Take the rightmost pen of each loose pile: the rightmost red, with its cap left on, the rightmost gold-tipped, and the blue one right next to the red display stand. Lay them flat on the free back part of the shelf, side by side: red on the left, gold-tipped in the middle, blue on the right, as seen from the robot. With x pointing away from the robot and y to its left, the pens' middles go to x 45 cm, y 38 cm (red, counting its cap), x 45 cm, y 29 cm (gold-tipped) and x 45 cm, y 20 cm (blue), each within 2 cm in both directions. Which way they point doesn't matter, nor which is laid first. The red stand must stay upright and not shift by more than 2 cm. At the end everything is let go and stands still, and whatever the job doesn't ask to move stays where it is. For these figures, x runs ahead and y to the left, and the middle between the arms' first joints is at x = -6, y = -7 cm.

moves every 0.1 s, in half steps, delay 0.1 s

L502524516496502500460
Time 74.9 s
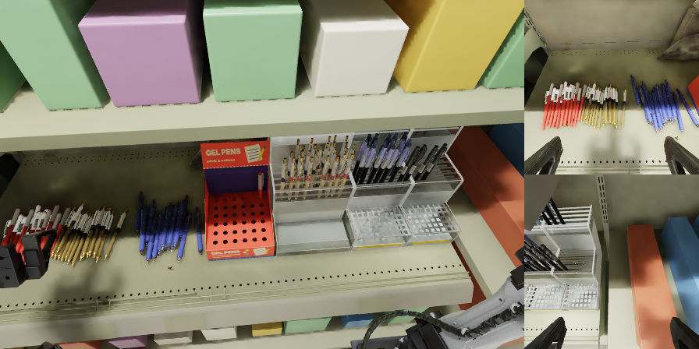C549 R629591331492556582600500509093 L396602312491552585599499512093

L506548533490502499460
L507568549488502499460
L494568554488494499465
L479544544494488501475
L479540548496488504492
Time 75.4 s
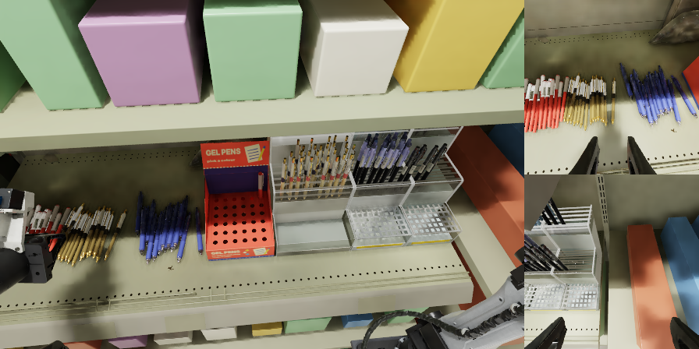C549 R629591331492556582600500509093 L400615318499561579600496504024

L482540552498490504500
L491536547498494504500
L490542549498494502500
L490540555500494504500
L492536549
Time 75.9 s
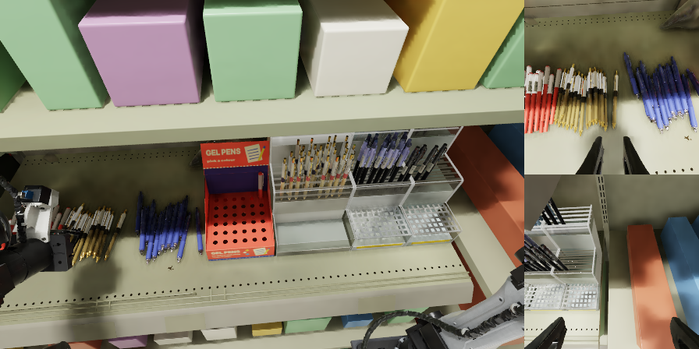C549 R629591331492556582600500509093 L400626326498568574600497505020

L494542550500496502500
L494542552500496502500
L495532548
L495530542506498503500
L494534532506498503500
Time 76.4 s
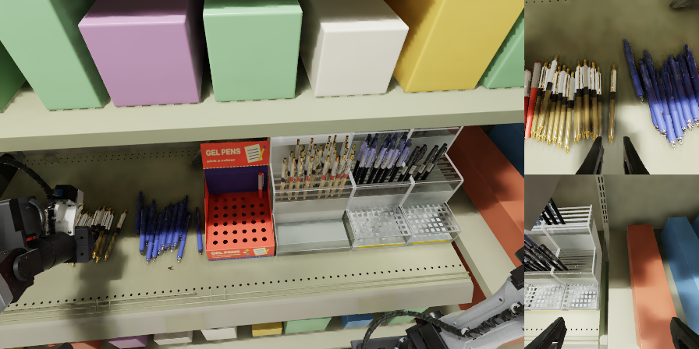C549 R629591331492556582600500509093 L401641334500575566600495505020

L495516528508498503500
L495518524508498503500
L496516520510498503500
L498522516508498501500
L498512514508498501500
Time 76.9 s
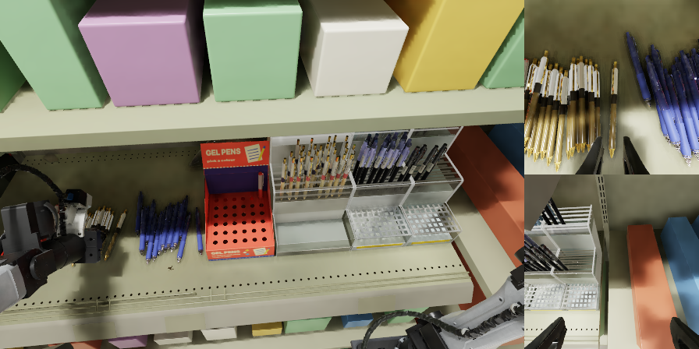C549 R629591331492556582600500509093 L400647336500575567600496504020

L496506516508498501500
L496504514508498503500
L499510510506498501500
L499512506
L499512508
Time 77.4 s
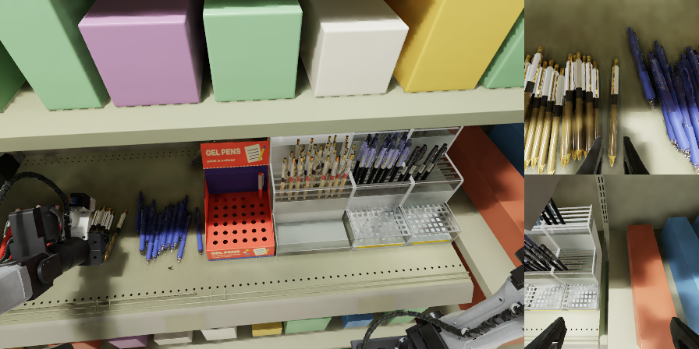C549 R629591331492556582600500509093 L400651337500574567600496505020

L497512508
L497506508
L497500508
L497494508506498503500
L497496506
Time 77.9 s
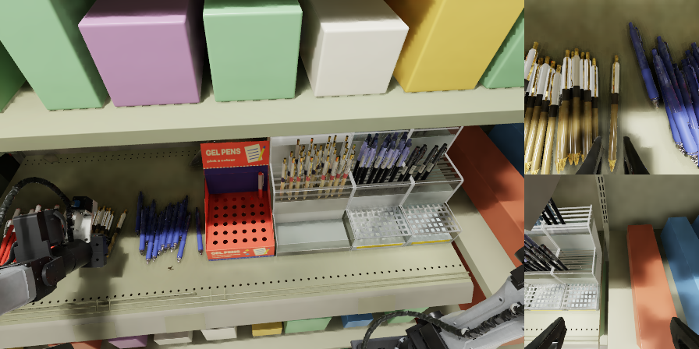C549 R629591331492556582600500509093 L400652337500573568600496505020

L500498504
hold
hold
hold
hold
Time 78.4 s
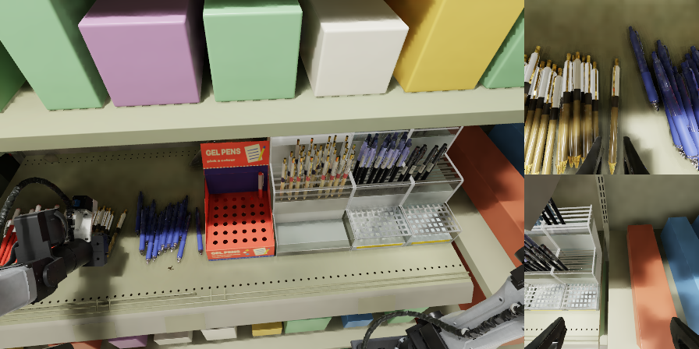C549 R629591331492556582600500509093 L400652338499572569600497505020

hold
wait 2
L502504498
L504506498
L504516498
L502522500
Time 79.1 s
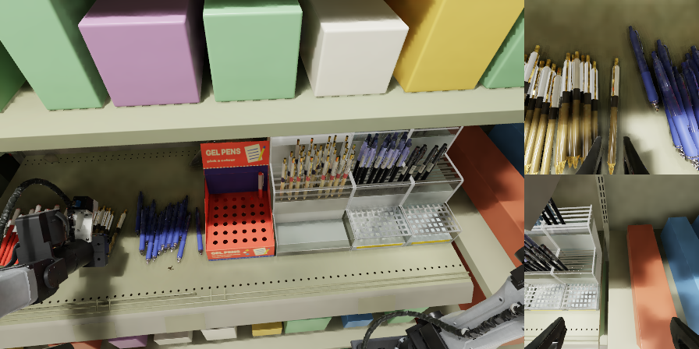C549 R629591331492556582600500509093 L401653337499572569600496505020

L500526502
L497522506
L497508508
L497504510506500501500
L497502510
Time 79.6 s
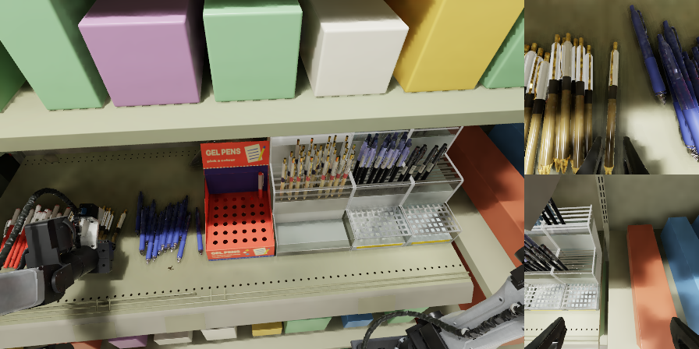C549 R629591331492556582600500509093 L401658337499573568600496505020

L497510506
L498512504
L498512504
L497510506
L497508506
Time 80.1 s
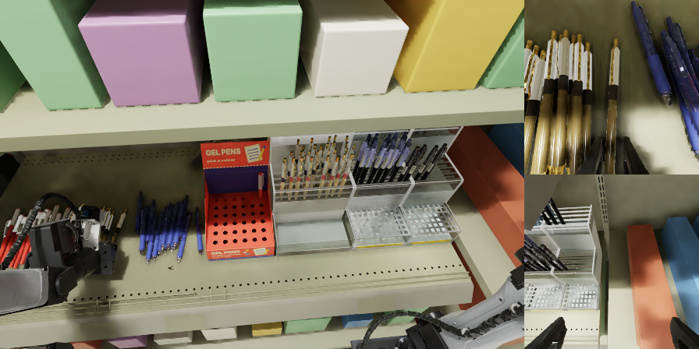C549 R629591331492556582600500509093 L401661337499573569600496505020

L498508500
L500508496
L501508494
L501508494
L501508494
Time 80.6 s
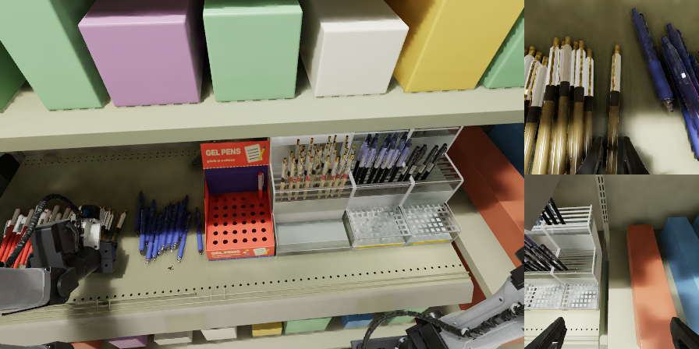C549 R629591331492556582600500509093 L401661338498571571600497505020

L501508492
L501508492
L501508492
L501508492
L501508492
L501508494
L503508494
L501508494
L501508494496500500479
L501508494496500500479
L503508492496500500492
L503508492496500500492
L503508492496500500492
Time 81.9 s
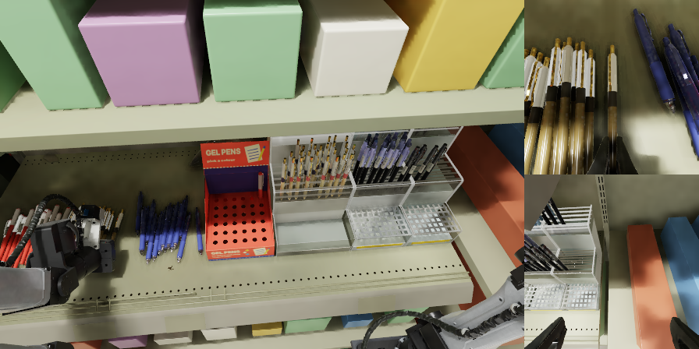C549 R629591331492556582600500509093 L400661339498571571600497506008

L501482492
L501456492
L500428496
L499408508
L493396529506500501492
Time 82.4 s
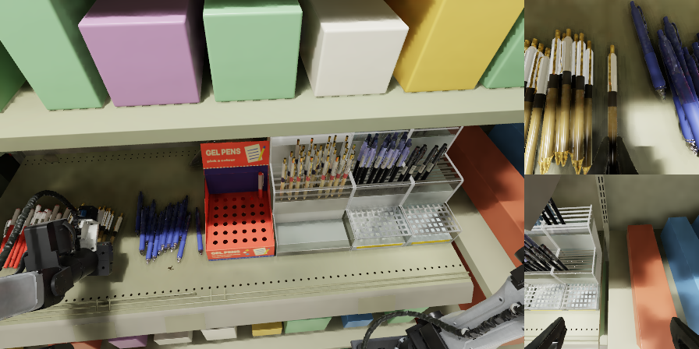C549 R629591331492556582600500509093 L401657335499574567600496506008

L490396539508500501492
L483418560506498501492
L481436580508498503492
L475452600512496503492
L472458610516496504492
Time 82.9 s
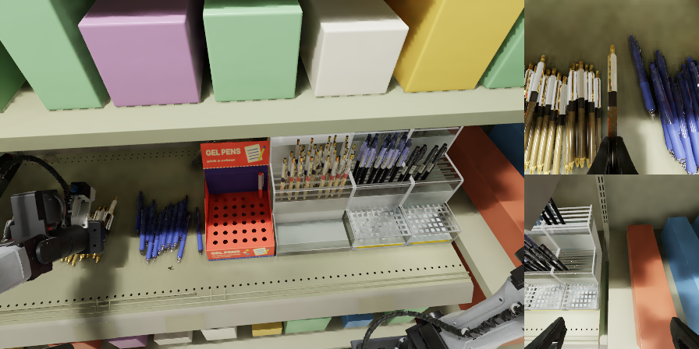C549 R629591331492556582600500509093 L399648342500577563600495506008

L470454619522496504492
L467444631525494507492
L467440637529494507492
L467438637529494509492
L467442633529496507492
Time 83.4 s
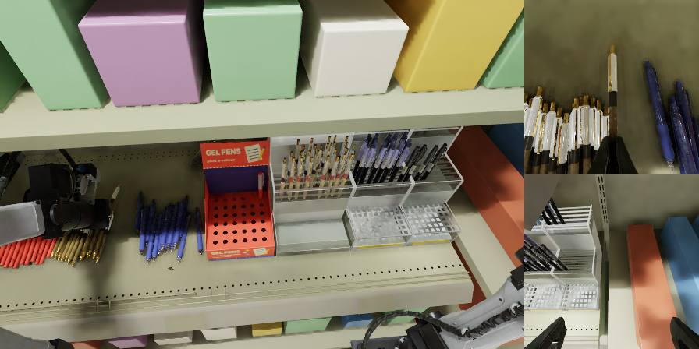C549 R629591331492556582600500509093 L394651359499580560599494510008

L467446631527496507492
L470458623527496507492
L471472615525496507492
L478488592525496507492
L484492575525498507492
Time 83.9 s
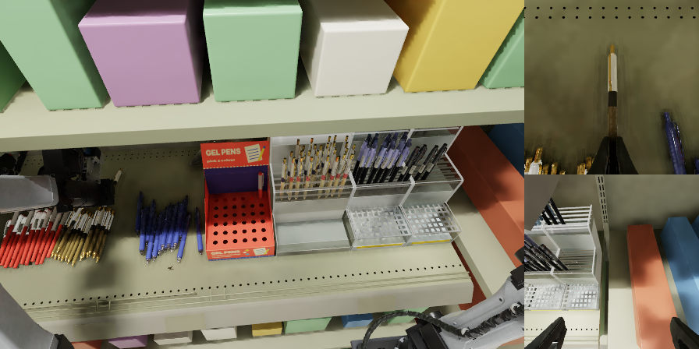C549 R629591331492556582600500509093 L390655373497580560599495512008

L487480561525498507492
L490476555525500507492
L493482547521500506492
L493488542519500506492
L496492534517500506492
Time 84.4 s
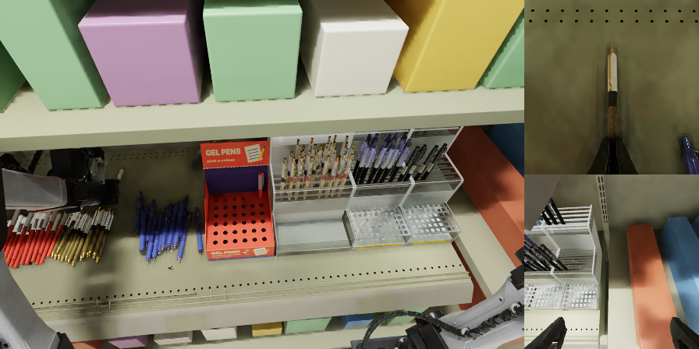C549 R629591331492556582600500509093 L389659378496577564599495512008

L497494528513500506492
L500492522512500503492
L498496518510500503492
L498502516508500503492
L500506516508500503492
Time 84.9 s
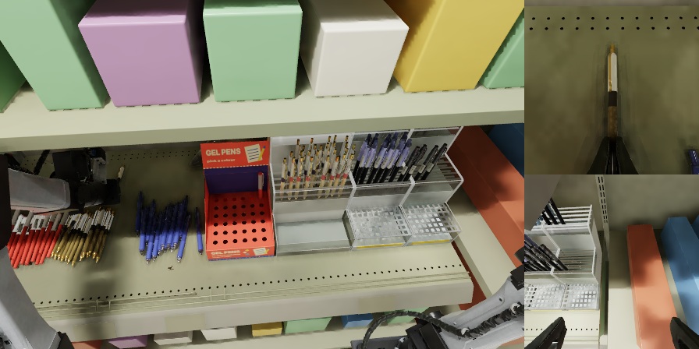C549 R629591331492556582600500509093 L389660380495574567599496512008

L501506512506500503492
L501504508
L501502506
L501502506
L501502506
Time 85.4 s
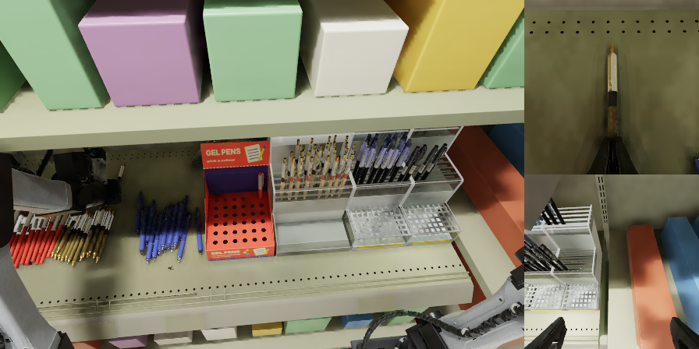C549 R629591331492556582600500509093 L388661381495573569599496512008

L502502504502500502514
L502500502500500502513
L502500502500500500511
L496500500
hold
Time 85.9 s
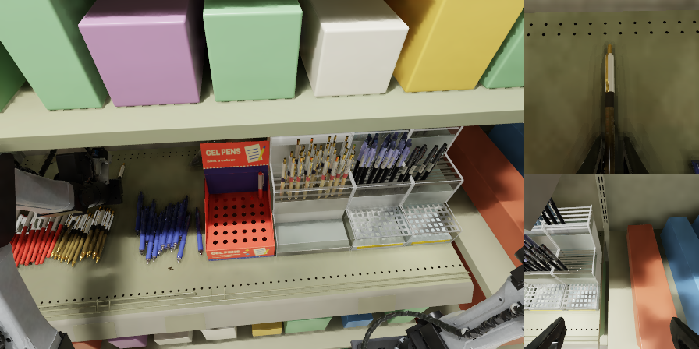C549 R629591331492556582600500509093 L389661382494572569599497512020

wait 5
L500470500
L500440502
L500408500
L500376504
L520360504512500501500
L538360498518500502500
L560398483516500502500
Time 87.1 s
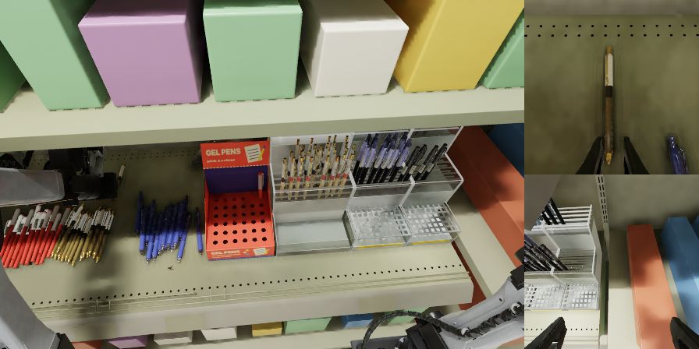C549 R629591331492556582600500509093 L391649378495576564599496513020

L574434472514500500500
L562462471510498499500
L555466472512496497500
L557454478518494498500
L552446486520496498500
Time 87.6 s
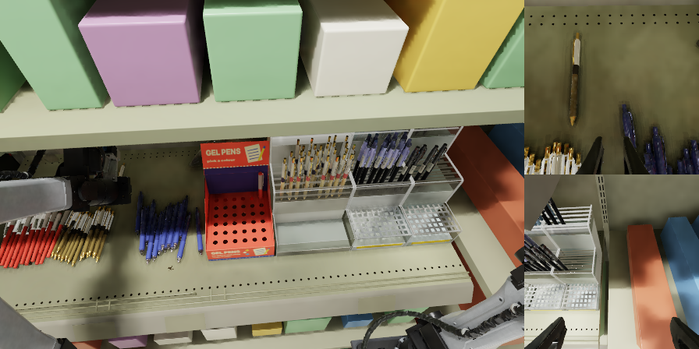C549 R629591331492556582600500509093 L404649370497579561599495511020

L558442488524496499500
L560444489525494497500
L556448488523496496500
L557446490525496497500
L558446488525494495500
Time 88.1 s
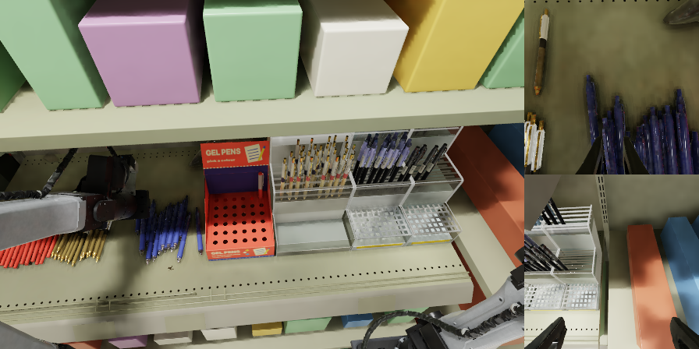C549 R629591331492556582600500509093 L419649360498579561599494510020

L555450490523494495500
L560450489523494495500
L560452487523492495500
L554454486521492494500
L556456482521492492500
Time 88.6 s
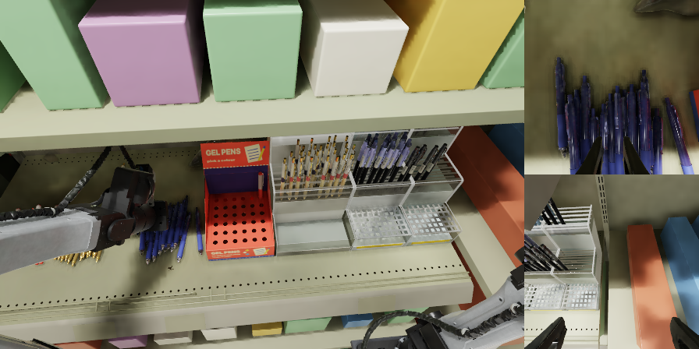C549 R629591331492556582600500509093 L432648353499578563599494509020

L559458480519490492500
L554460482519492492500
L559462480517492490500
L555464480517490490500
L555464480517490490500
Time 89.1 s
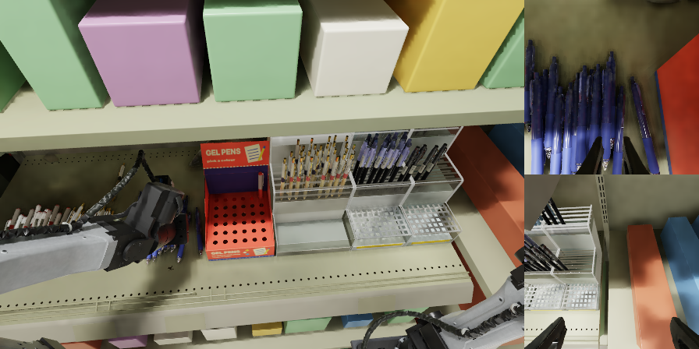C549 R629591331492556582600500509093 L444648345500577564599493509020

L546474487517490490500
L533482496515490492500
L524490501515490492500
L520490504513492491500
L517488510515494492500
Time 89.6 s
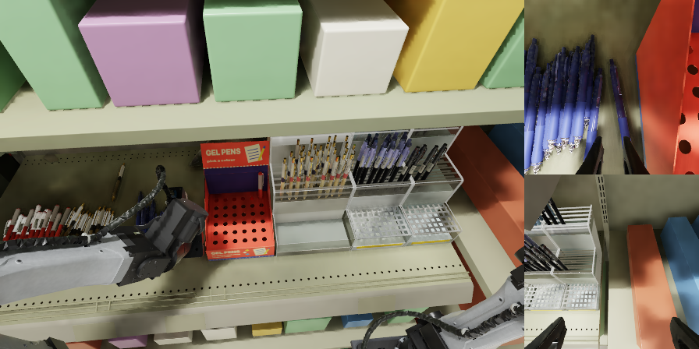C549 R629591331492556582600500509093 L451651340499576565599493510020

L514482518517494490500
L514484520517496490500
L514484520517496490500
L516484520517498490500
L518484522517498490500
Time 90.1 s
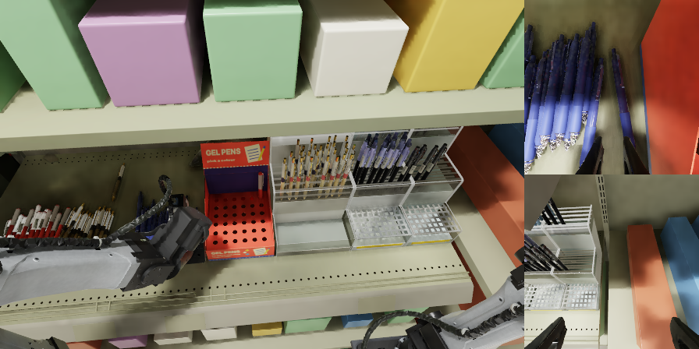C549 R629591331492556582600500509093 L451655339497576565599493512020

L518478522515498490500
L518472522515498490500
L518468522517500490500
L516466522517500492500
L516468520515500492500
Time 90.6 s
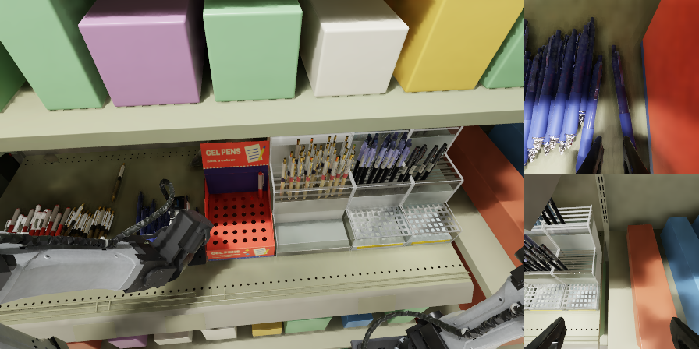C549 R629591331492556582600500509093 L451656339497576565599492513020

L514468518515500492500
L512470517513500493500
L509474513511500495500
L507480509506500497500
L505486507
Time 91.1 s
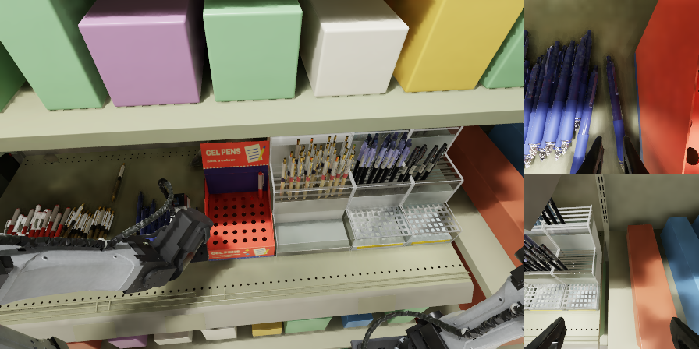C549 R629591331492556582600500509093 L452654341499573569599489513020

L504494502
L502496502
L502496502
L502496502
L502496502
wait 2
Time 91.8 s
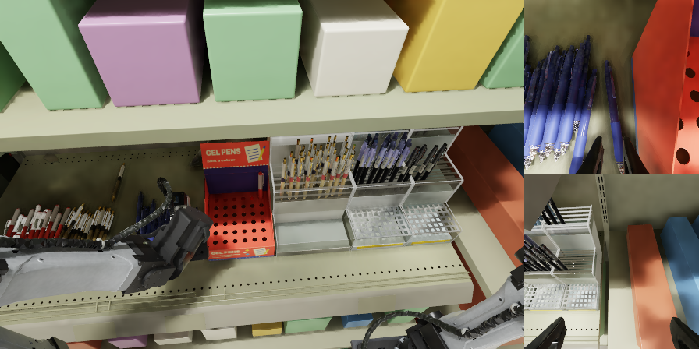C549 R629591331492556582600500509093 L453652342500572570598488513020

hold
L498504498
L498504498
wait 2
L502506500
L504510500
L504516500
L504524500
L504530500
L504532500
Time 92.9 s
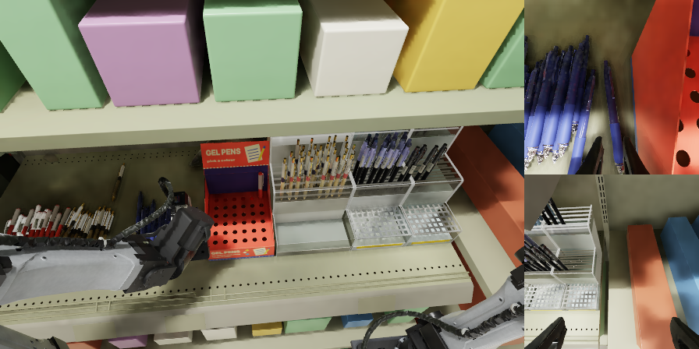C549 R629591331492556582600500509093 L453654342500572569599489512020

L502532498
L500536496
L497534494
L497530492
L495524491
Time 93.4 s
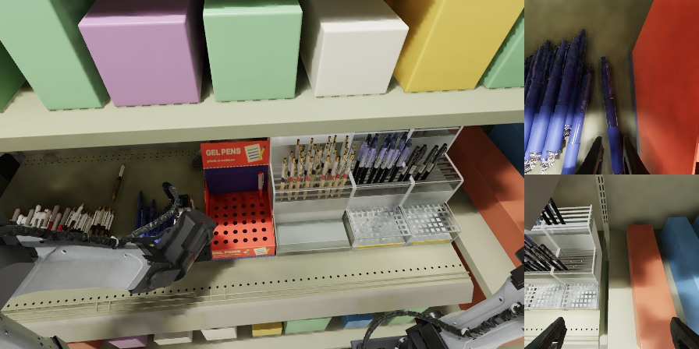C549 R629591331492556582600500509093 L454657343500572570599488512020

L493520491
L489520491
L485520490
L483520488
L485516488
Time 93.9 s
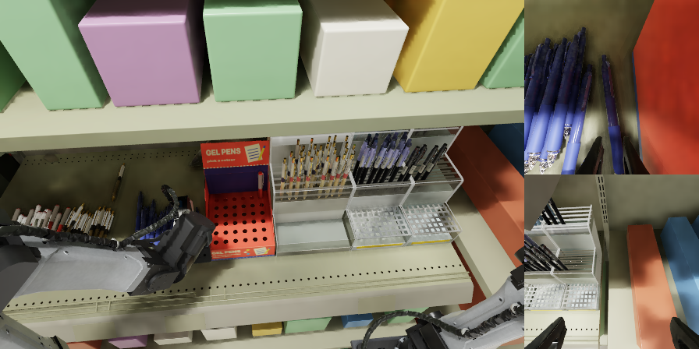C549 R629591331492556582600500509093 L453657342500571570599488512020

L487506492
L489496495
L494490495500502498500
L501492494498504498500
L505500494496506500500
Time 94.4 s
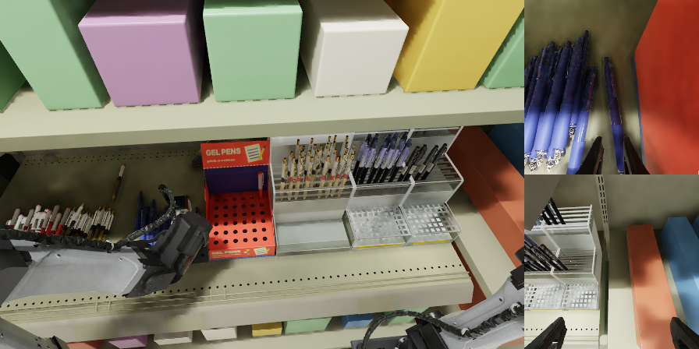C549 R629591331492556582600500509093 L453655342501570571599487511020

L507504495496508502500
L506504497496508500500
L506502499496506500500
L506502499
L504500500
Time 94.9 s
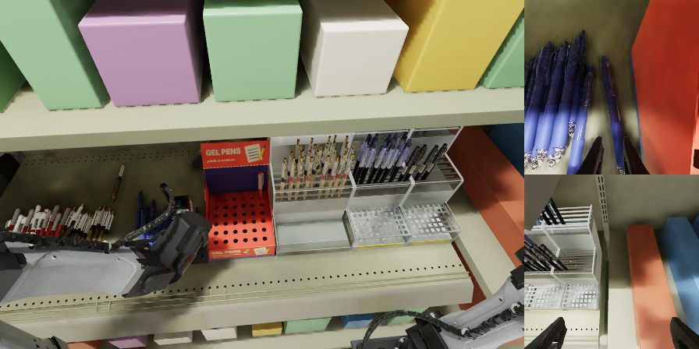C549 R629591331492556582600500509093 L453656341502571570599489509020

L504502498
L504502498
hold
hold
hold
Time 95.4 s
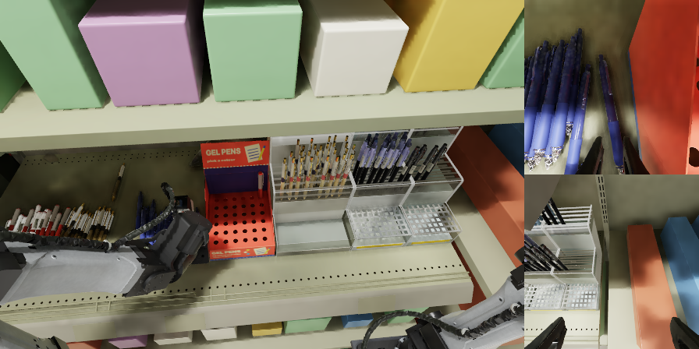C549 R629591331492556582600500509093 L454656341503572569599489508020

hold
hold
L500502498501500494507
L501506494501502490507
L501510494503502492500
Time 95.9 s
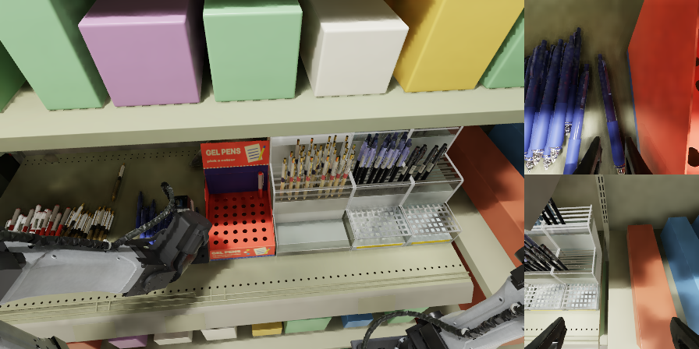C549 R629591331492556582600500509093 L454656341504572569599488507025

L499518492503502494500
L499522494
L499526494
L499530494
L497534494
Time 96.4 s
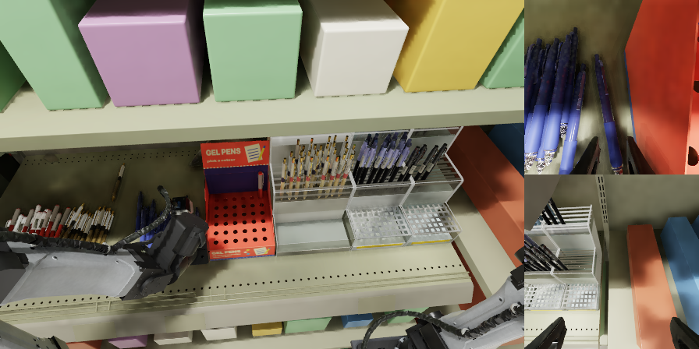C549 R629591331492556582600500509093 L454657341507571570598484506026

L497532492
L495530491
L495524491
L495520491
L495518491
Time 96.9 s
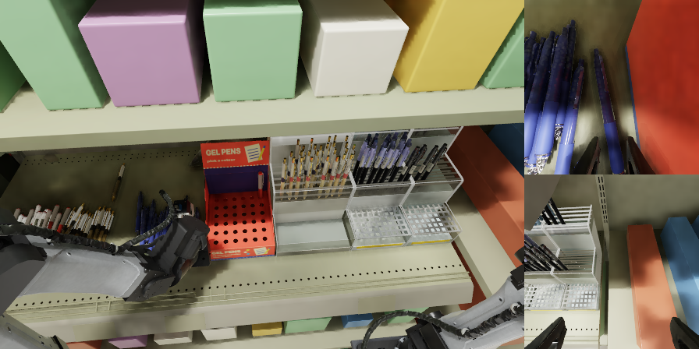C549 R629591331492556582600500509093 L454659342507570571598484506026

L493520491
L493520491
L495516491
L496508496
L497508494
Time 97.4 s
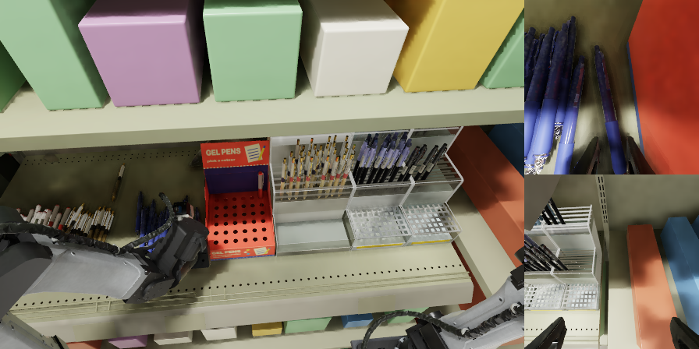C549 R629591331492556582600500509093 L454660341507570571598483506026

L497508494
L497508494
L497508494
L497508494
L497508494
L497508494
L495508493
L494508495496500504473
L494508495496500504473
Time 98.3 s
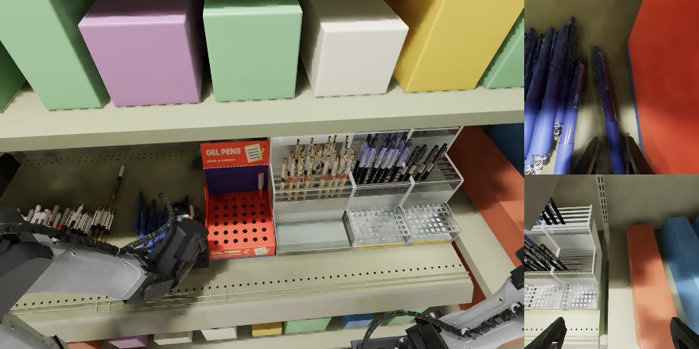C549 R629591331492556582600500509093 L454661341507570571598484507010

L499506494496502502490
L498504496496502502492
L498504496496502502492
L498504496496502502492
L499478494
L499450494
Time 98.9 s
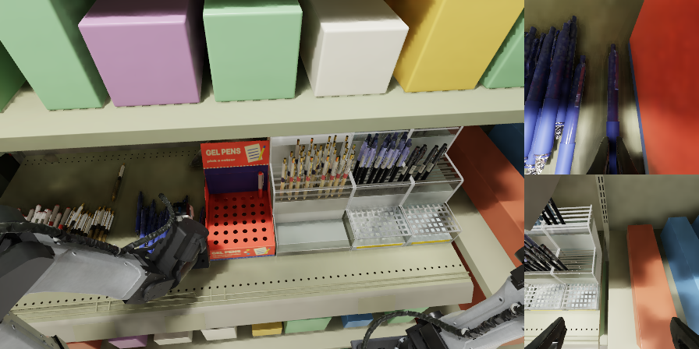C549 R629591331492556582600500509093 L454661341507570571598484507008

L500420498
L505398507
L501388526506498497492
L488394535506498497492
L464422550504496500492
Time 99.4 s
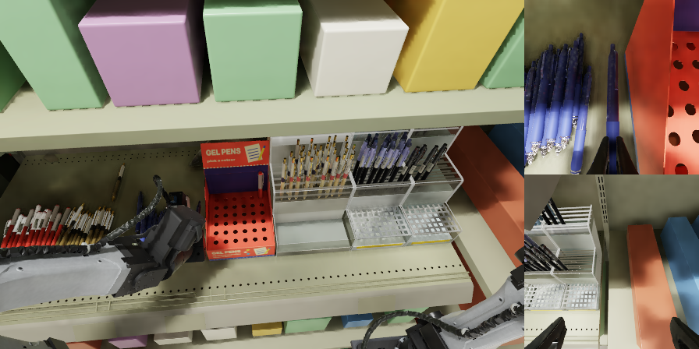C549 R629591331492556582600500509093 L453650340506573568599486507008

L451444563504494502492
L468458553506498503492
L471464559508500501492
L470468567510500501492
L477466564512500499492
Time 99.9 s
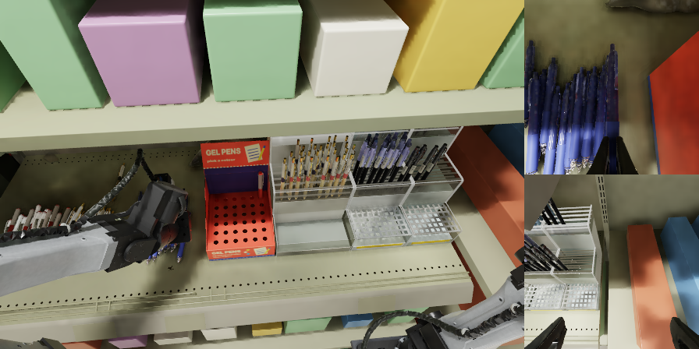C549 R629591331492556582600500509093 L443646347499576565599491512008

L474460574514500498492
L473454583518500498492
L479452578521500496492
L473452583520498498492
L470452587520500498492
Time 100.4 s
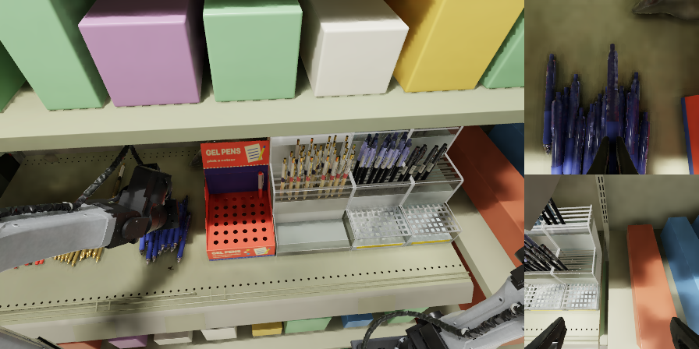C549 R629591331492556582600500509093 L433649355494578562598494516008

L477450582520500498492
L468450585520498498492
L466452589520500500492
L473452579520500500492
L465452583520498500492
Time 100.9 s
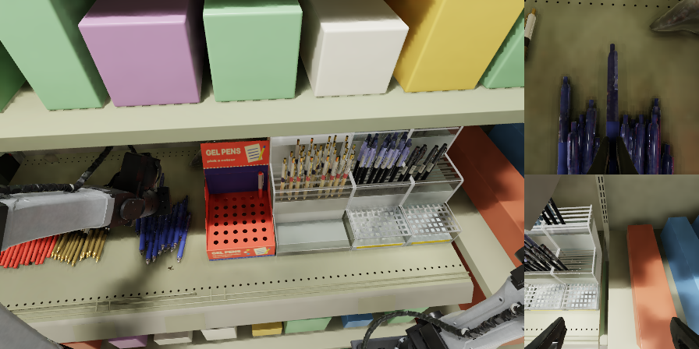C549 R629591331492556582600500509093 L425650365491578561598496519008

L462452586520498502492
L469452581520498500492
L463464580520496502492
L463476580520498504492
L474472574520498502492
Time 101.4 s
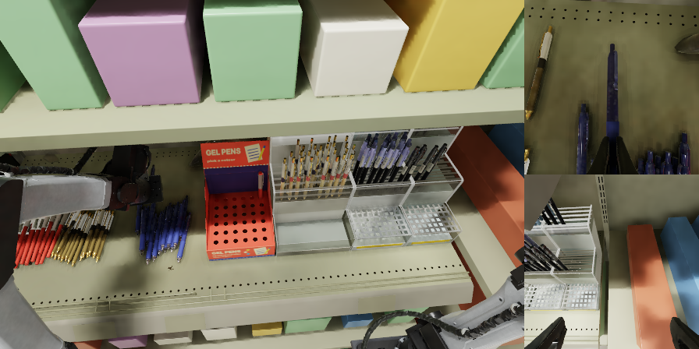C549 R629591331492556582600500509093 L417652375487578561597499522008

L479482564522500502492
L490484555522502500492
L494482554524502499492
L495488546522500498492
L497484542522500498492
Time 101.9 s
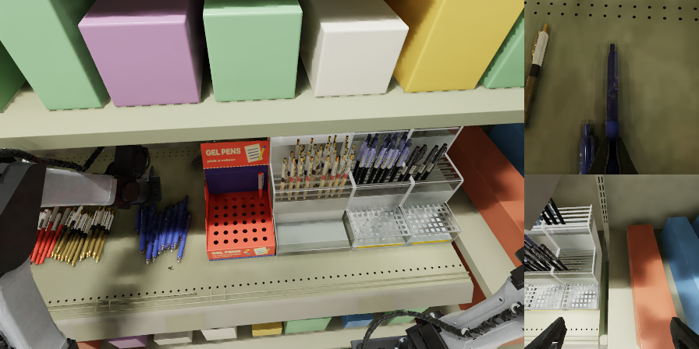C549 R629591331492556582600500509093 L414658379486578561597500523008

L498488536520500498492
L498492532518500500492
L497494526514500500492
L498492520512500499492
L496496514508500499492
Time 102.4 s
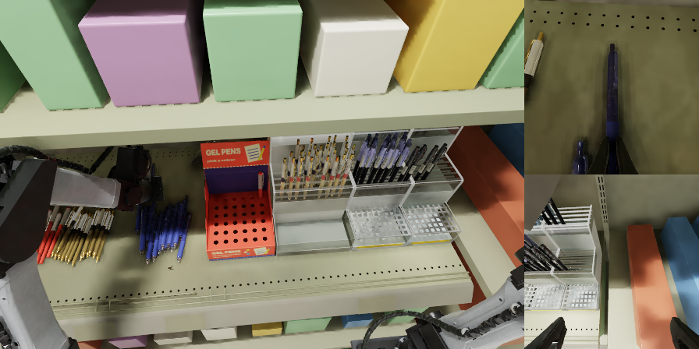C549 R629591331492556582600500509093 L414660382486574565597498523008

L497500512506500499492
L497506512506500501492
L497508510
L495506506
L496504502
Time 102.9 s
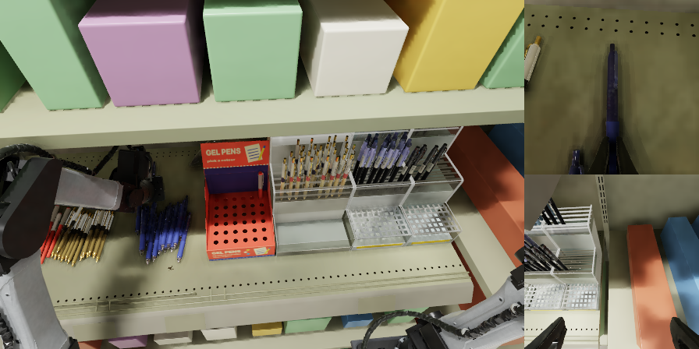C549 R629591331492556582600500509093 L414660383486572568597497523008

L496502500
L496502500
L496502500500500500514
L496502500500500500511
L496502500500500500508
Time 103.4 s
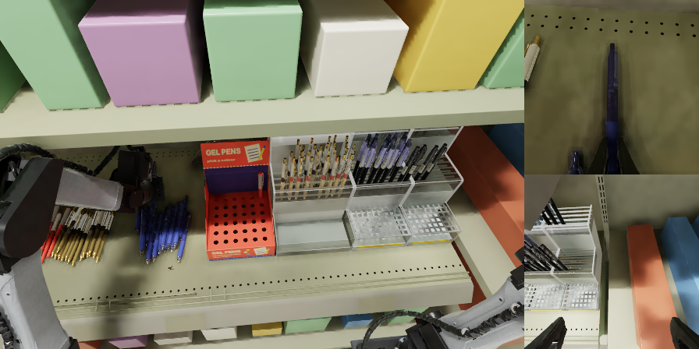C549 R629591331492556582600500509093 L414661383486572568597497522019

L496500502
L496500502
hold
hold
hold
hold
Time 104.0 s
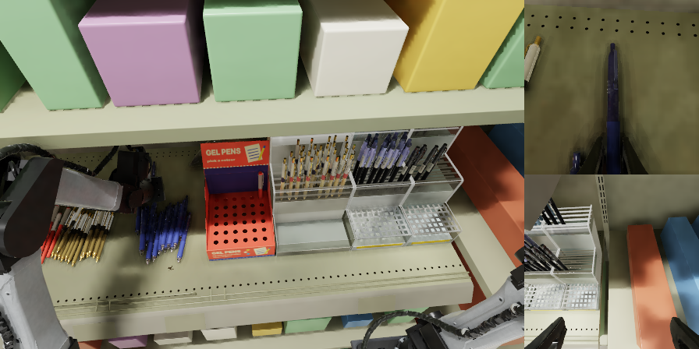C549 R629591331492556582600500509093 L414661383486572568597497522019

hold
L500472500
L500442500
L500414500
L502384504
L485364512510502499500
L466362512516504498500
L441396501514506500500
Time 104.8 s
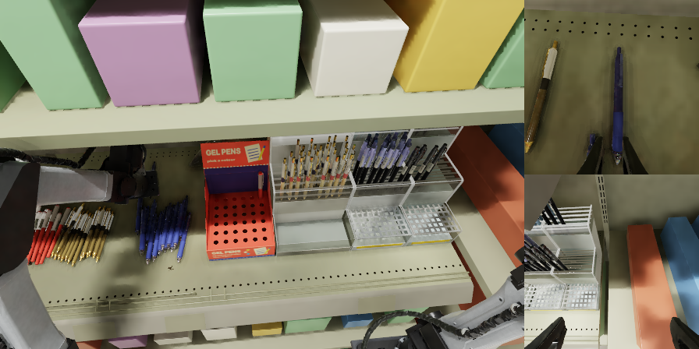C549 R629591331492556582600500509093 L410650381486576563597499524019

L432430494512508499500
L450450498512510499500
L452460497512514499500
L450458496514516500500
L455450503518514500500
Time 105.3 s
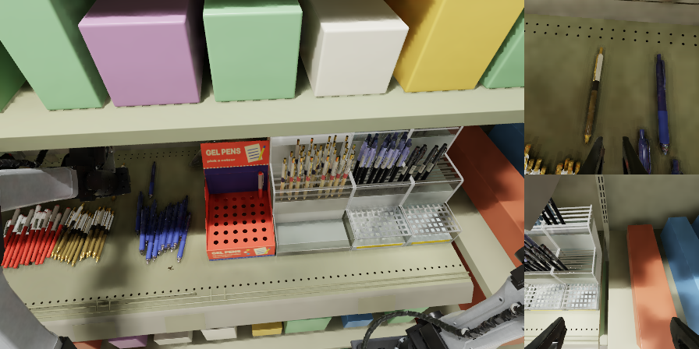C549 R629591331492556582600500509093 L395649376487578561597498523019

L449446504520514502500
L447444508522516502500
L454442511522516502500
L447442510522514504500
L445444510522516504500
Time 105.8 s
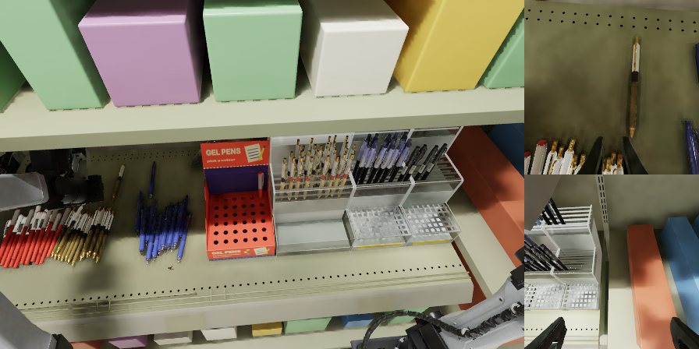C549 R629591331492556582600500509093 L382650372489579560597496522019

L452446513522516504500
L442448512521514506500
L446452514519516506500
L450454517519516506500
L454462519517514506500
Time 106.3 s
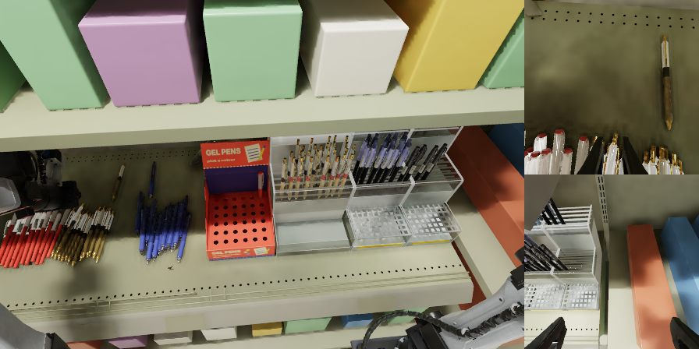C549 R629591331492556582600500509093 L369650367492577563598495519019

L465470522517516506500
L473472525515514506500
L477470528517512506500
L482466532517510508500
L488466535519510508500
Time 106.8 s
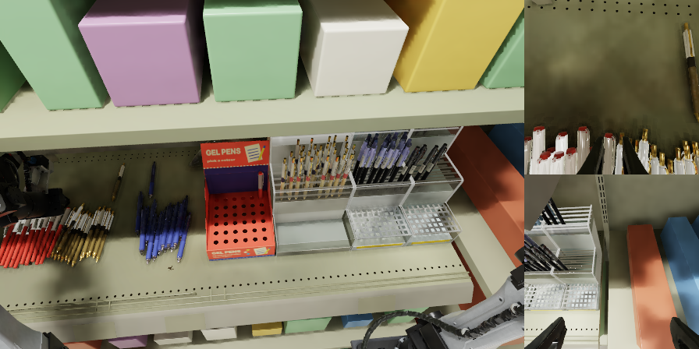C549 R629591331492556582600500509093 L363654365495578562598493516019

L488466537519508508500
L488466537521506510500
L488468535519506510500
L488468533519506510500
L493470529517506508500
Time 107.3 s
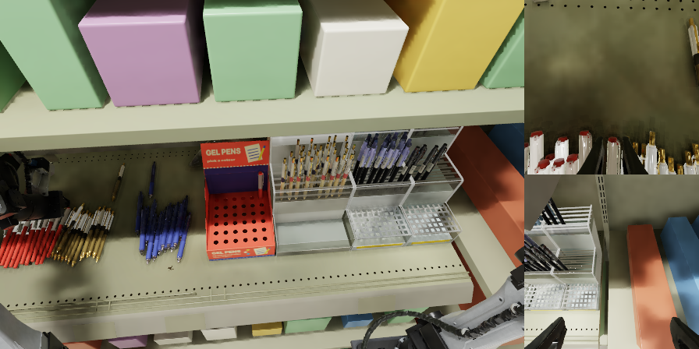C549 R629591331492556582600500509093 L362656365496577563599494514019

L493466527517504506500
L495464528517504506500
L497464528515504506500
L497464526515504506500
L497466526515504506500
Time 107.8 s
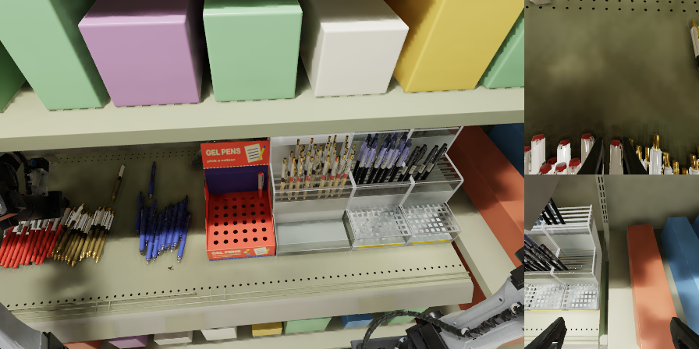C549 R629591331492556582600500509093 L361656366495576564599494514019

L497468524513504506500
L500472518509504505500
L501478512508502505500
L499480510506502503500
L497482506
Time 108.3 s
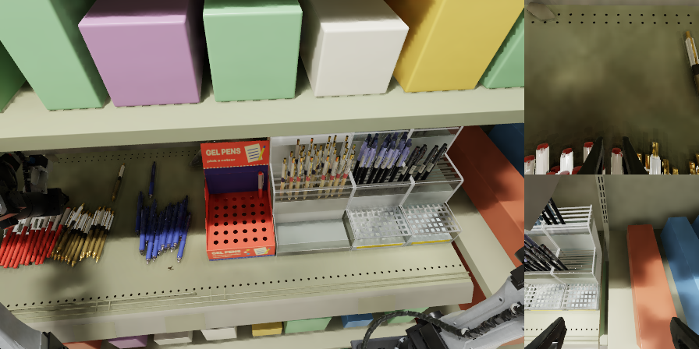C549 R629591331492556582600500509093 L361654368495573568599495513019

L500486504
L500488504
L498490504
L498494502
hold
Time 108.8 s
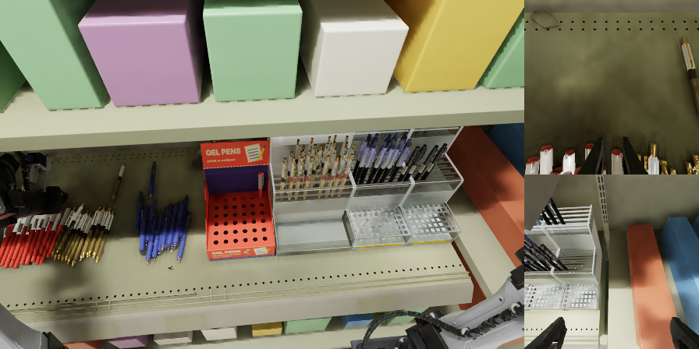C549 R629591331492556582600500509093 L361652368495572569599495512019

hold
hold
hold
hold
hold
L508506505498500500487
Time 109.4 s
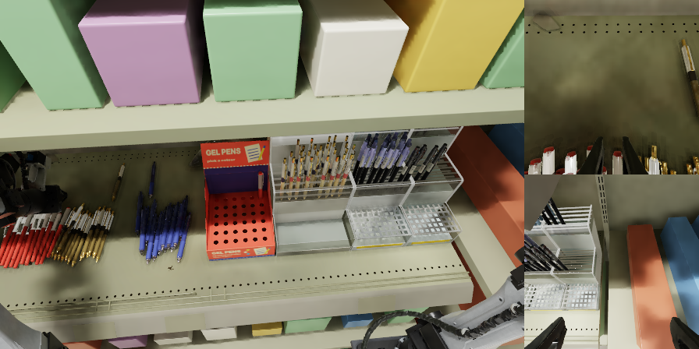C549 R629591331492556582600500509093 L360652369495572569599496512019

L515510512498500500487
L514516516498500500495
L508524517
L496534516
L492544515496494500500
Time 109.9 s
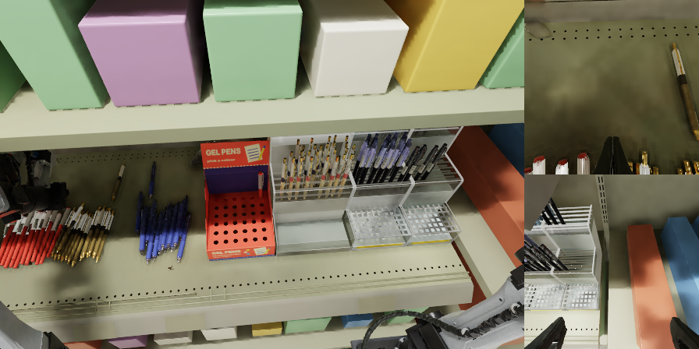C549 R629591331492556582600500509093 L363651371496571570600496509003

L495554509496494500500
L497554508496494500500
L496548504496494500500
L496548500496494498500
L499546490494494497500
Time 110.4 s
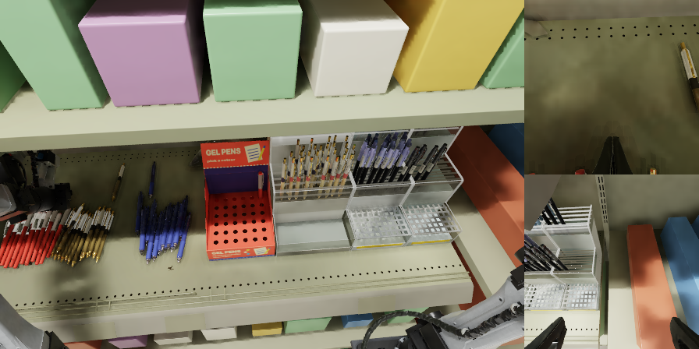C549 R629591331492556582600500509093 L362655373496571571599497509003

L500546482494494497500
L504544466494494497500
L505544452492494497500
L506538442492496497500
L501522442
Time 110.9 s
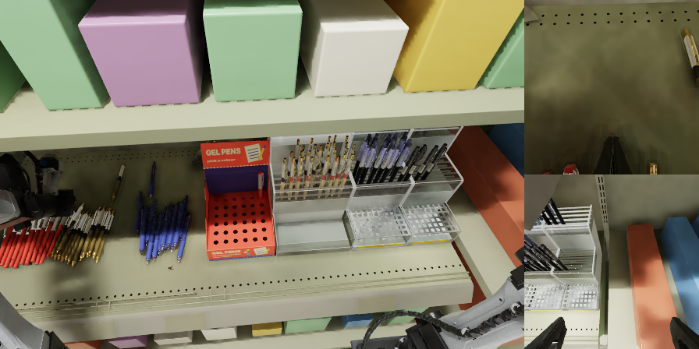C549 R629591331492556582600500509093 L364660369496572569599496510003

L499512439
L503516438
L505518440
L506520442
L508520451
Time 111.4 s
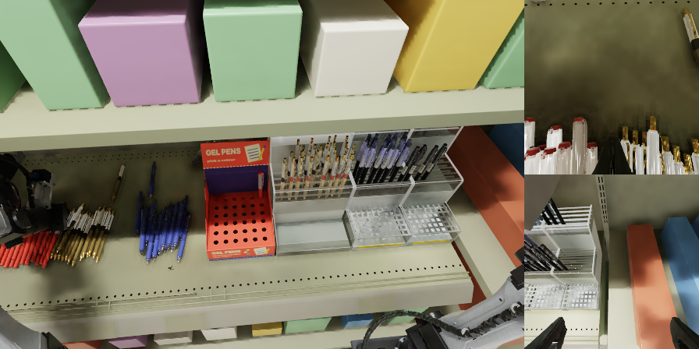C549 R629591331492556582600500509093 L363659360494571570599497512003

L509522455
L508522463
L508522467
L507514471494498495500
L507506471494498495500
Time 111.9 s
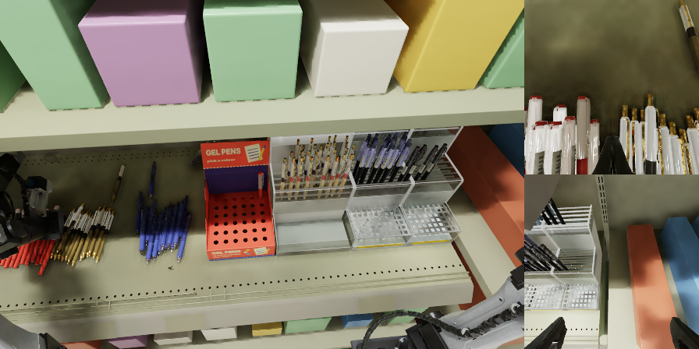C549 R629591331492556582600500509093 L363658356494571570599497511003

L508492463494498495500
L511484455494500495500
L515478435494500495500
L519478420493500493500
L523492404491500491500
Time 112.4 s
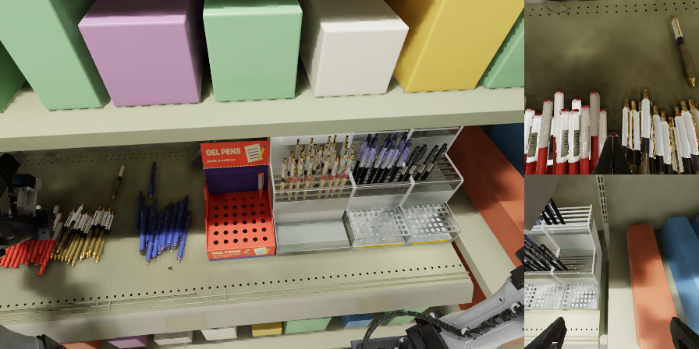C549 R629591331492556582600500509093 L363649349492569572599499512003

L524504398489502491500
L525522418487502489500
L529536423487504489519
L528542429489504489519
L527542424491504489511
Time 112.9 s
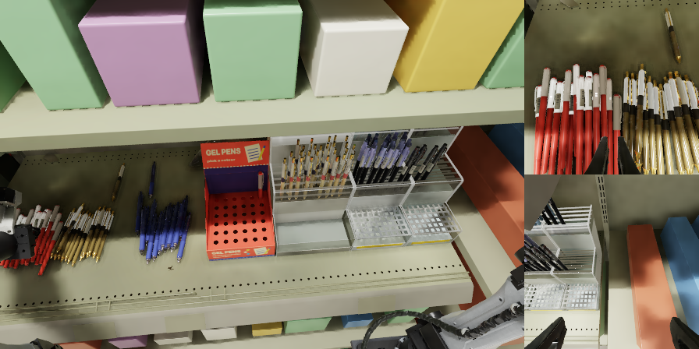C549 R629591331492556582600500509093 L363646335491570571599499513021

L524534446493504491500
L523532458495504491500
L524536464495504491500
L523538460495502489500
L520536464495502491500
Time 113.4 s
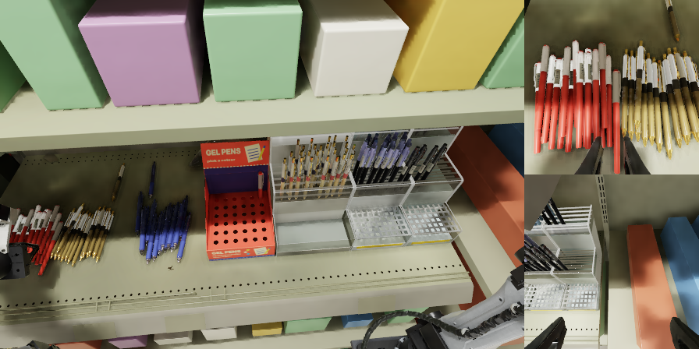C549 R629591331492556582600500509093 L364648328492570571599499513021

L520530468497504492500
L521528474497504492500
L521530476497502492500
L521532476495502491500
L519534476495502491500
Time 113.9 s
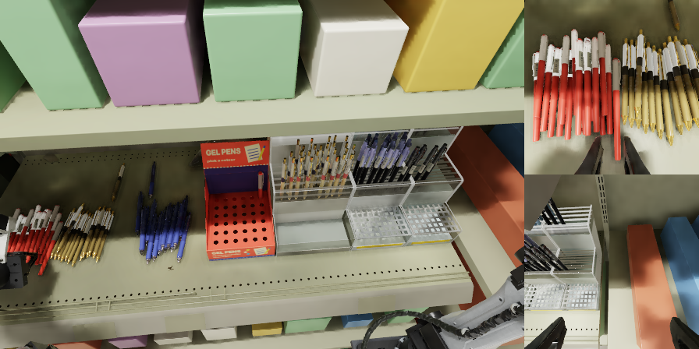C549 R629591331492556582600500509093 L364650324492570571599499512021

L516528480497500492500
L520528484497500490500
L520526486497500490500
L517524490497500492500
L515522490497500492500
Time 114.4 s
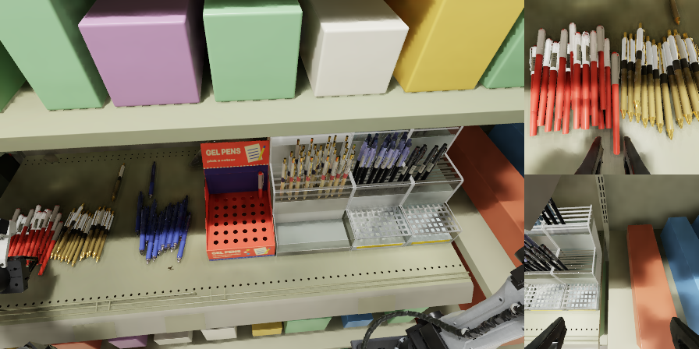C549 R629591331492556582600500509093 L364651323492571570599499512021

L515522490497500492500
L513520491497500492500
L509514493499500494500
L506510497
L502504498
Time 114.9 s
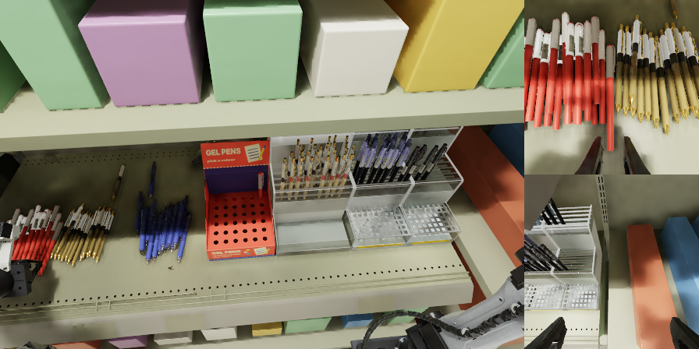C549 R629591331492556582600500509093 L366653322495572570599496512021

hold
hold
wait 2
L495504506
L493510509
L493520507
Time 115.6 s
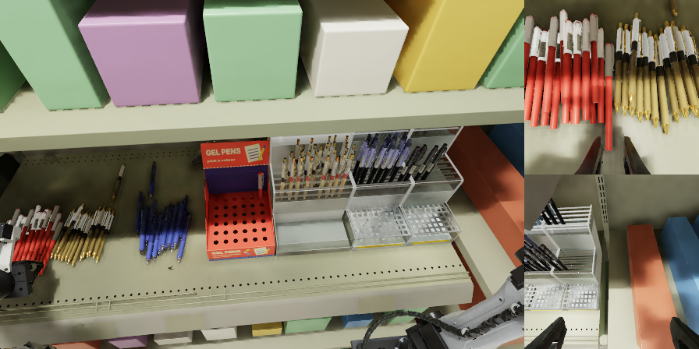C549 R629591331492556582600500509093 L366654322495572570599495512021

L493522507
L495516506
L498514504
L498512504
L500516504
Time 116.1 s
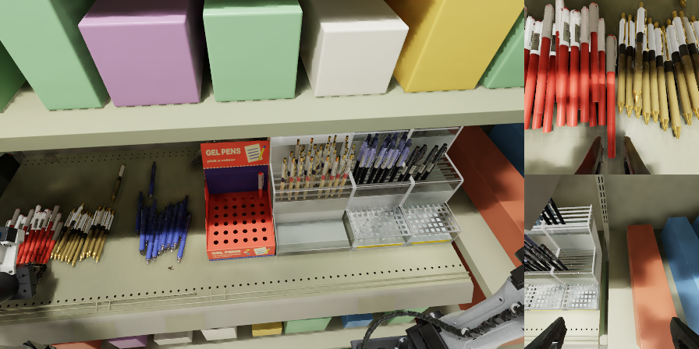C549 R629591331492556582600500509093 L366658322496572570599495512021

L500514504
L500514504
L498512504
L500512502
L502508502
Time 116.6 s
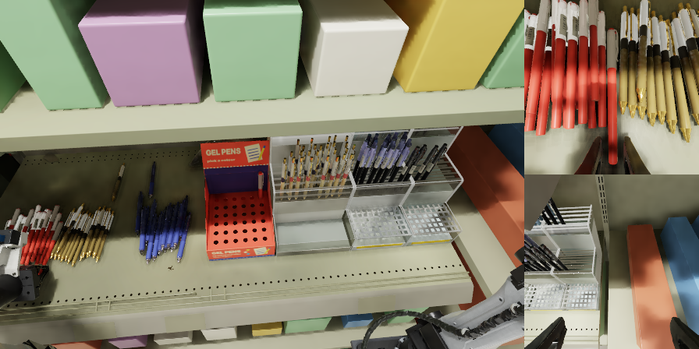C549 R629591331492556582600500509093 L365661323495571570599496511021

L504508498
L506508499
L506508497
L506508497
L504508496
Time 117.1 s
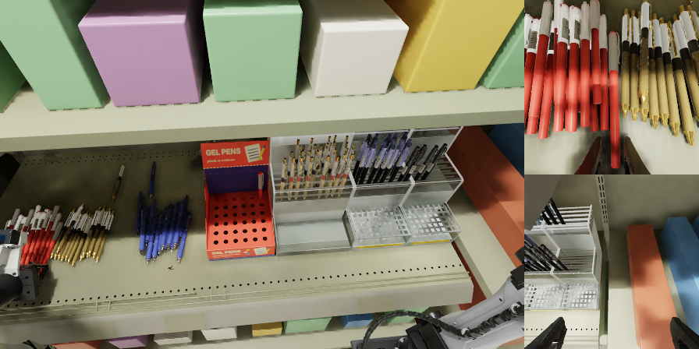C549 R629591331492556582600500509093 L365661323494570571599496511021

L504508496
L504508496
L504506496
L505506494496498498478
L505506494496498498478
L507508495496500498492
L505506494496500498492
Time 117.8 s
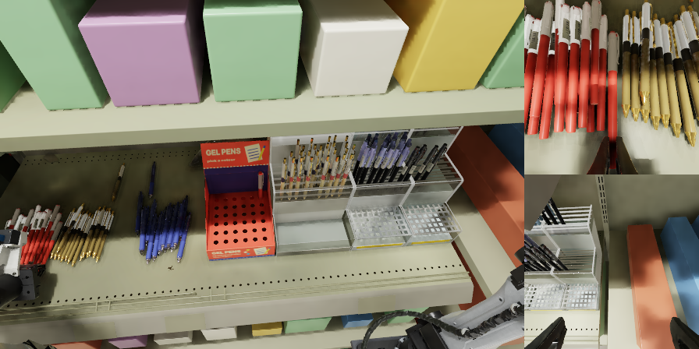C549 R629591331492556582600500509093 L365661323494570571599497512008

L505506494496500498492
L505478494
L504450496
L502422498
L493402505
L487394525
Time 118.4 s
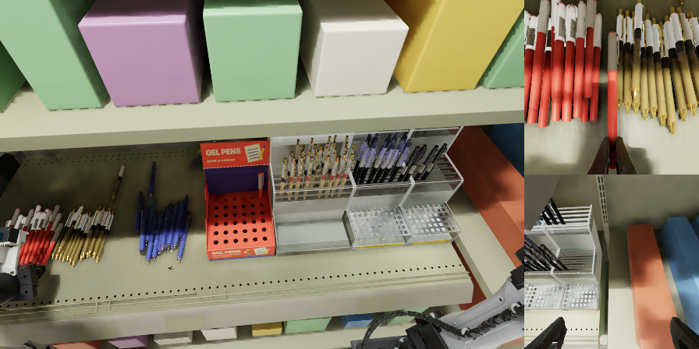C549 R629591331492556582600500509093 L367656321496573568599494512008

L487398541506502503492
L493426566
L489446583506502503492
L484462567508500505492
L476468574509498507492
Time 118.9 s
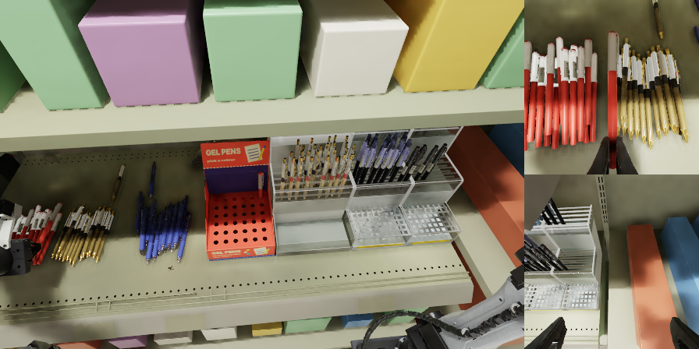C549 R629591331492556582600500509093 L369647331501576565599491508008

L468464587513498511492
L466458585515500514492
L463454594519500514492
L463452600519498514492
L464454589519498514492
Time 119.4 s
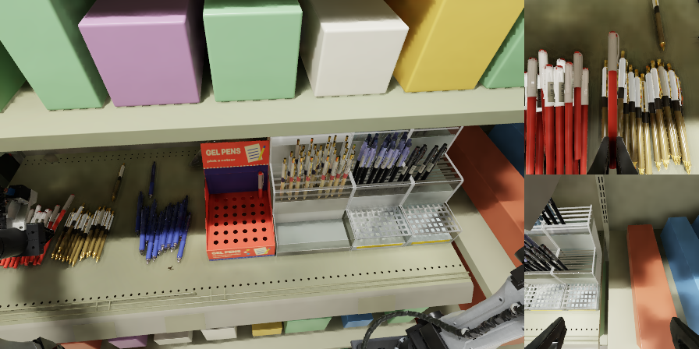C549 R629591331492556582600500509093 L369649340502578563599490509008

L467452597521500514492
L467454601521500514492
L466452591521500514492
L471452599521500512492
L470452603519500512492
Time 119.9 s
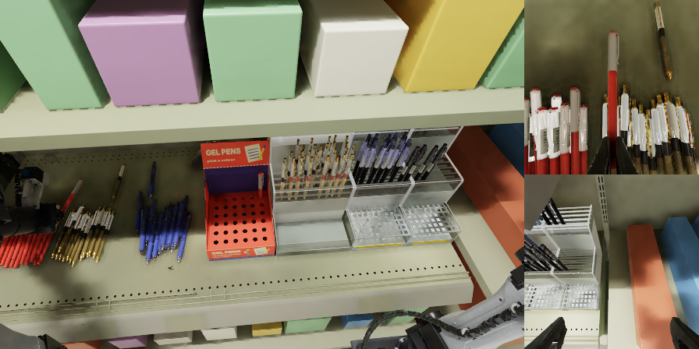C549 R629591331492556582600500509093 L368650353502578563599492508008

L469452593519500512492
L473464594521502510492
L474476592519502510492
L475474582519502510492
L478486572521502510492
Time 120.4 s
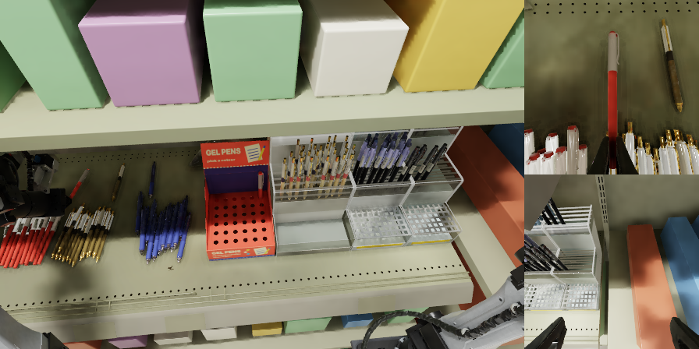C549 R629591331492556582600500509093 L367654367502579562599492506008

L475488558521500510492
L474486553523500511492
L477488548521500510492
L477486542521500510492
L480492536519500508492
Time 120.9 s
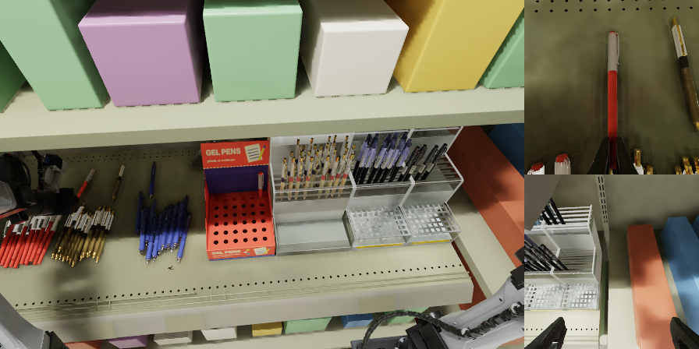C549 R629591331492556582600500509093 L366658370501577564600493507008

L483496528515500508492
L487498523513502506492
L490496517509502505492
L492500515508502503492
L493506511508502503492
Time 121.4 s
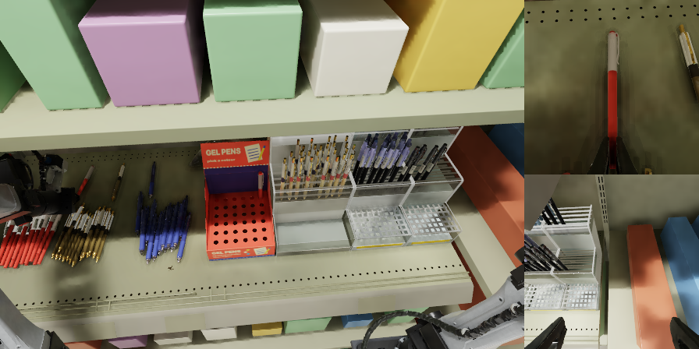C549 R629591331492556582600500509093 L365659373499574567600495507008

L495510511506502503492
L495512508
L495510506
L498508502
L498508502
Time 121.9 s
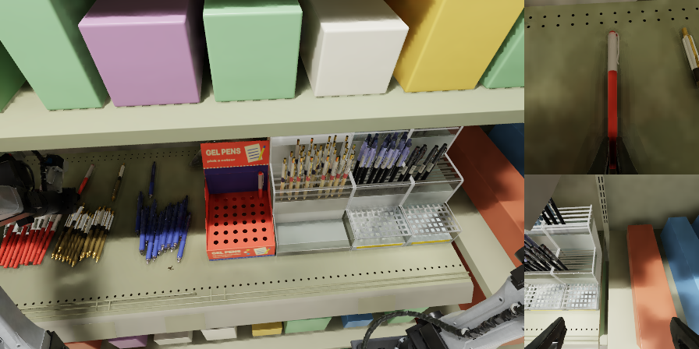C549 R629591331492556582600500509093 L364660374499572569600496506008

L498508500
L498506500500500500514
L498506500500500500506
L498504500
hold
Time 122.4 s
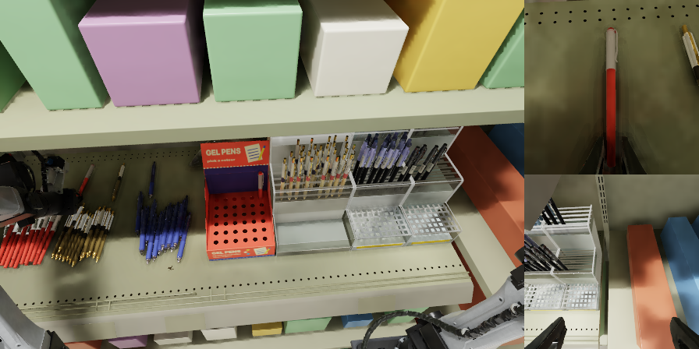C549 R629591331492556582600500509093 L364661374499573569600496506016

hold
hold
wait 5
L502470502
L502440502
L502408500
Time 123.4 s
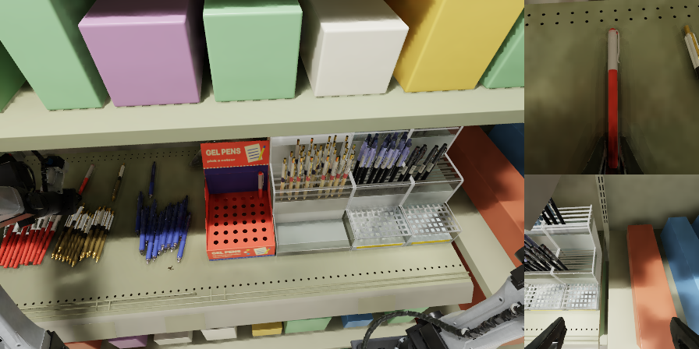C549 R629591331492556582600500509093 L364661374499573568600495506014

L500376502
L511356507509500505540
L525356509515498508540
L553390498513498508540
L572422490509496505539
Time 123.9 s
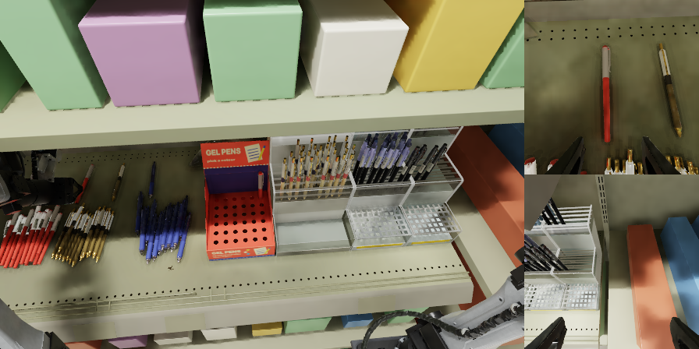C549 R629591331492556582600500509093 L369645372500574567600495506062

L579448481508494503530
L574454482508490505511
L568448487511488505500
L565440491515488508500
L557440494517486506500
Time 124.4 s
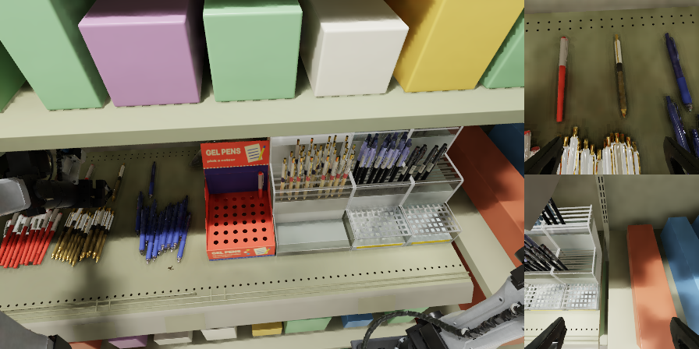C549 R629591331492556582600500509093 L387645366501578563600494506092

L548440499517486506500
L536442504519486506500
L515446510519488506500
L511446509520490504500
L509446513520490504500
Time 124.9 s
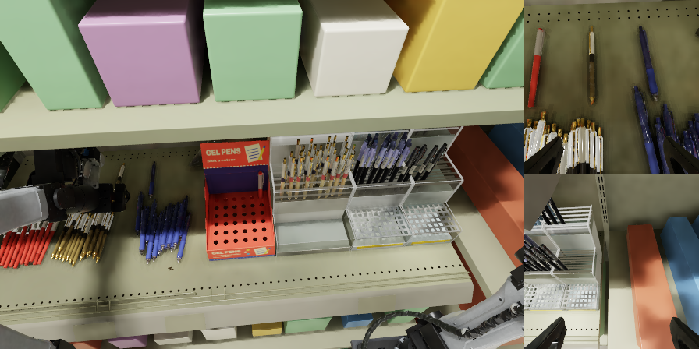C549 R629591331492556582600500509093 L398644362498578562599495509092

L515444514520494504500
L515444514520494504500
L511446513520494504500
L511448511520494504500
L511448511518494504500
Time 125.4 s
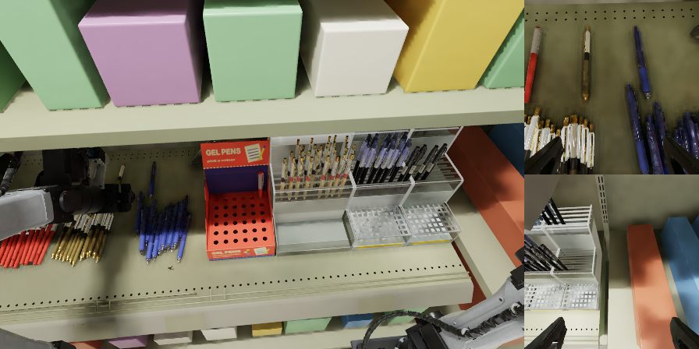C549 R629591331492556582600500509093 L402643362497578563599496510092

L511448511520494504500
L505448513520494504500
L498450514518496504500
L494450517518496502500
L494448517518496502500
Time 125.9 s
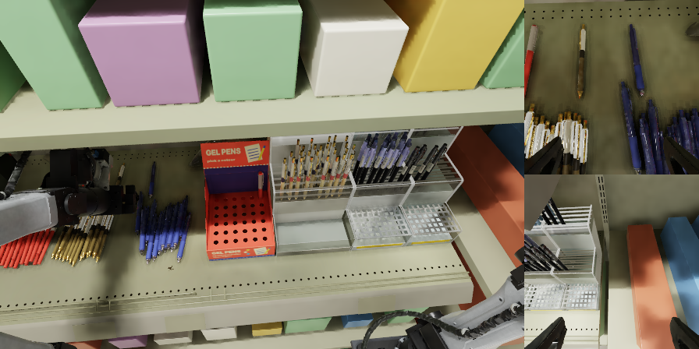C549 R629591331492556582600500509093 L404643361496578563599497511092

L494448517518496502500
L494448517518496502500
L494454517518496502500
L496466516514498502500
L498480514508500501500
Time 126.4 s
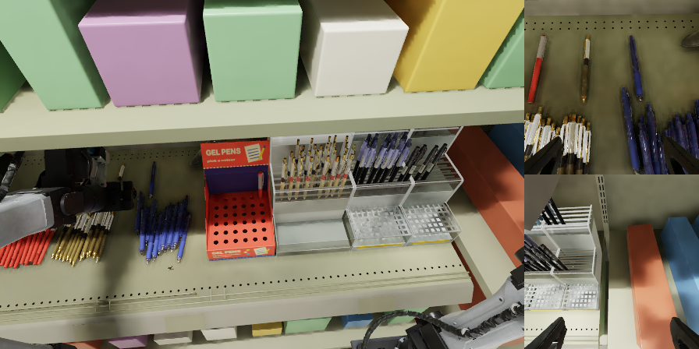C549 R629591331492556582600500509093 L403639361494575566599496512092

L499488510
L499490508
L499494506
hold
hold
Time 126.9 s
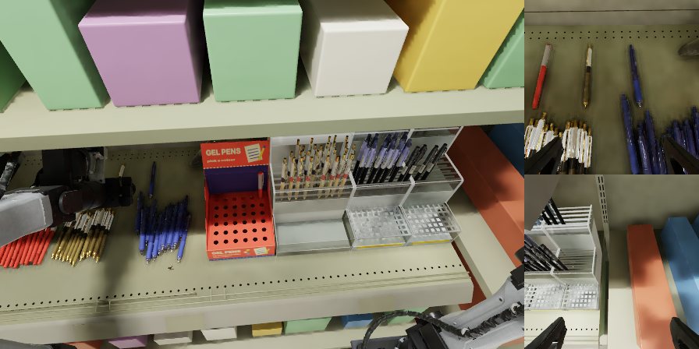C549 R629591331492556582600500509093 L403637363494573568599496512092

hold
hold
hold
hold
hold
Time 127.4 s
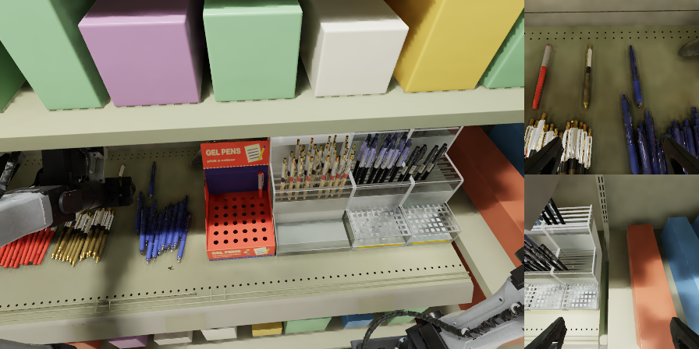C549 R629591331492556582600500509093 L403637363494573569599496512092

hold
hold
hold
hold
hold
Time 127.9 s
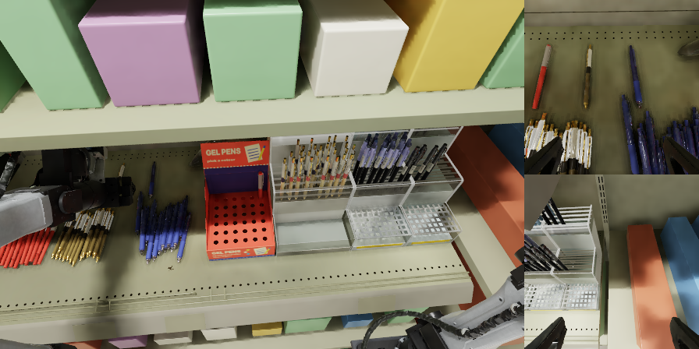C549 R629591331492556582600500509093 L403637363494573569599496512092

hold
hold
hold
hold
hold
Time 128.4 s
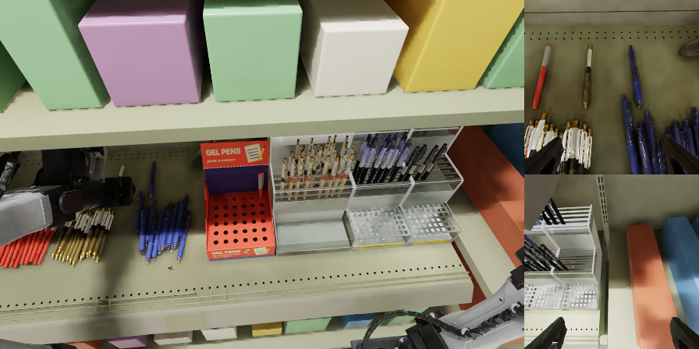C549 R629591331492556582600500509093 L403637363494573569599496512092

done
